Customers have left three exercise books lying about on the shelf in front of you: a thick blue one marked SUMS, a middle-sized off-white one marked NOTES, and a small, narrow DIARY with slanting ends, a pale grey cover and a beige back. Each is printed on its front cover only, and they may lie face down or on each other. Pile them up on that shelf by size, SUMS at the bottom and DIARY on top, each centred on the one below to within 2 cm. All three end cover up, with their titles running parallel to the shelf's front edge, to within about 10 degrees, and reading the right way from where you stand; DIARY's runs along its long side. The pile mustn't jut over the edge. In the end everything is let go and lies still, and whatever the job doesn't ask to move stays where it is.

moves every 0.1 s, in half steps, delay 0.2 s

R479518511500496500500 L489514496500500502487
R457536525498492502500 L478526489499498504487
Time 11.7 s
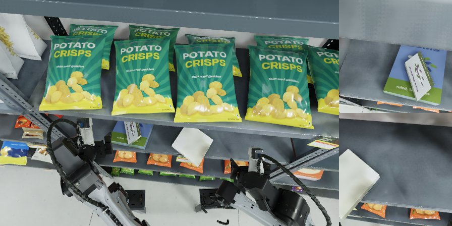C560 R573686307497556583600499505093 L434668322495555583600500506093

R439550536498490502500 L470538486499500506492
R452532528501492506500 L486526490501506506500
R448522528504496510500 L493528493503512506485
R442518529505498509500 L495532497503514506485
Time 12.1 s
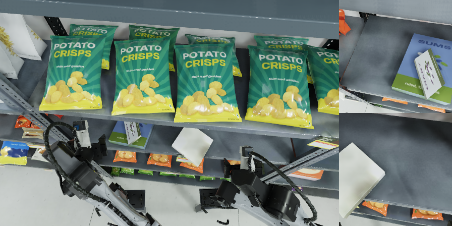C560 R566694310492559581599497512093 L428673320489557582599502512080

R427530536505496505500 L487542496503512504491
R441518527505496505500 L496530499503514504500
R437512524507498507500 L492528503505516503484
R433506526509502509500 L491530505505516505484
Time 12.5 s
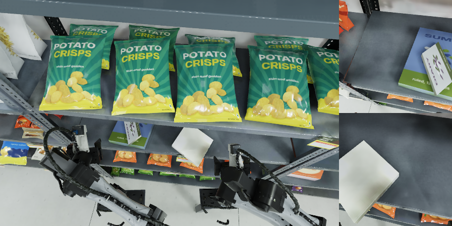C560 R558698313489559580599498515093 L425678319489557581599504511066

R423514528509502507500 L487540506505516503491
R449508526509506507500 L491528507505514503500
R443500525510504511500 L492526511507516503485
R431496525510502511500 L492530513507518503485
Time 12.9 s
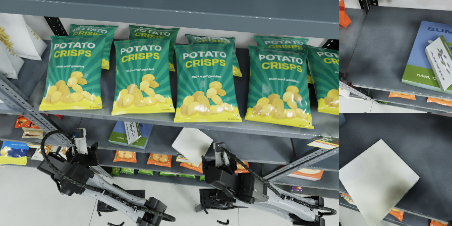C560 R547702316485559579598497520093 L422685318492558581600504507050

R415502525509500505500 L492540515505518503491
R436502520509500503500 L496528513504516501500
R434498518509500507500 L496526515505516503485
R430492521512502510500 L499528518505520503485
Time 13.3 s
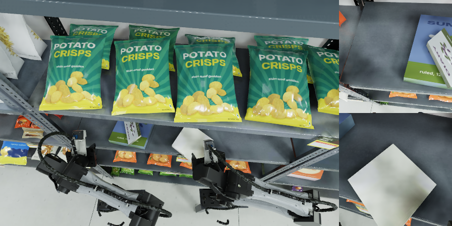C560 R536704319485558580598497521093 L420691320496559581600504501035

R415496523511500506500 L499542522502522500492
R434494518509502507500 L503530518502518500500
R430486521510502511500 L505528521502518500488
R425478524510502513500 L508530523502520502488
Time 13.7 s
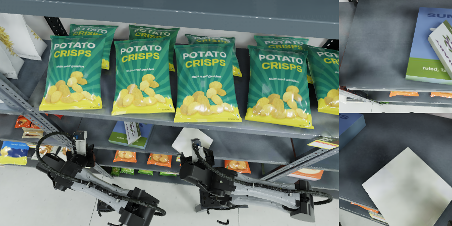C560 R526707321485558580597495522093 L418698321502560580600504495021

R409476528510500513500 L510540527500522500494
R429480523510500511500 L509530519500518500500
R429482525509500509500 L507532521498516500492
R425480528510500511500 L508534523496518501492
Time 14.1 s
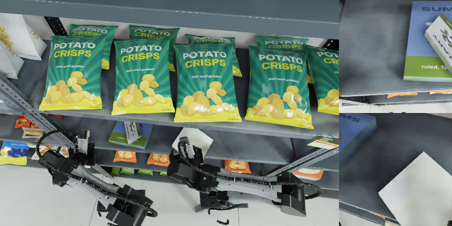C560 R515708324484557580597495522093 L418703325509561578599503486008

R410486532509500507500 L510540527496520501500
R433486525509500507500 L507534517496514501500
R433486526509498507500 L507534517494514501500
R430488531509500507500 L510532523494516503500
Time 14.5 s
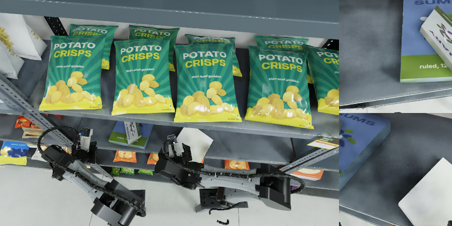C560 R503710327483556581597495524093 L419709329516563576598501478000

R414494535509500505500 L511542529492518501500
R434494528507500503500 L507532521494514501500
R436494528507498505500 L505532521494512501500
R432494531507498505500 L506534525494514501500
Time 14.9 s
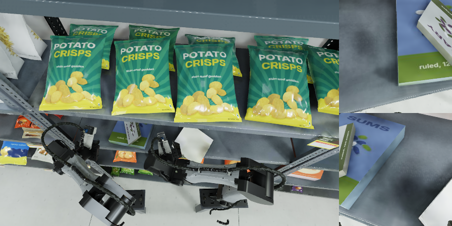C560 R492712331482555581597496524093 L420715332522566572596501470000

R416502535507498503500 L509540533492518501500
R435502526504498501500 L506530523494514501500
R435502526505496503500 L500522528496512503500
R432500529505496503500 L495516535499512504500
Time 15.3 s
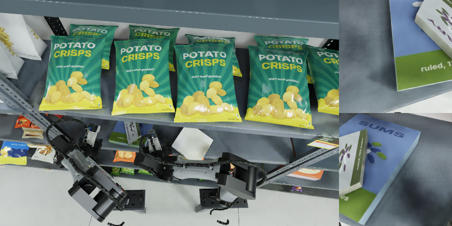C560 R482714335481554582597496525093 L421721336528569567593498464000

R426504530505496503500 L496516537499512504500
R427506527 L493516535499510504500
R439502524 L493512531501508504500
R447498522502496502500 L492508530501508504500
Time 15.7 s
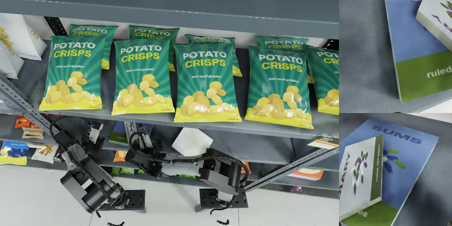C560 R472717339480553583597496526093 L421726340531571563591498458000

R460498516 L493504523
R468498513 L495502519
R469498511 L497500517
R471498511502496500500 L498502516500504500500
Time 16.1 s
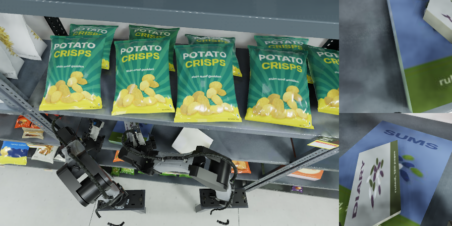C560 R464718342478552583596497527093 L420728344531572562590500456000

R475500510 L498502514
R479502509 L498500514
R476500512 L498500512498504498500
R475498510 L500500514
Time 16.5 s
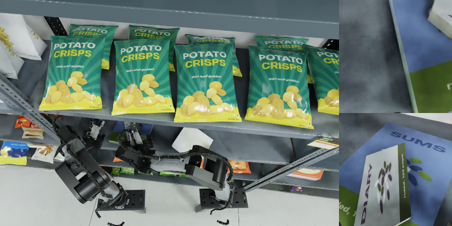C560 R461718343477552583596497528093 L419729346531572562589500455000

R481498509 L502500510
R489498506 L505500505
R493498505 L503498504
R493498505 L503498504
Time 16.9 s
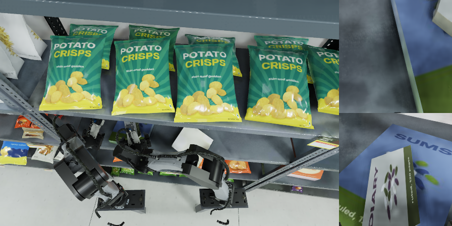C560 R459718344477552583596498528093 L419730347532572562589500454000

R492498503 L505498503
R494500503 L503496504
R496500503 L504496501
L504498499
L505502495
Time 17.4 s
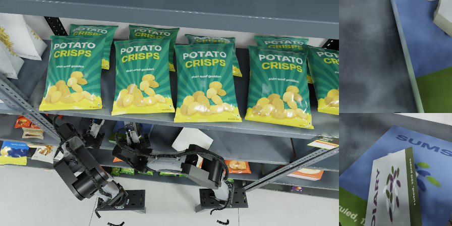C560 R458718344477551583596498528093 L419730348532572562589501454000

L506502497
L504500497
hold
hold
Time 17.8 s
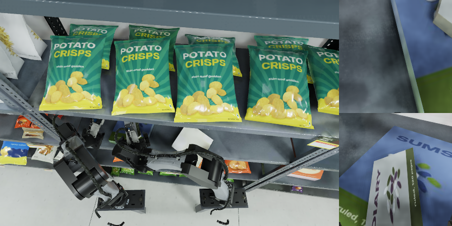C560 R458718345477551583596497529093 L419730348532572561589500454000

hold
R494522513
R488540528
R483552537
R481548535
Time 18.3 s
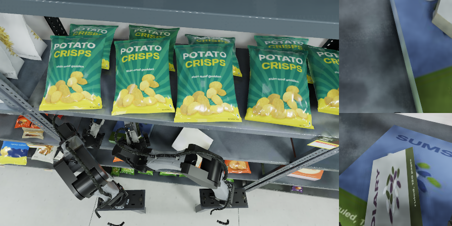C560 R458719346477552583596496528093 L419730348532572561589499454000

R478530528501498508500
R475518522502498512500
R478512517502498512500
R482512517504498510500
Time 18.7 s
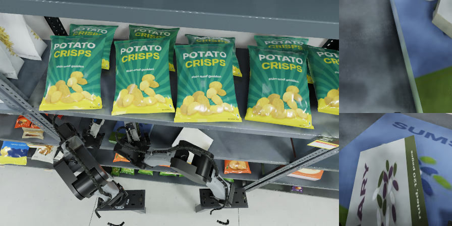C560 R457729351480553582596494527093 L419730348532572561589499454000

R485506510503498508500
R489502506
R492500501500498502460
R494500499500498502460
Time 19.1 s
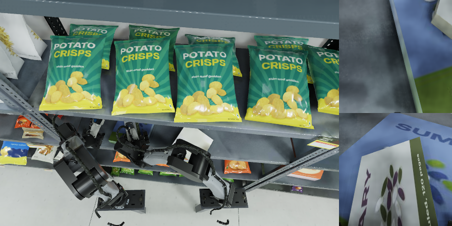C560 R455731353478552583596497527093 L419730348533572561588499453000

R496502499500498502476
R498502498500498502482
R498502498500498502482
R500502500498500502482
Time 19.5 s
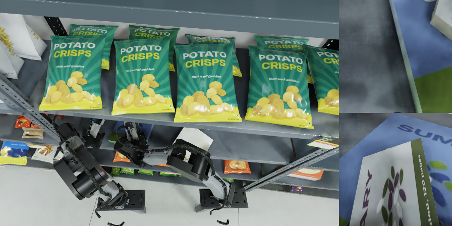C560 R455731353477551583596497528070 L419730348533572561588499453000

R503472495 L502510502
R507442491 L504522501
R507434491 L506526501
R534430483 L508534499
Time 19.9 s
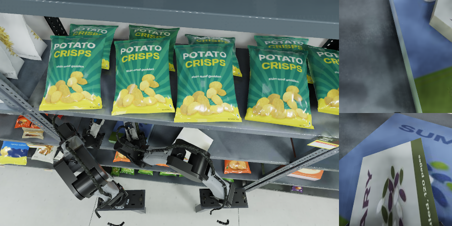C560 R455731353477552583596497529070 L419730348533572561588500453000

R557430477503504506490 L512540498
R569436475503504508490 L510538498
R574440470505506507490 L510536498
R572440467505506509490 L510532498
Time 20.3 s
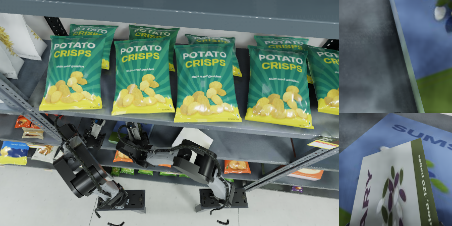C560 R460727351478554581595494530070 L419733348533572561588500453000

R577438462508506511490 L510532498
R552442472508506511490 L510528496
R550438470510504513490 L509524495
R556438467510506511490 L513520494
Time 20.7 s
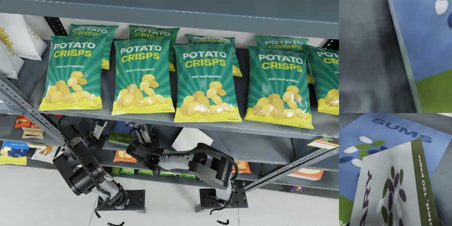C560 R472723345478555581595494530070 L420736349533572561588501452000

R576438458509506509490 L517520491
R556440471509506509490 L515518492
R559440473511506508490 L513514492
R566448468511506504490 L513510492
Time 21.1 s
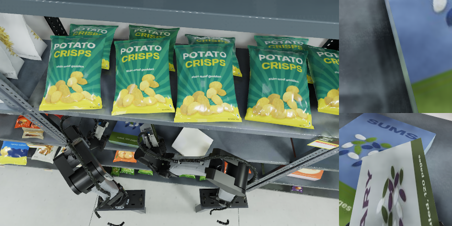C560 R480718339476553581595496531070 L422737348534572561588500452000

R580450457510506502490 L515508492
R562452470509506505490 L511506492
R565452474509508505490 L509502493
R573456473509506503490 L509502493
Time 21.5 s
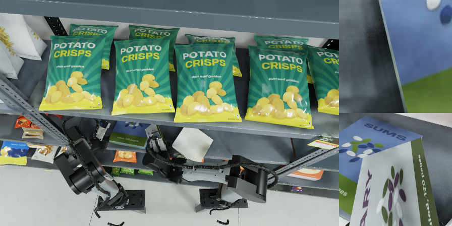C560 R487712334473550582594497533070 L424739348535572561587499452000

R589456462510506502490 L511504490
R571460473509506503490 L511506490
R571462477510508502490 L513506490
R580470478510506500490 L516506487
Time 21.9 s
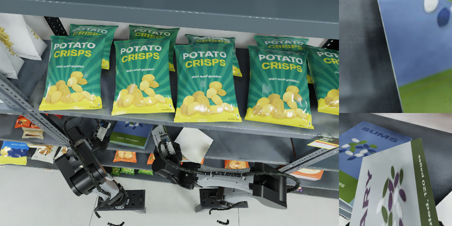C560 R496706328471548583594498534070 L424738348534571562588500452000

R594468469510506500490 L520506485
R576470480508506501490 L520506485
R576470484508508501490 L522508484
R587480485508508497490 L524508484
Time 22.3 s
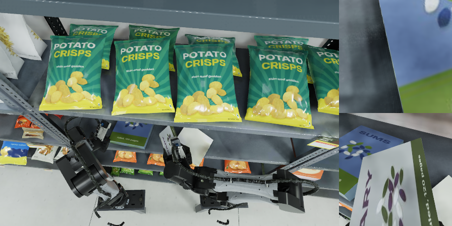C560 R505700324469545584594500535070 L424738348532571562588502453000

R600476481510506498490 L528510482495500495500
R583480487510508498490 L528510482495500495500
R584486493508510497490 L531510481495500495500
R590490494507510495490 L533510481493500493500
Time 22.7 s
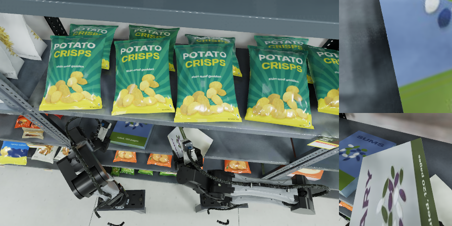C560 R515695320466541585593502536070 L424738348530571563588504453000

R604486492508508497490 L535510478493500493500
R587486497508508499490 L533512481493500491500
R587490501506512497490 L537512478493502491500
R589494500503514493490 L539512478492502489500
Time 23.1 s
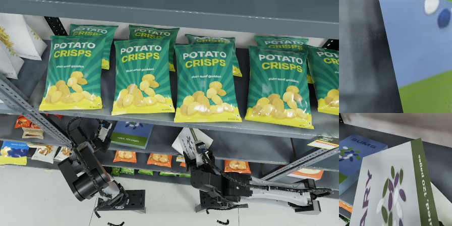C560 R526692318466539585593504536070 L425737348529571564589506454000

R605482500504514499490 L541512476492502489500
R587476503505514503490 L541514476492502489500
R589476502502516502490 L541514476492502489500
R591482500500520500490 L541516476492502489500
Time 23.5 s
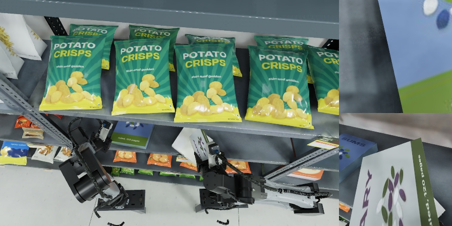C560 R538691317468539586594504534070 L426737347528571564589506454000

R597478499498520502490 L543516475490502487500
R589480498501520504490 L541516476490502487500
R581482498499522504490 L542518473490502487500
R568484496499522504490 L542518473490502487500
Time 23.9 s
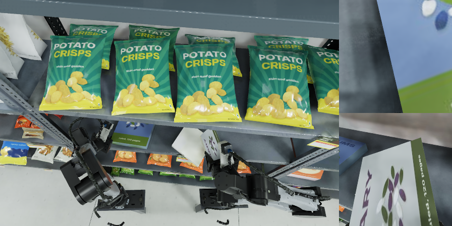C560 R547689317472541587596504529070 L426737347528571565589507454000

R555482491497518505490 L542518473490502487500
R539484490496510503490 L540518474490502487500
R523484488499502504490 L538518474490502487500
R517486489499500504490 L538518474490504487500
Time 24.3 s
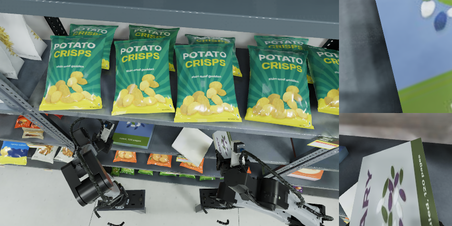C560 R558687316484543589599506515070 L427736347527571565589507455000

R523488490498504502490 L538520474490504487500
R527486492499506504490 L538520474490504487500
R527486492499506504490 L536518474490502487500
R522490497500506502490 L529514477490502489500
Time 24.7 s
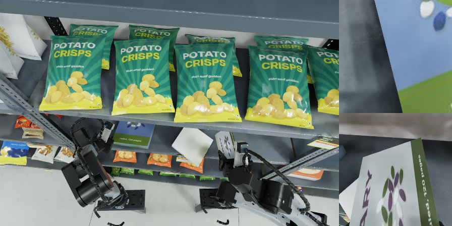C560 R560686315485545588599507514070 L428737346528571565589507454000

R520494499502508502490 L520510483493500491500
R516494502502508502490 L516508485493500493500
R516492502505508503490 L514508486493500493500
R514492502505506503490 L514508486493500493500
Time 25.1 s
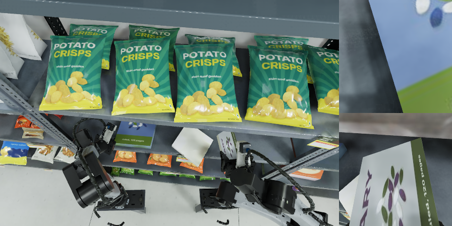C560 R561686314485547587599507514070 L431738345530571564588504454000

R514490502505506503490 L512508488493502495500
R514490502505506503490 L510508488495500495500
R512490500505504503490 L507506493
R508494501 L503504495
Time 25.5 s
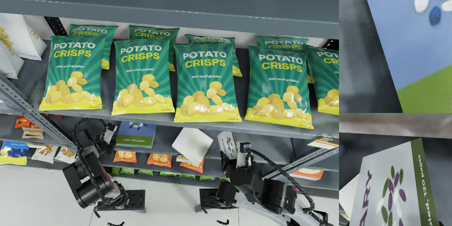C560 R562685314486547587599507512070 L432738344531572562588502453000

R504498499
L496498503
L495498505
L495498505
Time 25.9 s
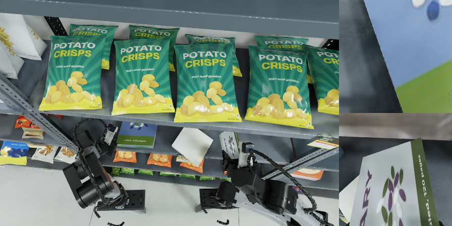C560 R563684314487545588599508511070 L433739343533572561588499453000

L495498505
L495498505
L495498505
L495498505
L495498505
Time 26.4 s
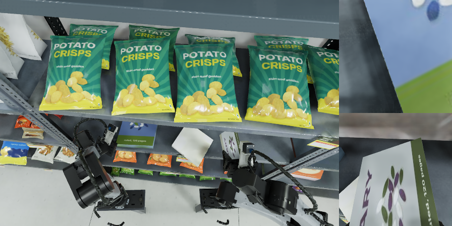C560 R563684314487545588599508511070 L433739343533572561588499453000

L497498505
L497498505
L497498505
L497498505
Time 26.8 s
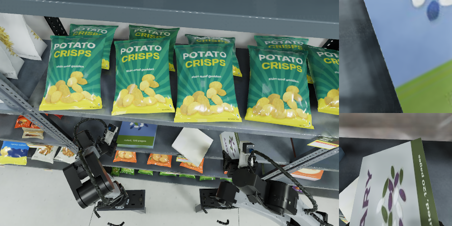C560 R563684314486545588599508511070 L433739343533572561588499453000

L496498503
L496498503
hold
L487472494
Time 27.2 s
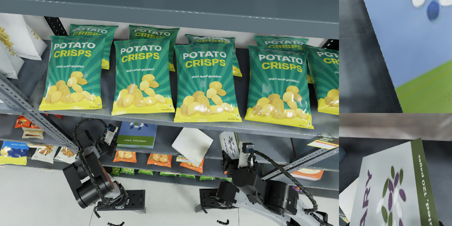C560 R563684314486545588599508512070 L433739343533572561588499453000

L476446486
L507422493506506511514
L539410504512512523508
L570426507512514526513
L570450505508508527505
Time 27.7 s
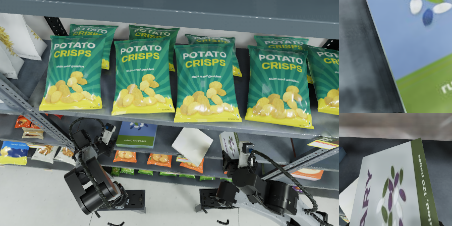C560 R563684314486545588599508512070 L434732342533572561588500452006

L559472501506500525505
L528488500501492520500
L524488500507490521510
L531488503512492523510
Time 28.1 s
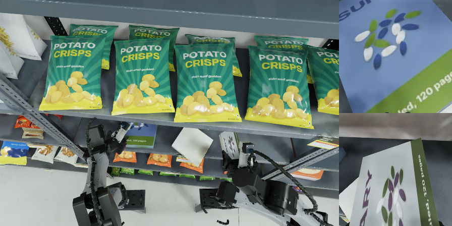C560 R563684314486545588599508512070 L451723342536570562579513440014

L553484500518498526506
L530480512519494521500
L523480515523490521512
L526484514527490520512
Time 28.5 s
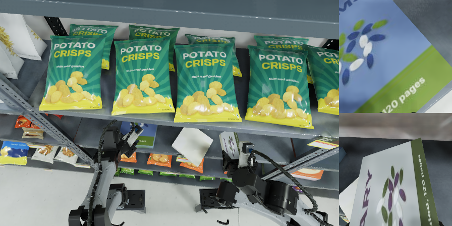C560 R563684314486545588599508512070 L462723338535572560573519434024

L550486508532498521507
L529480516529494518500
L525478520533492517512
L531480517535492519512
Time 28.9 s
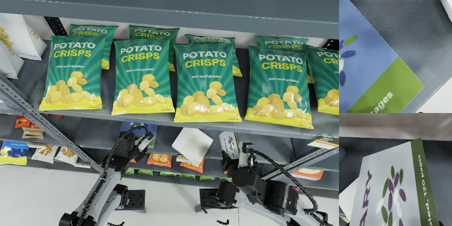C560 R563684314486545588599508512070 L473725334535572560564528429036

L546484509538498521506
L550484507542500520510
L546484509544498522510
L535480515541494516506
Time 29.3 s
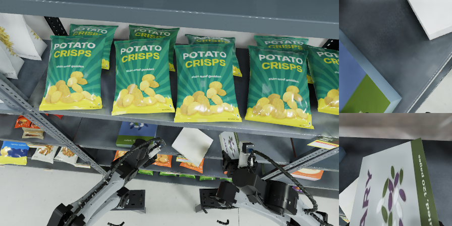C560 R563684314486545588599508512070 L483728329535570562553540425049

L535478515545494517508
L540476512549496517508
L531468517544494509505
L533466517544494509500
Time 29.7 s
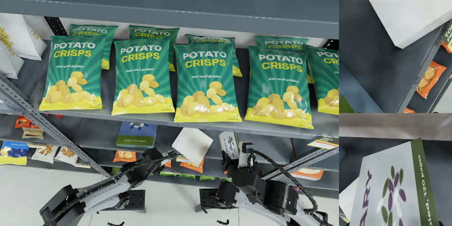C560 R563684314486545588599508512070 L491732324533568565536555425062

L537464517548494511500
L557474501552504520500
L563474502556504522500
L573468511559500517500
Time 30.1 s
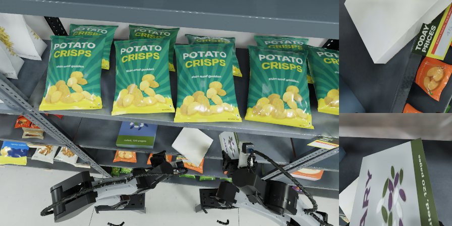C560 R563684314486545588599508512070 L498735320531564571521568430064

L582460518558498509500
L568454522549494501500
L557458528542490496500
L547464527537488492500
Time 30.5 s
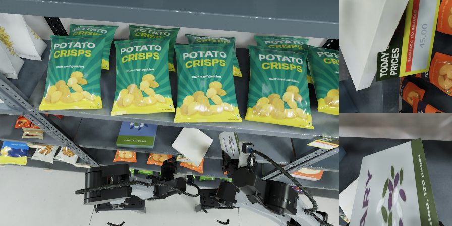C560 R563684314486545588599508512070 L508740316529556577498581442064

L542474526534488495500
L536474521530490495500
L532470521527490492500
L527468520525490492500
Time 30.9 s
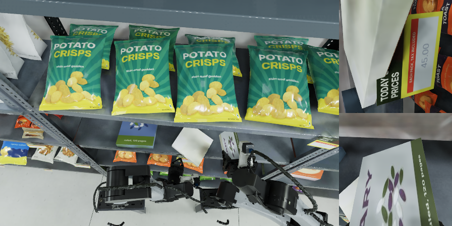C560 R563684314486545588599508512070 L514742316527550582493587450064

L525472520523490492500
L523472519521490493500
L523474519521490493500
L521474517521490493500
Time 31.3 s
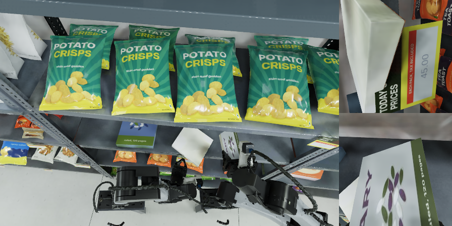C560 R563684314486545588599508512070 L517743316527546584491589454064

L515472518519488493500
L511468519517488491500
L507466519517488491500
L503468518515488492500
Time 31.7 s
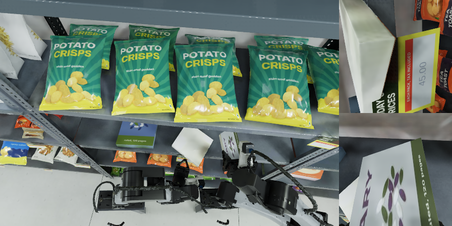C560 R563684314486545588599508512070 L520744316527545585490589457064

L503468518515488492500
L503468518515488492500
L502472516515490492500
L500478512511492494500
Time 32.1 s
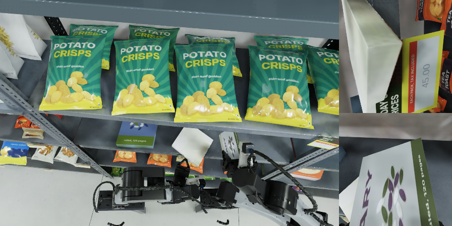C560 R563684314486545588599508512070 L520743317527543586491590458064

L497486509508494497500
L497494507
L498498502
hold
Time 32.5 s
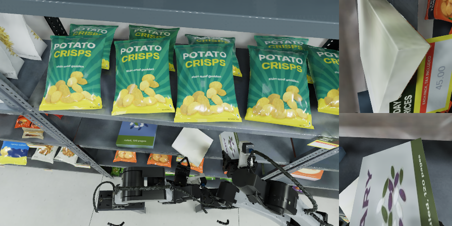C560 R563684314486545588599508512070 L521740318525538589495592462064

hold
hold
L528504508504504499500
L555506516508508497500
L572506523510510496500
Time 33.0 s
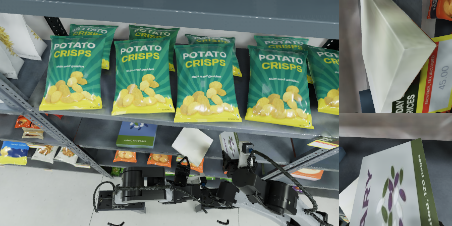C560 R563684314486545588599508512070 L521740318525537590495593463064

L577500527511510494500
L564492521507508493500
L552492512503508493500
L529494506499506496500
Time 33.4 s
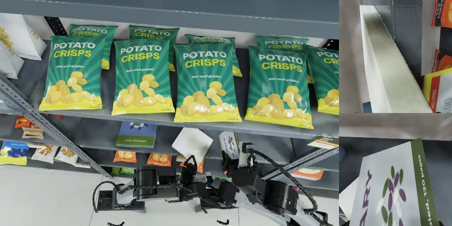C560 R563684314486545588599508512070 L530742322527532591494595468064

L517500503
L506500499500504502492
L504494497500504502492
L505488495502504502487
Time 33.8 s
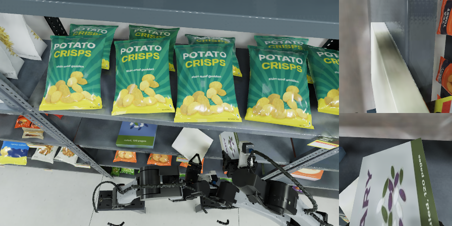C560 R563684314486545588599508512070 L535740323529530591495595470063

L505482493504504499491
L503468495508504501486
L504456497512504500490
L504442499516504498486
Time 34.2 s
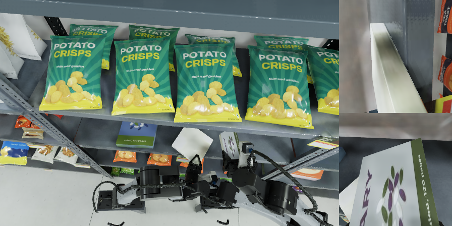C560 R563684314486545588599508512070 L535740323529530591492596472047

L506428501519502493490
L506436501515500490478
L504450501512498486482
L502460502508496485476
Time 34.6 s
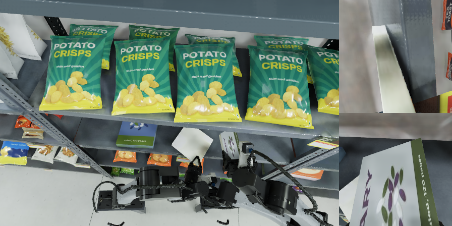C560 R563684314486545588599508512070 L535737322531527591485596477028

L500474500504498487478
L498480498502498490479
L498480498500498490479
L498480498500498490479
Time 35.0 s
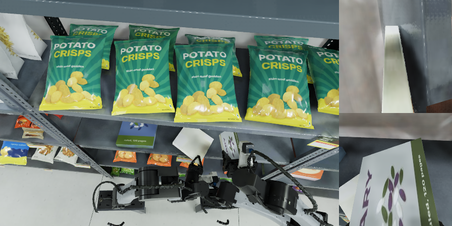C560 R563684314486545588599508512070 L536734322531523592486597480021

L498480498500498490490
L498480498500498490490
L500482500500498490490
L500484502500498490490
L502486502501498492490
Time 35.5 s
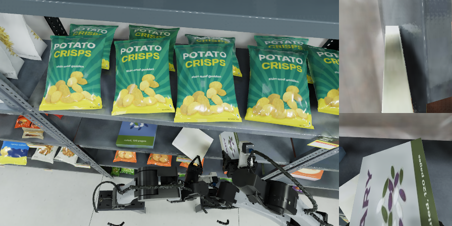C560 R563684314486545588599508512070 L535734322531523592487597480021

L502488502501498494490
L502490502
L502494502
L504496499
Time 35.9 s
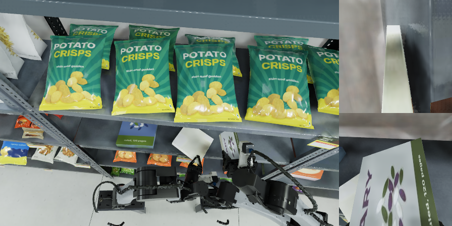C560 R563684314486545588599508512070 L535733322531522592490597480021

L504496499
hold
hold
hold
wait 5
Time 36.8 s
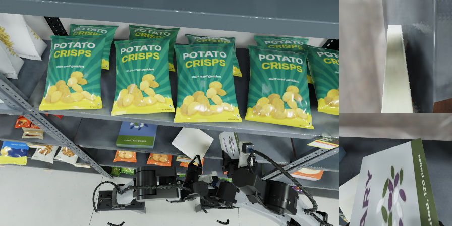C560 R563684314486545588599508512070 L535732322531522593491598480021

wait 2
L494472499498502498490
L485444496497502496490
L466422505489504483490
L448420514482506474490
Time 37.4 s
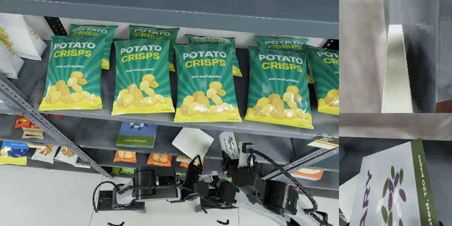C560 R563684314486545588599508512070 L535730322531521593492598480021

L435442522473508472490
L431460527469508470490
L437472522467508469490
L443478513465510467490
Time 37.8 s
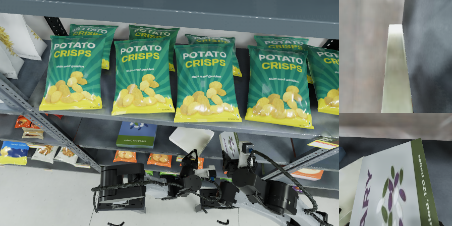C560 R563684314486545588599508512070 L529712324537521590511596473021

L447480508464508463490
L446482506464508461490
L446486504464506461490
L448490502464506461490
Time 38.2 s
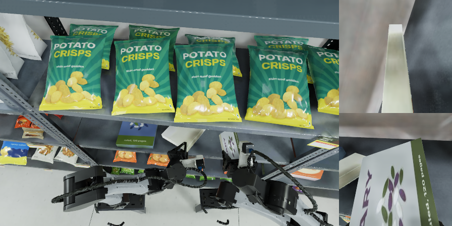C560 R563684314486545588599508512070 L518703328542524587531586461021

L449492498463504459490
L450492493463504457490
L452494489465504457490
L451492487465504455490
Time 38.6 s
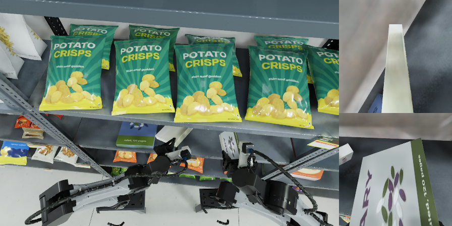C560 R563684314486545588599508512070 L507697329546527585551571450021

L455494483465502455490
L457496480462502453490
L462498478462502453490
L464496475462502451490
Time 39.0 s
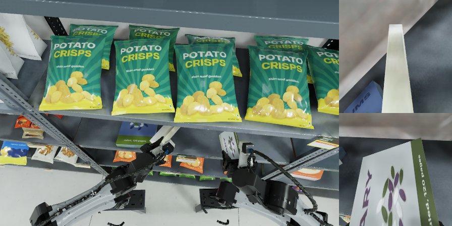C560 R563684314486545588599508512070 L495694328548528583567549445021

L467492473464500451490
L471488470464500449490
L477482467466500449490
L481474467467498446490
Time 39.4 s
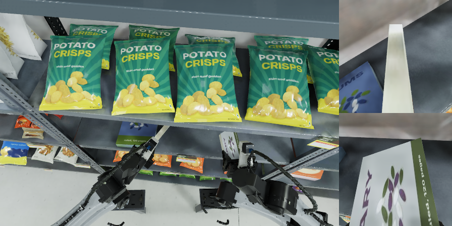C560 R563684314486545588599508512070 L484695325547532582580524445021

L489472467469498446490
L493472469471498444490
L496472472471496444490
L500472476471496446490
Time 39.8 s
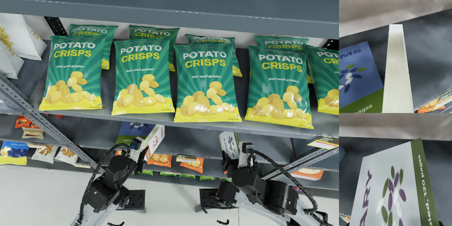C560 R563684314486545588599508512070 L476697321545537581588498452021

L507472481473498445490
L512470484475498445490
L513470492475498445490
L516468498477498445490
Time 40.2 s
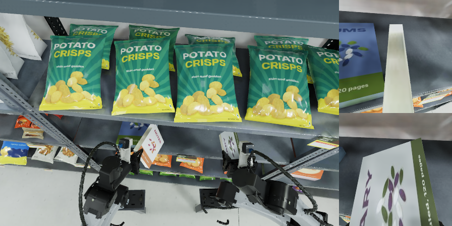C560 R563684314486545588599508512070 L471700319542542580590471468021

L517468507479500445490
L516472514479500445490
L512474523481500444490
L508476527483500444490
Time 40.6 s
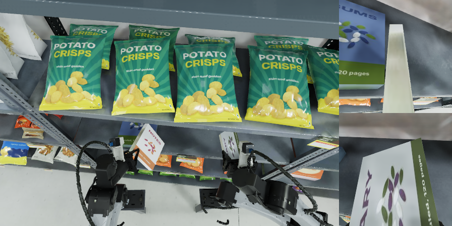C560 R563684314486545588599508512070 L467702319539546579585449487021

L503478534487502441490
L498478541491502441490
L487482547496502438490
L481490545500502437490
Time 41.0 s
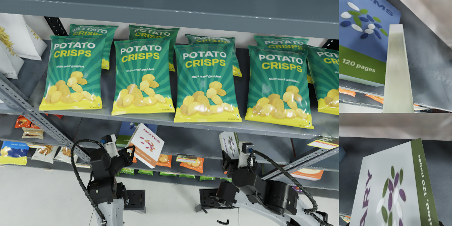C560 R563684314486545588599508512070 L461704323538550578573432509021

L470500541503500439490
L461508538507498440490
L478500526511502456490
L474504518514502459490
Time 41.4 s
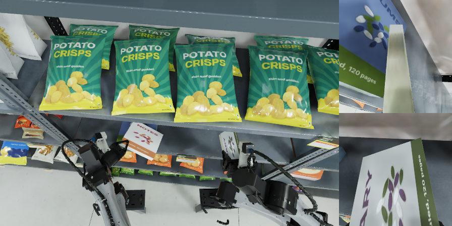C560 R563684314486545588599508512070 L454707330542546578551417522021

L472506512515500463490
L467510511514498461490
L487506506513504468490
L492504499514504474490
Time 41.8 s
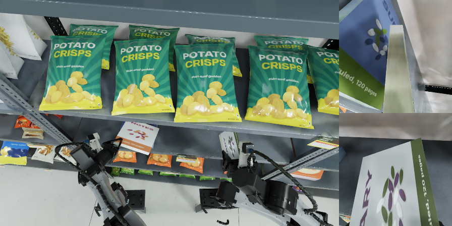C560 R563684314486545588599508512070 L446711333543539581534409526021

L491500497517502479490
L491504493514502476490
L499506492514504474490
L503504491512506476490
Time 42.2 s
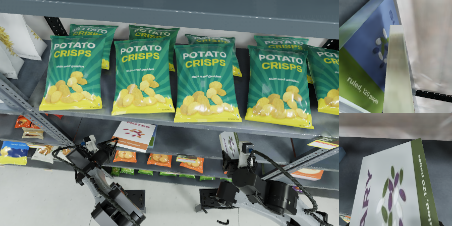C560 R563684314486545588599508512070 L442714334542535584525407526021

L507502491512506476490
L507500491512504476490
L506500489514504476490
L510500488512506476490
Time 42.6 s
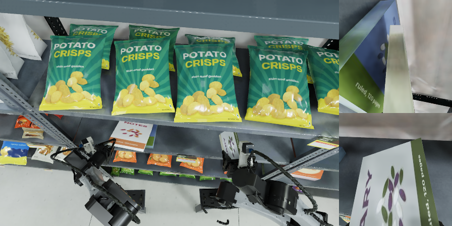C560 R563684314486545588599508512070 L439716334541532585519405526021

L515496490510508476490
L519492491511508480490
L521490491511508482490
L521490491511508482490
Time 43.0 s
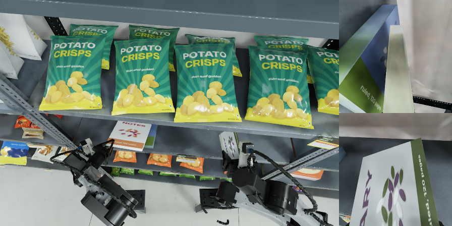C560 R563684314486545588599508512070 L437717334540530586516405526021

L523492488511508480490
L523490490509510480490
L523488492509510482490
L523484494510510484490
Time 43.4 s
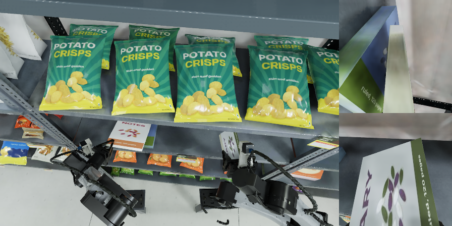C560 R563684314486545588599508512070 L437718334540529587515404525021

L523482494510510486490
L521482495508510487490
L518480497508508489490
L514480498508508489490
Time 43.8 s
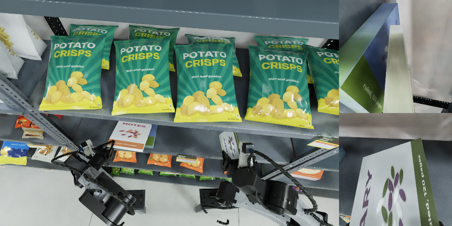C560 R563684314486545588599508512070 L438718333542528587514404524021

L510480500509506493490
L506484501507504493490
L502488502
L498492502
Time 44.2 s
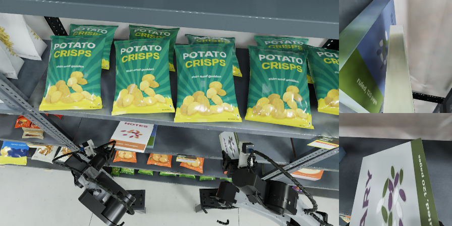C560 R563684314486545588599508512070 L439717333545524586511403522021

L496496503
L496498503
L496498503
L496498503
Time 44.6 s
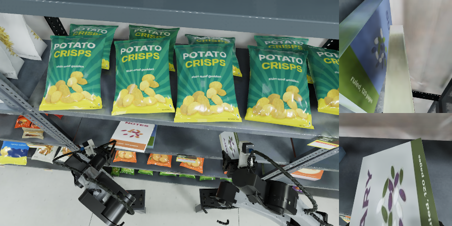C560 R563684314486545588599508512070 L440716333546522586509402520021

hold
hold
hold
L498512500
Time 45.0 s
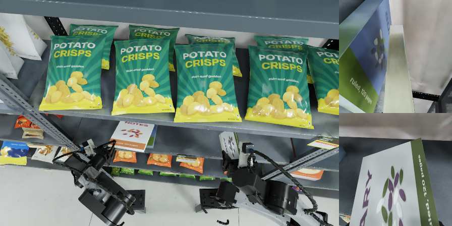C560 R563684314486545588599508512070 L440716333546522586508402520021

L498524500
L500536500
L504548497
L505546495498500500508
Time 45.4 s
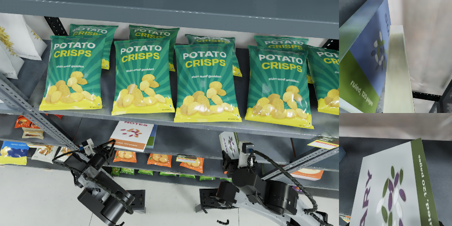C560 R563684314486545588599508512070 L439717334545522586510402519021

L502540498
L502536498501500504514
L504536497
L503540495497498505506
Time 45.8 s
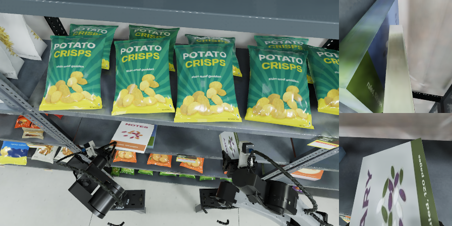C560 R563684314486545588599508512070 L439722333546521586508402520023

L501544496493496505500
L499542496491496507500
L499544496491494507507
L499544494491494507507
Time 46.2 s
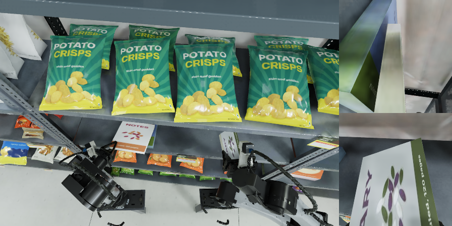C560 R563684314486545588599508512070 L439724334548517586507402516033

L501546494491494507500
L499544494489494508522
L501542494489494508522
L499538494489494508512
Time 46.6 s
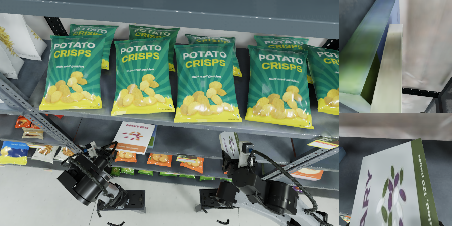C560 R563684314486545588599508512070 L440726334548516586506401515044

L499536494487494510500
L499534494487494510500
L499534494487494510500
L499534494487494510500
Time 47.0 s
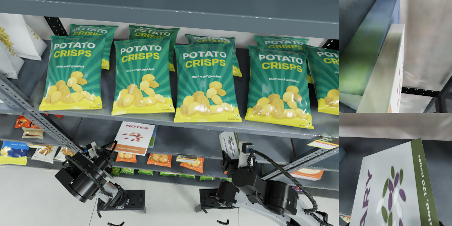C560 R563684314486545588599508512070 L440726334549516586506401515061

L499532494487492508500
L499530494487492506500
L495528497486492504500
L490524502489494506500
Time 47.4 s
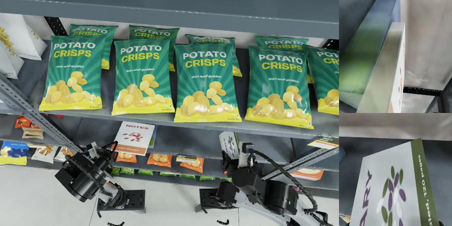C560 R563684314486545588599508512070 L440727333549516586508401514061

L490518502491494505500
L492510503495496505500
L494504503
hold
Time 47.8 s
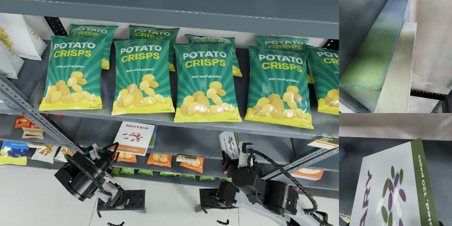C560 R563684314486545588599508512070 L440730333546521586509402519061

hold
hold
hold
hold
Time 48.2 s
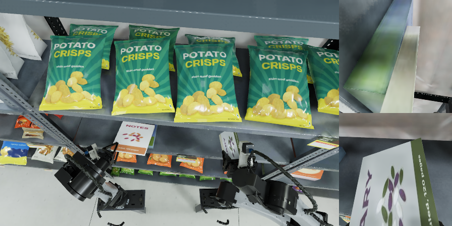C560 R563684314486545588599508512070 L439731333545523586511403520061

hold
hold
hold
hold
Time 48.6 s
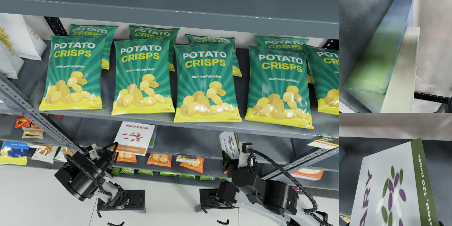C560 R563684314486545588599508512070 L439731333545523586510403520061

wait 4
L491506493496498503500
L480516489491494505500
L473518484487494508507
L473520480486494512507
L482518472483496511507
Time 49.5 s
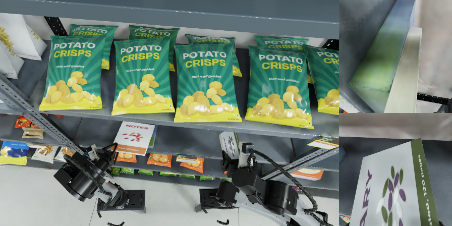C560 R563684314486545588599508512070 L438732332544524587510403522062

L491516467481498509500
L496510464481502507500
L500504462481504507500
L508496460483508505500
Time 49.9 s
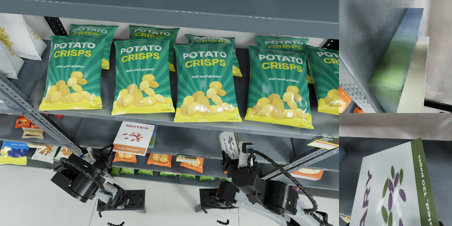C560 R563684314486545588599508512070 L433733329539531587514405527070

L516490457484510502500
L526490462485514508505
L535492466486518516505
L542494473488524528506
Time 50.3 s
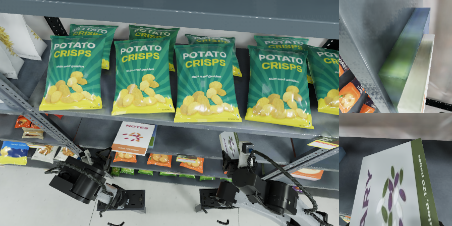C560 R563684314486545588599508512070 L432733325538537585518407533071

L543498477489526536500
L545500477490526540505
L543500477490526540500
L539496478488524540505
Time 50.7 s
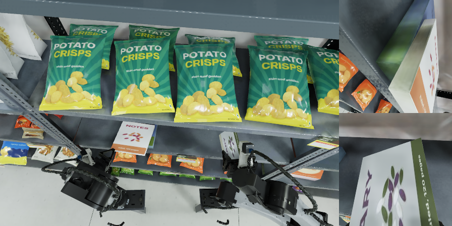C560 R563684314486545588599508512070 L435730322538546580538413532078

L537496478488524540500
L538496474486524539505
L538498472486524539500
L538502468483524537506
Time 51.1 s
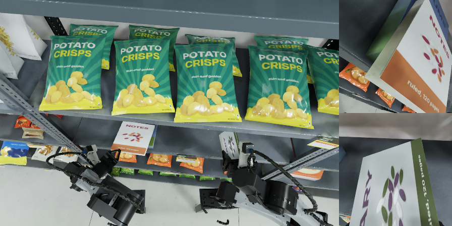C560 R563684314486545588599508512070 L439728321534555576563426525084

L535502466484524539500
L531504465484524541505
L527502465484524543500
L519504469485524545500
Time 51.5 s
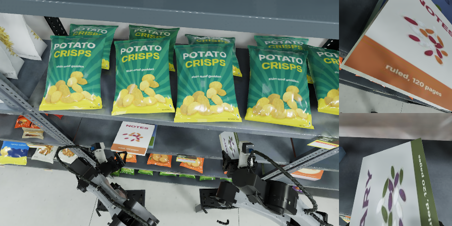C560 R563684314486545588599508512070 L444726318530563571581443516090

L512504472487522547500
L501504478487520549500
L494504485490518550500
L486506498494514552500
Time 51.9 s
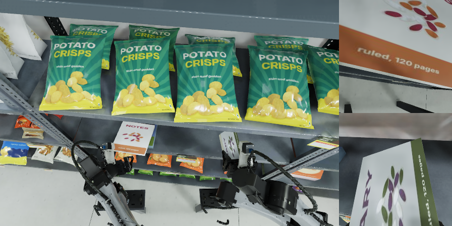C560 R563684314486545588599508512070 L450726315527571565593463503092

L479504511498512551500
L472500514500502540500
L469502519503494530500
L471504519504492524500
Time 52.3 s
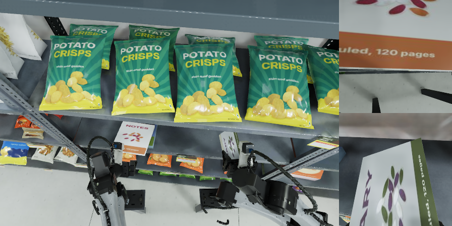C560 R563684314486545588599508512070 L452728314521578559598484487092

L477508520505494521500
L483512521503498520500
L483512521505496517500
L483506521504496516500
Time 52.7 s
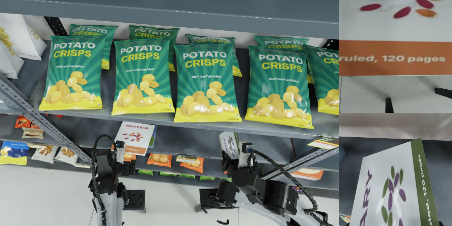C560 R563684314486545588599508512070 L451729315514579559599493486092

L482502515504494512500
L484498513504494510500
L485498508503494508500
L487498508503494506500
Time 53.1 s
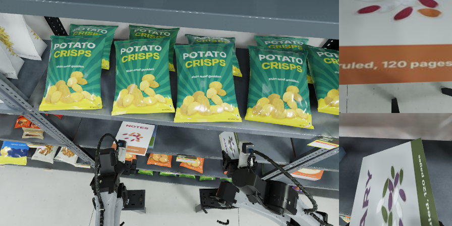C560 R563684314486545588599508512070 L450731317511579560599498484092

L489498506501494506500
L491498505501496504500
L492500503
L494498503
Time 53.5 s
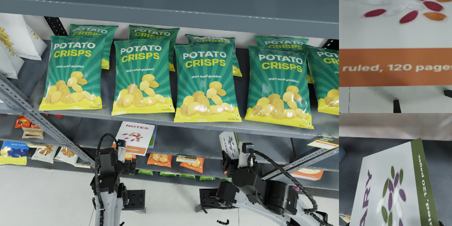C560 R563684314486545588599508512070 L449730318509579561599500486092

L498498500
hold
hold
L495498505494498503500
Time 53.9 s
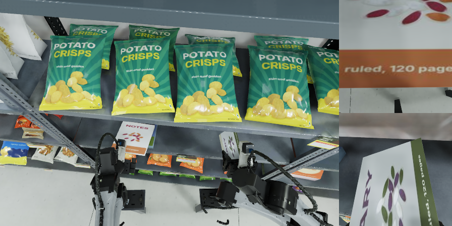C560 R563684314486545588599508512070 L449731318508579560599500486092

L493498509486494504500
L493496509488496504500
L493486517490494504500
L489480522493492505500
L493480521494494503500
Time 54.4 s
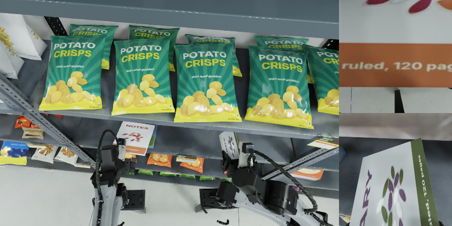C560 R563684314486545588599508512070 L448733318506584553599501488092

L497482523496494503500
L501484522498496500500
L504482524498496500500
L503482522
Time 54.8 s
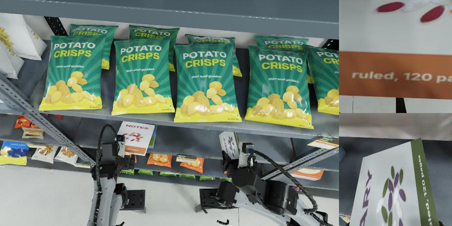C560 R563684314486545588599508512070 L447732319503587549600502490092

L505482521
L505484521502498500500
L508484523
L508484525500498500500
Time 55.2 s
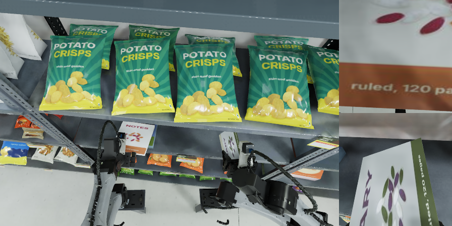C560 R563684314486545588599508512070 L447732321503589546600502491092

L508482527
L507478529
L507476533506496499500
L507476535508496499500
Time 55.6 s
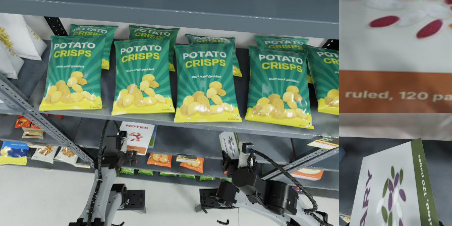C560 R563684314486545588599508512070 L448732322503591542600501491092

L505476536508496499500
L506474538510494498500
L506474542512494500500
L506472542512496500500
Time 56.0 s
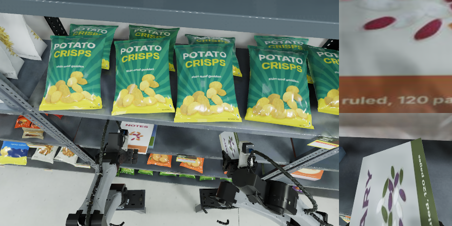C560 R563684314486545588599508512070 L449733323503592539600501491092

L507472545514496500500
L507472547514496500500
L509474547514496500500
L509474547514496498500
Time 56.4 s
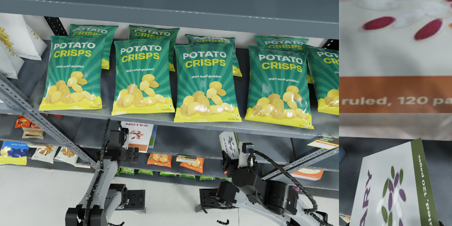C560 R563684314486545588599508512070 L450733325502593538600501493092

L509472547514496498500
L509472545516498498500
L509472547516498500500
L510472549516498500500
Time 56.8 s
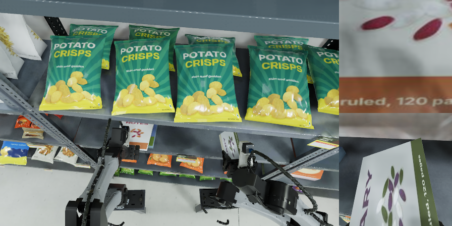C560 R563684314486545588599508512070 L451733327501593537600501494092

L509474547514498500500
L512474549514498498500
L512472549516498498500
L511472547516498498500
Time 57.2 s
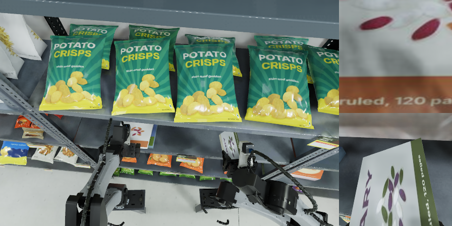C560 R563684314486545588599508512070 L451733330501593537600501494092

L512472549516498500500
L512474549516498500500
L512474549516498498500
L512474549514500498500
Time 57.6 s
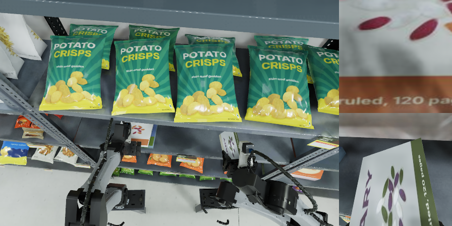C560 R563684314486545588599508512070 L452733332501593538600501495092

L514474549514500498500
L513476545514502498500
L513478543514502498500
L513478545512502498500
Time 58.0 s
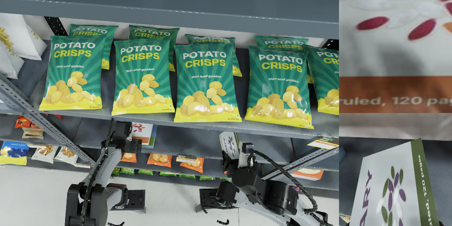C560 R563684314486545588599508512070 L453733334501593538600501495092

L513478543512502498500
L513478545512502498500
L513480545512502498500
L512480541512502498500
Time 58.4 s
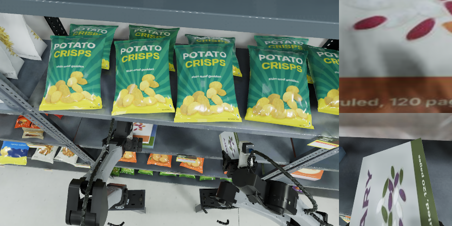C560 R563684314486545588599508512070 L453733336501593537600501494092

L512478539514502498500
L511476533514500498500
L511476531514500498500
L511478531512500498500
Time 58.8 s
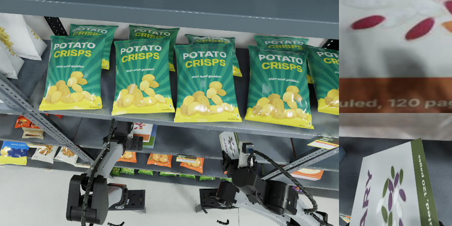C560 R563684314486545588599508512070 L453733338501593537600501494092

L511478531512502498500
L508480527512502498500
L505484521510500498500
L502492510
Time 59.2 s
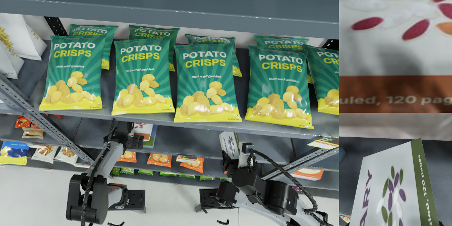C560 R563684314486545588599508512070 L454732340501592539600501494092

L501496504
hold
hold
hold
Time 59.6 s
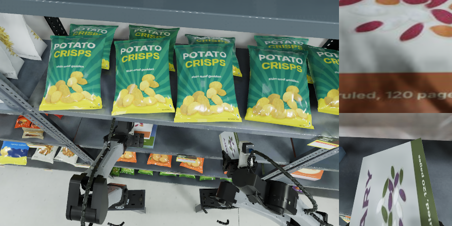C560 R563684314486545588599508512070 L455731342502591542600501494092

R480522499499490494490 L501484482514502500500
R459544496498478488490 L501468465530506499500
R457544497496478488490 L500472464528504500500
R438538502498466488490 L505490453516518502500
R418530509502456488490 L515514451507530505500
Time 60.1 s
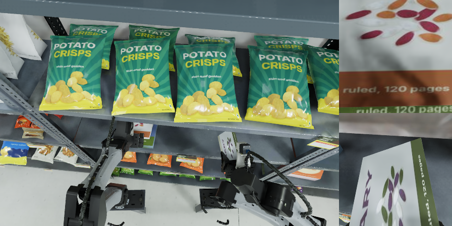C560 R562689314488547587599504512070 L456725342504584554600500493092

R405534517506450485490 L524526444503544508500
R406532523508452485490 L532524444507552507500
R412522532510454486490 L538520458507556507500
R405512537514446488490 L543528461507558507500
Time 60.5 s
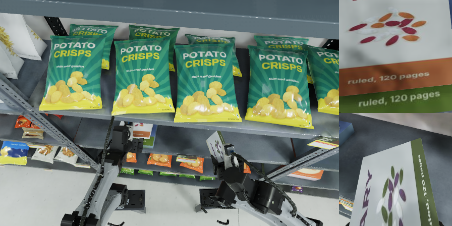C560 R553697315479551584596494527070 L457720339510575565598503482092

R390506537516430487490 L545530467505560507500
R391506539516430487490 L546528471507560507500
R405506541519436489490 L549524476509562505500
R411504540521436491490 L550524480509562505500
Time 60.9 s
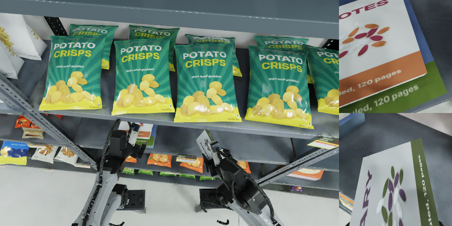C560 R545704321473554580590485541070 L463718337525569568590508458092

R417502539521434493490 L550524480509562505500
R425500540521436495490 L552522482509562503500
R429500537524436496490 L550522482509562503500
R430500531524434500490 L550516484510564500500
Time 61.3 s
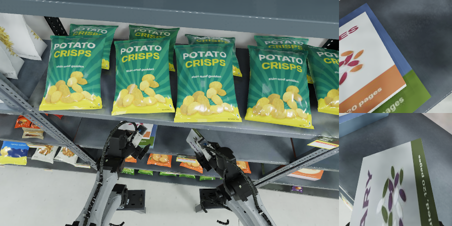C560 R537711328461557572577477560070 L470717337541564565576515437092

R433498526527434502490 L549508486514564500500
R435496524525434504490 L549500490518564497500
R439496522528436508490 L549494490521564495500
R440496519528436510490 L549496490519564493500
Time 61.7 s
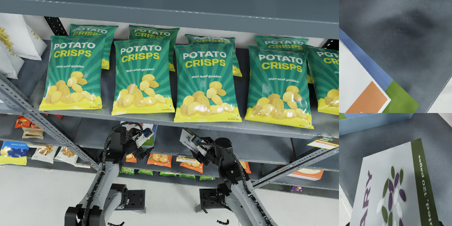C560 R531717333448559562560473575070 L476719338557562554556519419092

R444494515528436512490 L547500487519564493500
R445492512528436514490 L546500483519562493500
R447484510529438516490 L543502479517558491500
R447474512531444517490 L540502474515554492500
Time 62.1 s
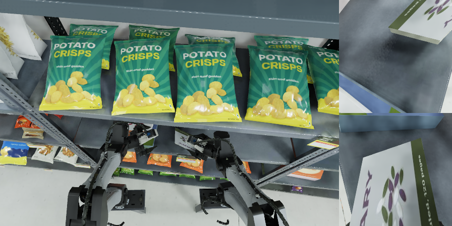C560 R526724336436559549541472587070 L483718340571556543532529410092

R451466512531450517490 L536504470511548492500
R461462508527462516490 L525506468503534493500
R466468503521466517490 L522510462499530494500
R470474503517468516490 L522514458495528493500
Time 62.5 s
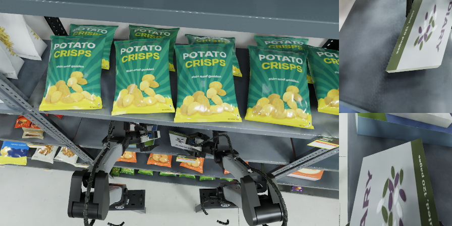C560 R521726338426555539523467591070 L487716343579551533512540409092

R470480501515468516490 L524516458493530493500
R470482501515468516490 L524516458493530493500
R469482499513470516490 L524514458491528493500
R475478498510476515490 L518514459489522494500
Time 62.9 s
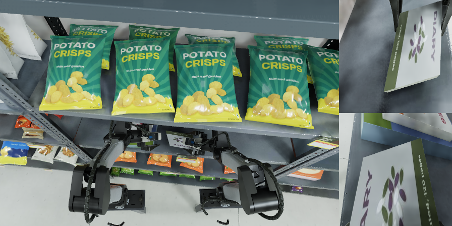C560 R519727339421551534515462591070 L490716342583549528503546411092

R479476495508480515490 L512516460485516494500
R482474491508484513490 L506516461483512495500
R482476491504486514490 L506516461481510495500
R484478490502486512490 L504516461481508495500
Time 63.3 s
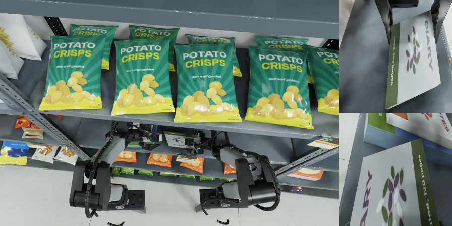C560 R517727340419549531510459591070 L492715342584548523496549413092

R484480490502488512490 L504516463481508495500
R486482490502488512490 L505516465481506495500
R490488489499490508490 L502516471483504497500
R493492491499494506490 L501512480488502498500
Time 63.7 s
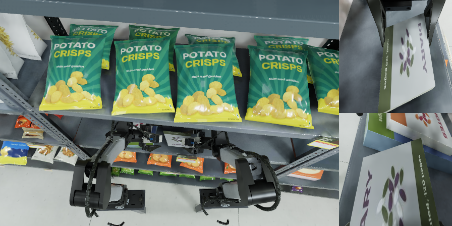C560 R516725340417547530508457590070 L492716340586548520494547412092

R495496495 L500510486492500499500
L499508492
L497506496
hold
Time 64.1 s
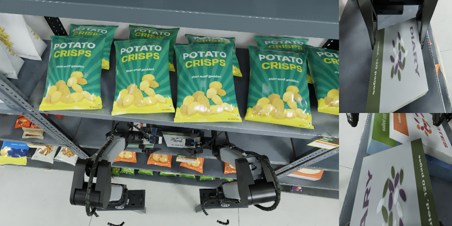C560 R515724339414544527507457590070 L493717337587547516493543410092

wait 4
R502504500
R502504500
R502504500
R502504500
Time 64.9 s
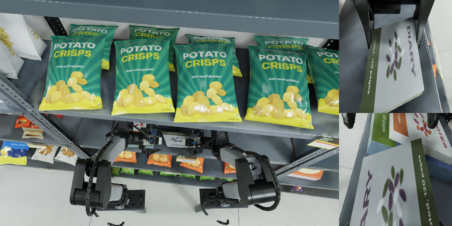C560 R515723339414543527507457590070 L493717337587547516493542409092

R502504500
R502504498
R502504498
R502504498
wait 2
L525512504
L544524507
L554530512
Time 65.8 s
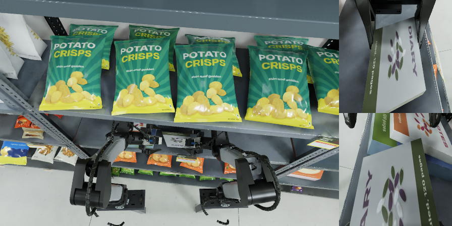C560 R515724339414544527507458590070 L493717337587547516494542410092

L535522519500494502500
L526514526504492501500
L524510527506492501500
L527516520504494501500
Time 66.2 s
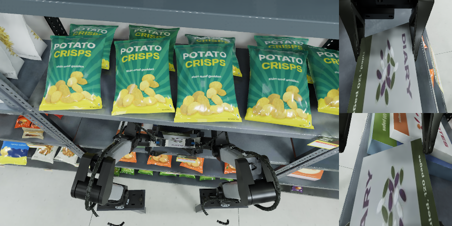C560 R515724339414544527507458590070 L500722336587547513492541409092

L525516518503494504500
L519512519502494502500
L517510518502494502500
L511508517502494502500
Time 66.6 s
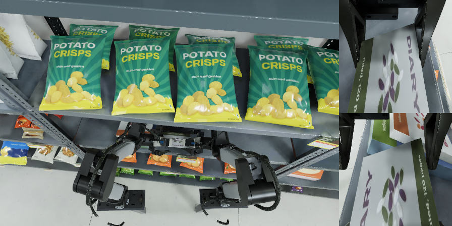C560 R515724339414544527507458590070 L504724337587547514492541409092

L512508514
L512510512
L514510512
L508508511
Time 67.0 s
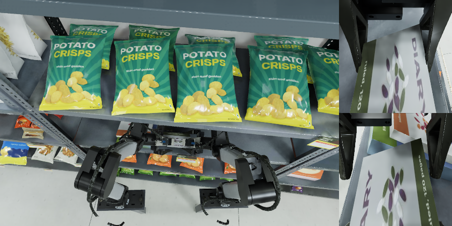C560 R515724339414544527507458590070 L506725339587547515493542409092

L504506510
L502504510502498502460
L501504508502498502460
L501504508502498502476
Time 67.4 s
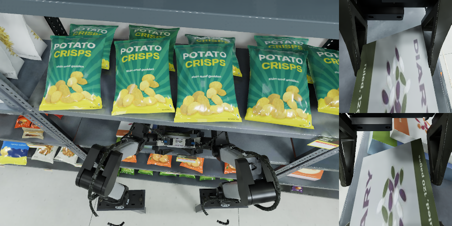C560 R515724339414544527507458590070 L507725339587547516494542409084

L501504506500498502482
L501504506500498502482
L501504504500498502482
L501504504
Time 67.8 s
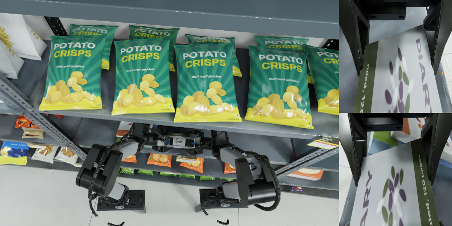C560 R515724339414544527507458590070 L507725339587547516494542410070

R498496502 L499502504
R498496502 L499502504
L498502502
R500496502
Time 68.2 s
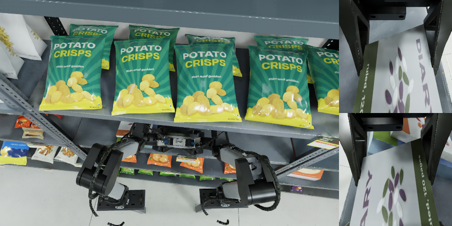C560 R516724339415544527507458590070 L508725339587547516494542410070

R500496502
R498496502
R498496502
R498496502
R501496504
R498496502
R498496502
R498496502
R500496502
R500496502
R498496502
R498496502
R498496502
R498496502
R498496502
R498496502
R500496502
R498496502
R498496502
hold
R500496502500500502524
R500496502500500502524
R500498502502498500519
R503514491 L509488495503506493490
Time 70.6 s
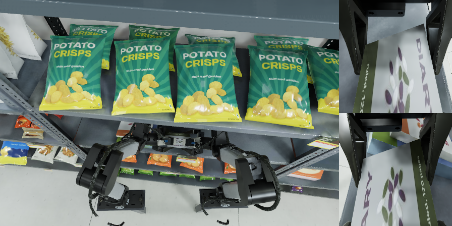C560 R515723340414543528508458590083 L507727340585550518495541409070

R504522487495500495500 L511484494505508491490
R504522487495500495500 L509484495505508491490
R506522489495500495500 L510484496505508491490
R506520489495500495500 L510486496505508491490
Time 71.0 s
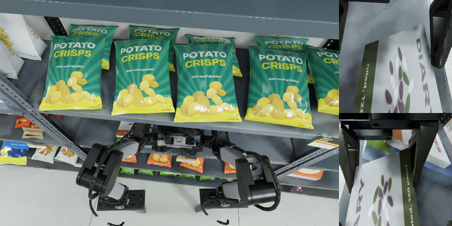C560 R515721341413541528508456589093 L506728340584552519496540409070

R529506481495506495500 L508488497505506493490
R552490472495512497500 L504492499504504497490
R561478472498514498500
R562470466498514500500 L496500501500496500490
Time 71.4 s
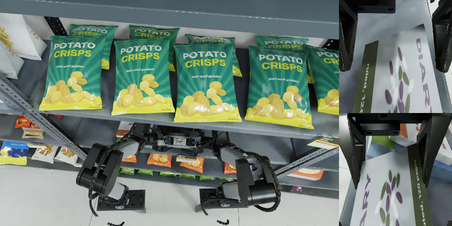C560 R517723339414543528508457590093 L507726340586548517495542409070

R560474456494510501500 L490498504498490502490
R555478453492508501500 L488498504498486502490
R536482458492502503500 L477496508496470503490
R515484467493498505500 L468494515495456505490
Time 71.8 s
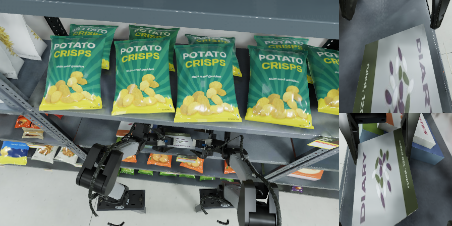C560 R529717337419544540518455587093 L507726339586547517495542409070

R501484480497494505500 L459494523493444505490
R496482490499496504500 L456492531492438503490
R498480498503496504500 L455494537492434501490
R499480504505498503500 L455496537492432499490
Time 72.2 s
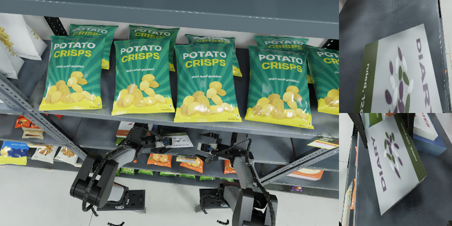C560 R533718331420546539519459589093 L503724339581548532512540409070

R499480506505498505500 L455492539491432497490
R497480507505498505500 L453490540493430497490
R497482507 L450486542495428495490
R498490502 L448488540497428492490
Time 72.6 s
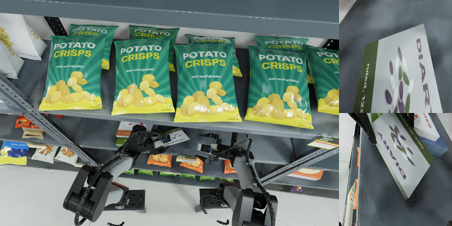C560 R533717331420545538519459589093 L499724341572550548533536413070

R498494500 L446488541496428490490
L444486541498428490490
L443482539498426488490
L441480537500426488490
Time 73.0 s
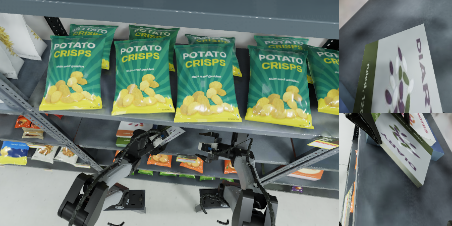C560 R533715332419543539519457588093 L494723344558551563556531423070

L441480535500426488490
L436486532498424488490
L434488528496424488490
L433486526498424488490
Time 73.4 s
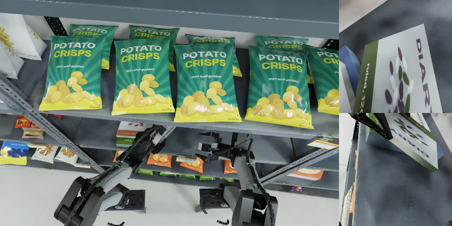C560 R533715332419543539519457588093 L489721347543550576576526440070

L433480526500424488490
L435472526504424487490
L437470526504422487490
L435476522502422490490
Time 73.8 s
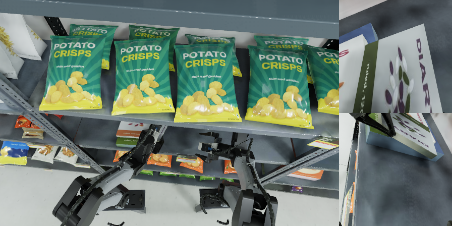C560 R533715332419543539519457588093 L484722348523552582591519462070

L434482516503422491490
L431484513503422493490
L431486509506422497490
L430482507508422499490
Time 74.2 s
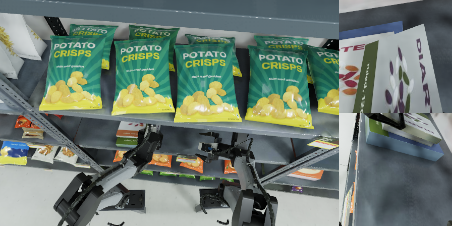C560 R533715332419543539519458588093 L479720350503553585599512489070

L430482505508422501490
L430482503510422500490
L429482501513422504490
L429484499513424506490
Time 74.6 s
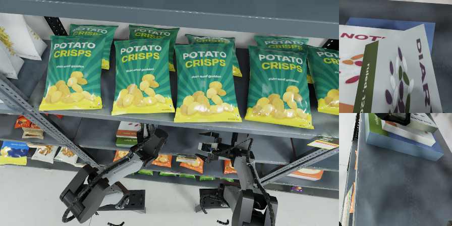C560 R533715332419543539520458588093 L475720351481555581598507518070

L427484497513426508490
L424484495514426510490
L422486494514428514490
L418488492515430516490
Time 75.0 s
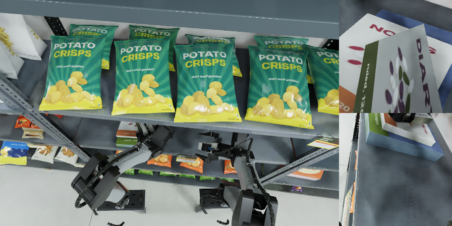C560 R533715332419543539520458588093 L471721353461557572589502546070

L424496490513444520490
L435498488512460523490
L448494488512472524490
L456490493510482525490
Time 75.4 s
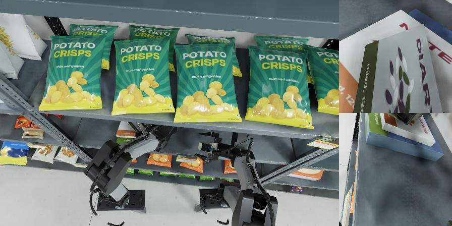C560 R533715332419543539520458588093 L466724353445559560573498569070

L461494494508486523490
L464498491504490524490
L464504491504492524490
L466508491501492522490
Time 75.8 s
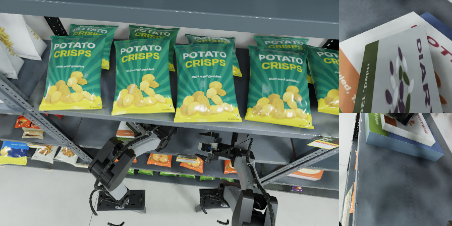C560 R533715332419543539520458588093 L464725353441556558568496573070

L466508489501492522490
L468508489499494520490
L468506487497494521490
L470506486497494519490
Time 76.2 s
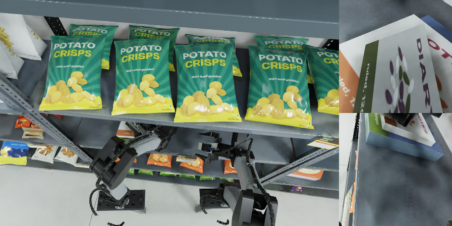C560 R533715332419543539520458588093 L464726354440554559567495574070

L469506485495494519490
L469504485495494519490
L472504486497494517490
L476500486496496515490
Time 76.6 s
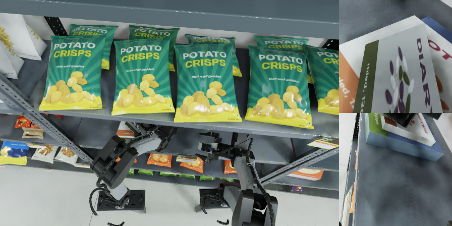C560 R533715332419543539520458588093 L463726354439553559567496574070

L480500489496496511490
L486500490495498509490
L493498495
hold
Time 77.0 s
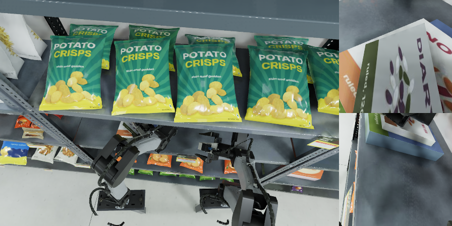C560 R533715332419543539520458588093 L460726352435550557566500576070

hold
hold
hold
hold
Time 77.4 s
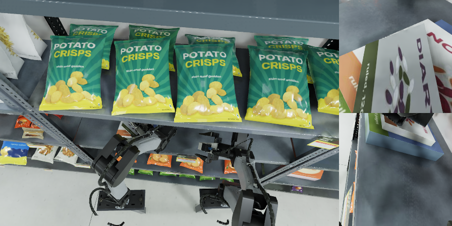C560 R533715332419543539520458588093 L459727352434550556565501576070

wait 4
L502498502
hold
hold
L503498504
L503498504
L503498504
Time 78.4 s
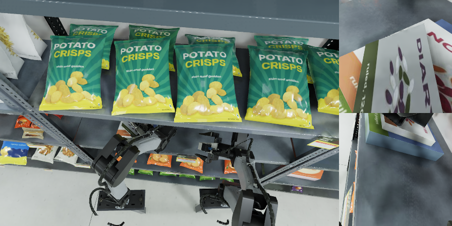C560 R533715332419543539520458588093 L459727352434550556565502576070

L503498504502500500524
L503498504502500500524
L503498504502500500519
L503498504
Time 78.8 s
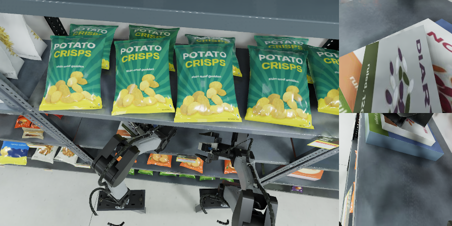C560 R533715332419543539520458588093 L459727352434550556565503576092

hold
L503498504
L522496486504504499500
L542494471504508499500
L554492459504508501500
L554490455504506501500
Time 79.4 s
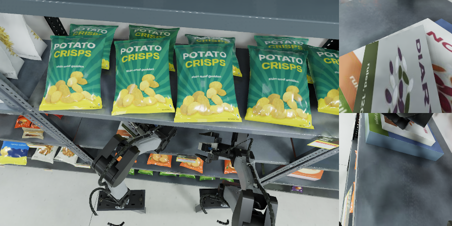C560 R533715332419543539520458588093 L461727351434550557566502575092

L541490476504502501500
L530492495502500502500
L526494510502504502500
L529494516502508502500
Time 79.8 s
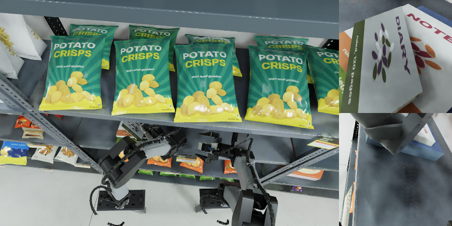C560 R533715332419543539520458588093 L471726346438549562571502570092

L531494519502512502500
L542494526502516500500
L546494533502518500500
L546496535502520500500
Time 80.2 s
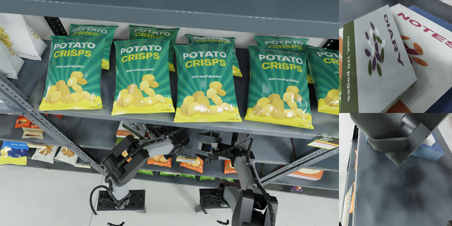C560 R533715332419543539520458588093 L474726348440548564573502568092

L542496536502518500500
L538496535502518500500
L533496531502516498500
L524496525502510498500
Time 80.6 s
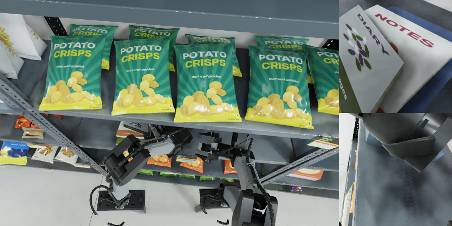C560 R533715332419543539520458588093 L479726353445548568579503561092

L521498521502510498500
L517500520501508496500
L517500522501508496500
L516502522499508496500
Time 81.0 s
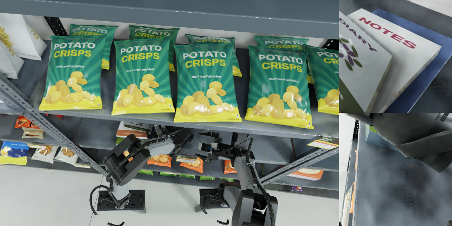C560 R533715332419543539520458588093 L483725356449547572582503557092

L513504520499508496500
L513506516499506496500
L510508511497504494500
L507510505497502494500
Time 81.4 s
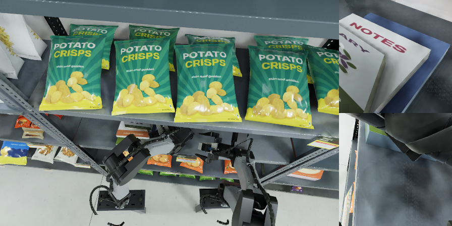C560 R533715332419543539520458588093 L484724358451546574584503554092

L505510505497502494500
L505510503497500494500
L505510503497500494500
L504510501497500494500
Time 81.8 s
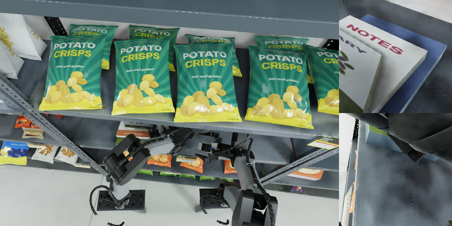C560 R533715332419543539520458588093 L485724359452546574585504553092

L505506503499500494500
L502502502
hold
hold
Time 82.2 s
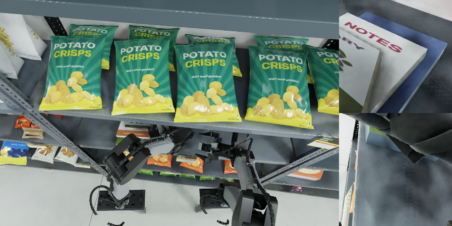C560 R533715332419543539520458588093 L485725359452547574585503553092

hold
hold
L513482480
L524462460
L503448443498508498500
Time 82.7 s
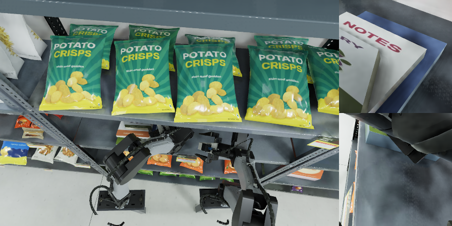C560 R533715332419543539520458588093 L485725359453548574585502553092

L475438431496516501500
L454444440498514500500
L444452442497518505500
L448464441495524509500
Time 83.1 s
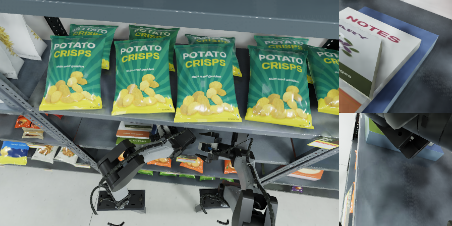C560 R533715332419543539520458588093 L486720352459551576587499549092

L441468432494528511500
L460470453497522509500
L464470453497524509500
L459478446494528511500
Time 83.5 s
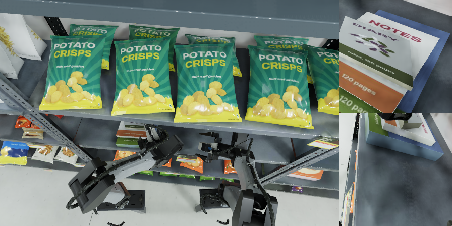C560 R533715332419543539520458588093 L476714342468553579592497540092

L448480435494532513500
L458478448496526511500
L463486457496524513500
L466498461495522517500
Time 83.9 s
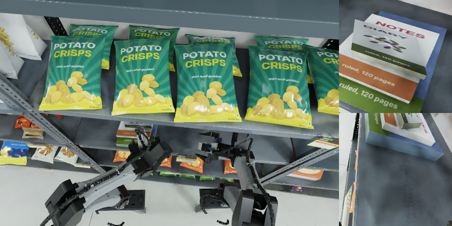C560 R533715332419543539520458588093 L471710335477553581595495530092

L464504461495520517500
L467498467496516515500
L473496472496514513500
L476500477496512513500
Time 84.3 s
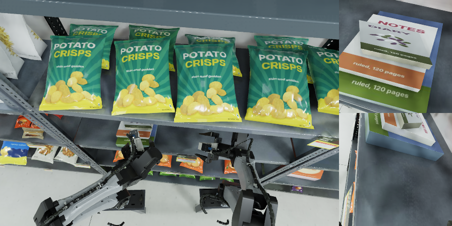C560 R533715332419543539520458588093 L467708330485553583598496520092

L477504479496512513500
L477504481498510510500
L477502481500508510500
L479502481500508510500
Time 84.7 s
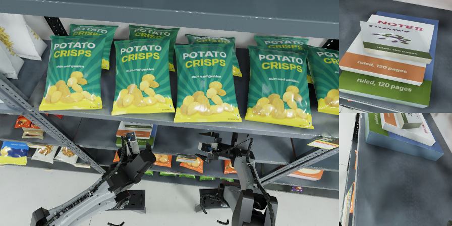C560 R533715332419543539520458588093 L465706327490554584599496514092

L482502487500506510500
L486504490500504510500
L489504494499502508500
L489504496499500508500
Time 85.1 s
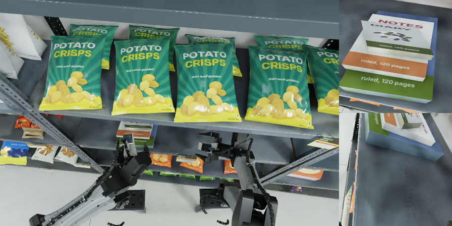C560 R533715332419543539520458588093 L463706325492554584599497511092

L491502497501500508500
L491502497501500506500
L492500499
L492498499
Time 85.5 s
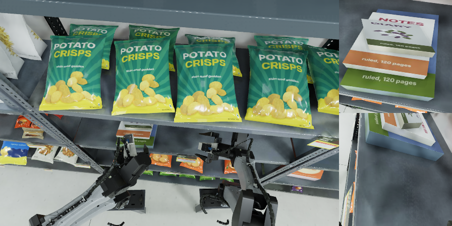C560 R533715332419543539520458588093 L463707324492555583599499510092

L494496501
L494498501
L496498501
L496498501
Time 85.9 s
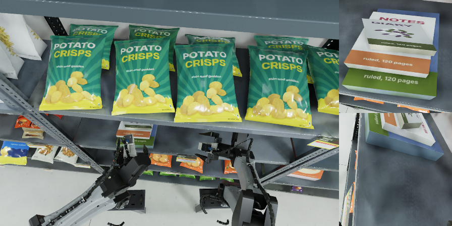C560 R533715332419543539520458588093 L462707324492555583600500510092

hold
hold
hold
hold
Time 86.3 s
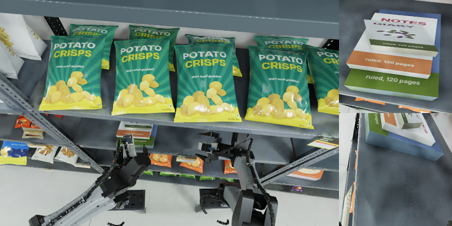C560 R533715332419543539520458588093 L462707324491554584599501510092

hold
hold
hold
hold
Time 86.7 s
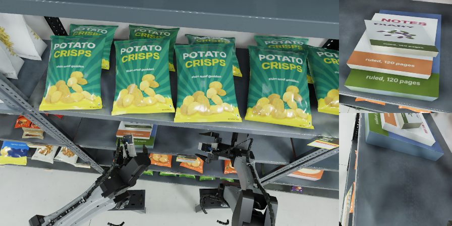C560 R533715332419543539520458588093 L461707324491554584599501510092

hold
hold
hold
hold
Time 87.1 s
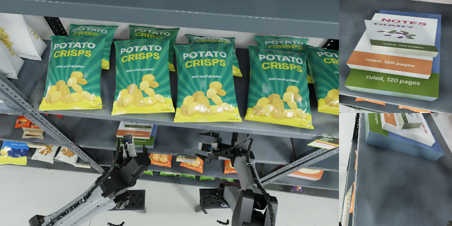C560 R533715332419543539520458588093 L461707324491554584599501510092

hold
hold
hold
hold
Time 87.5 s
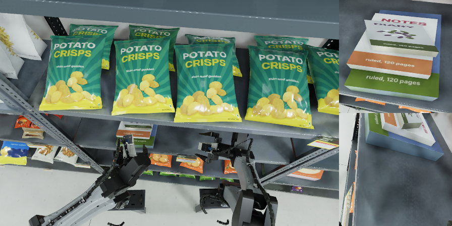C560 R533715332419543539520458588093 L461707324491554584599501510092

done
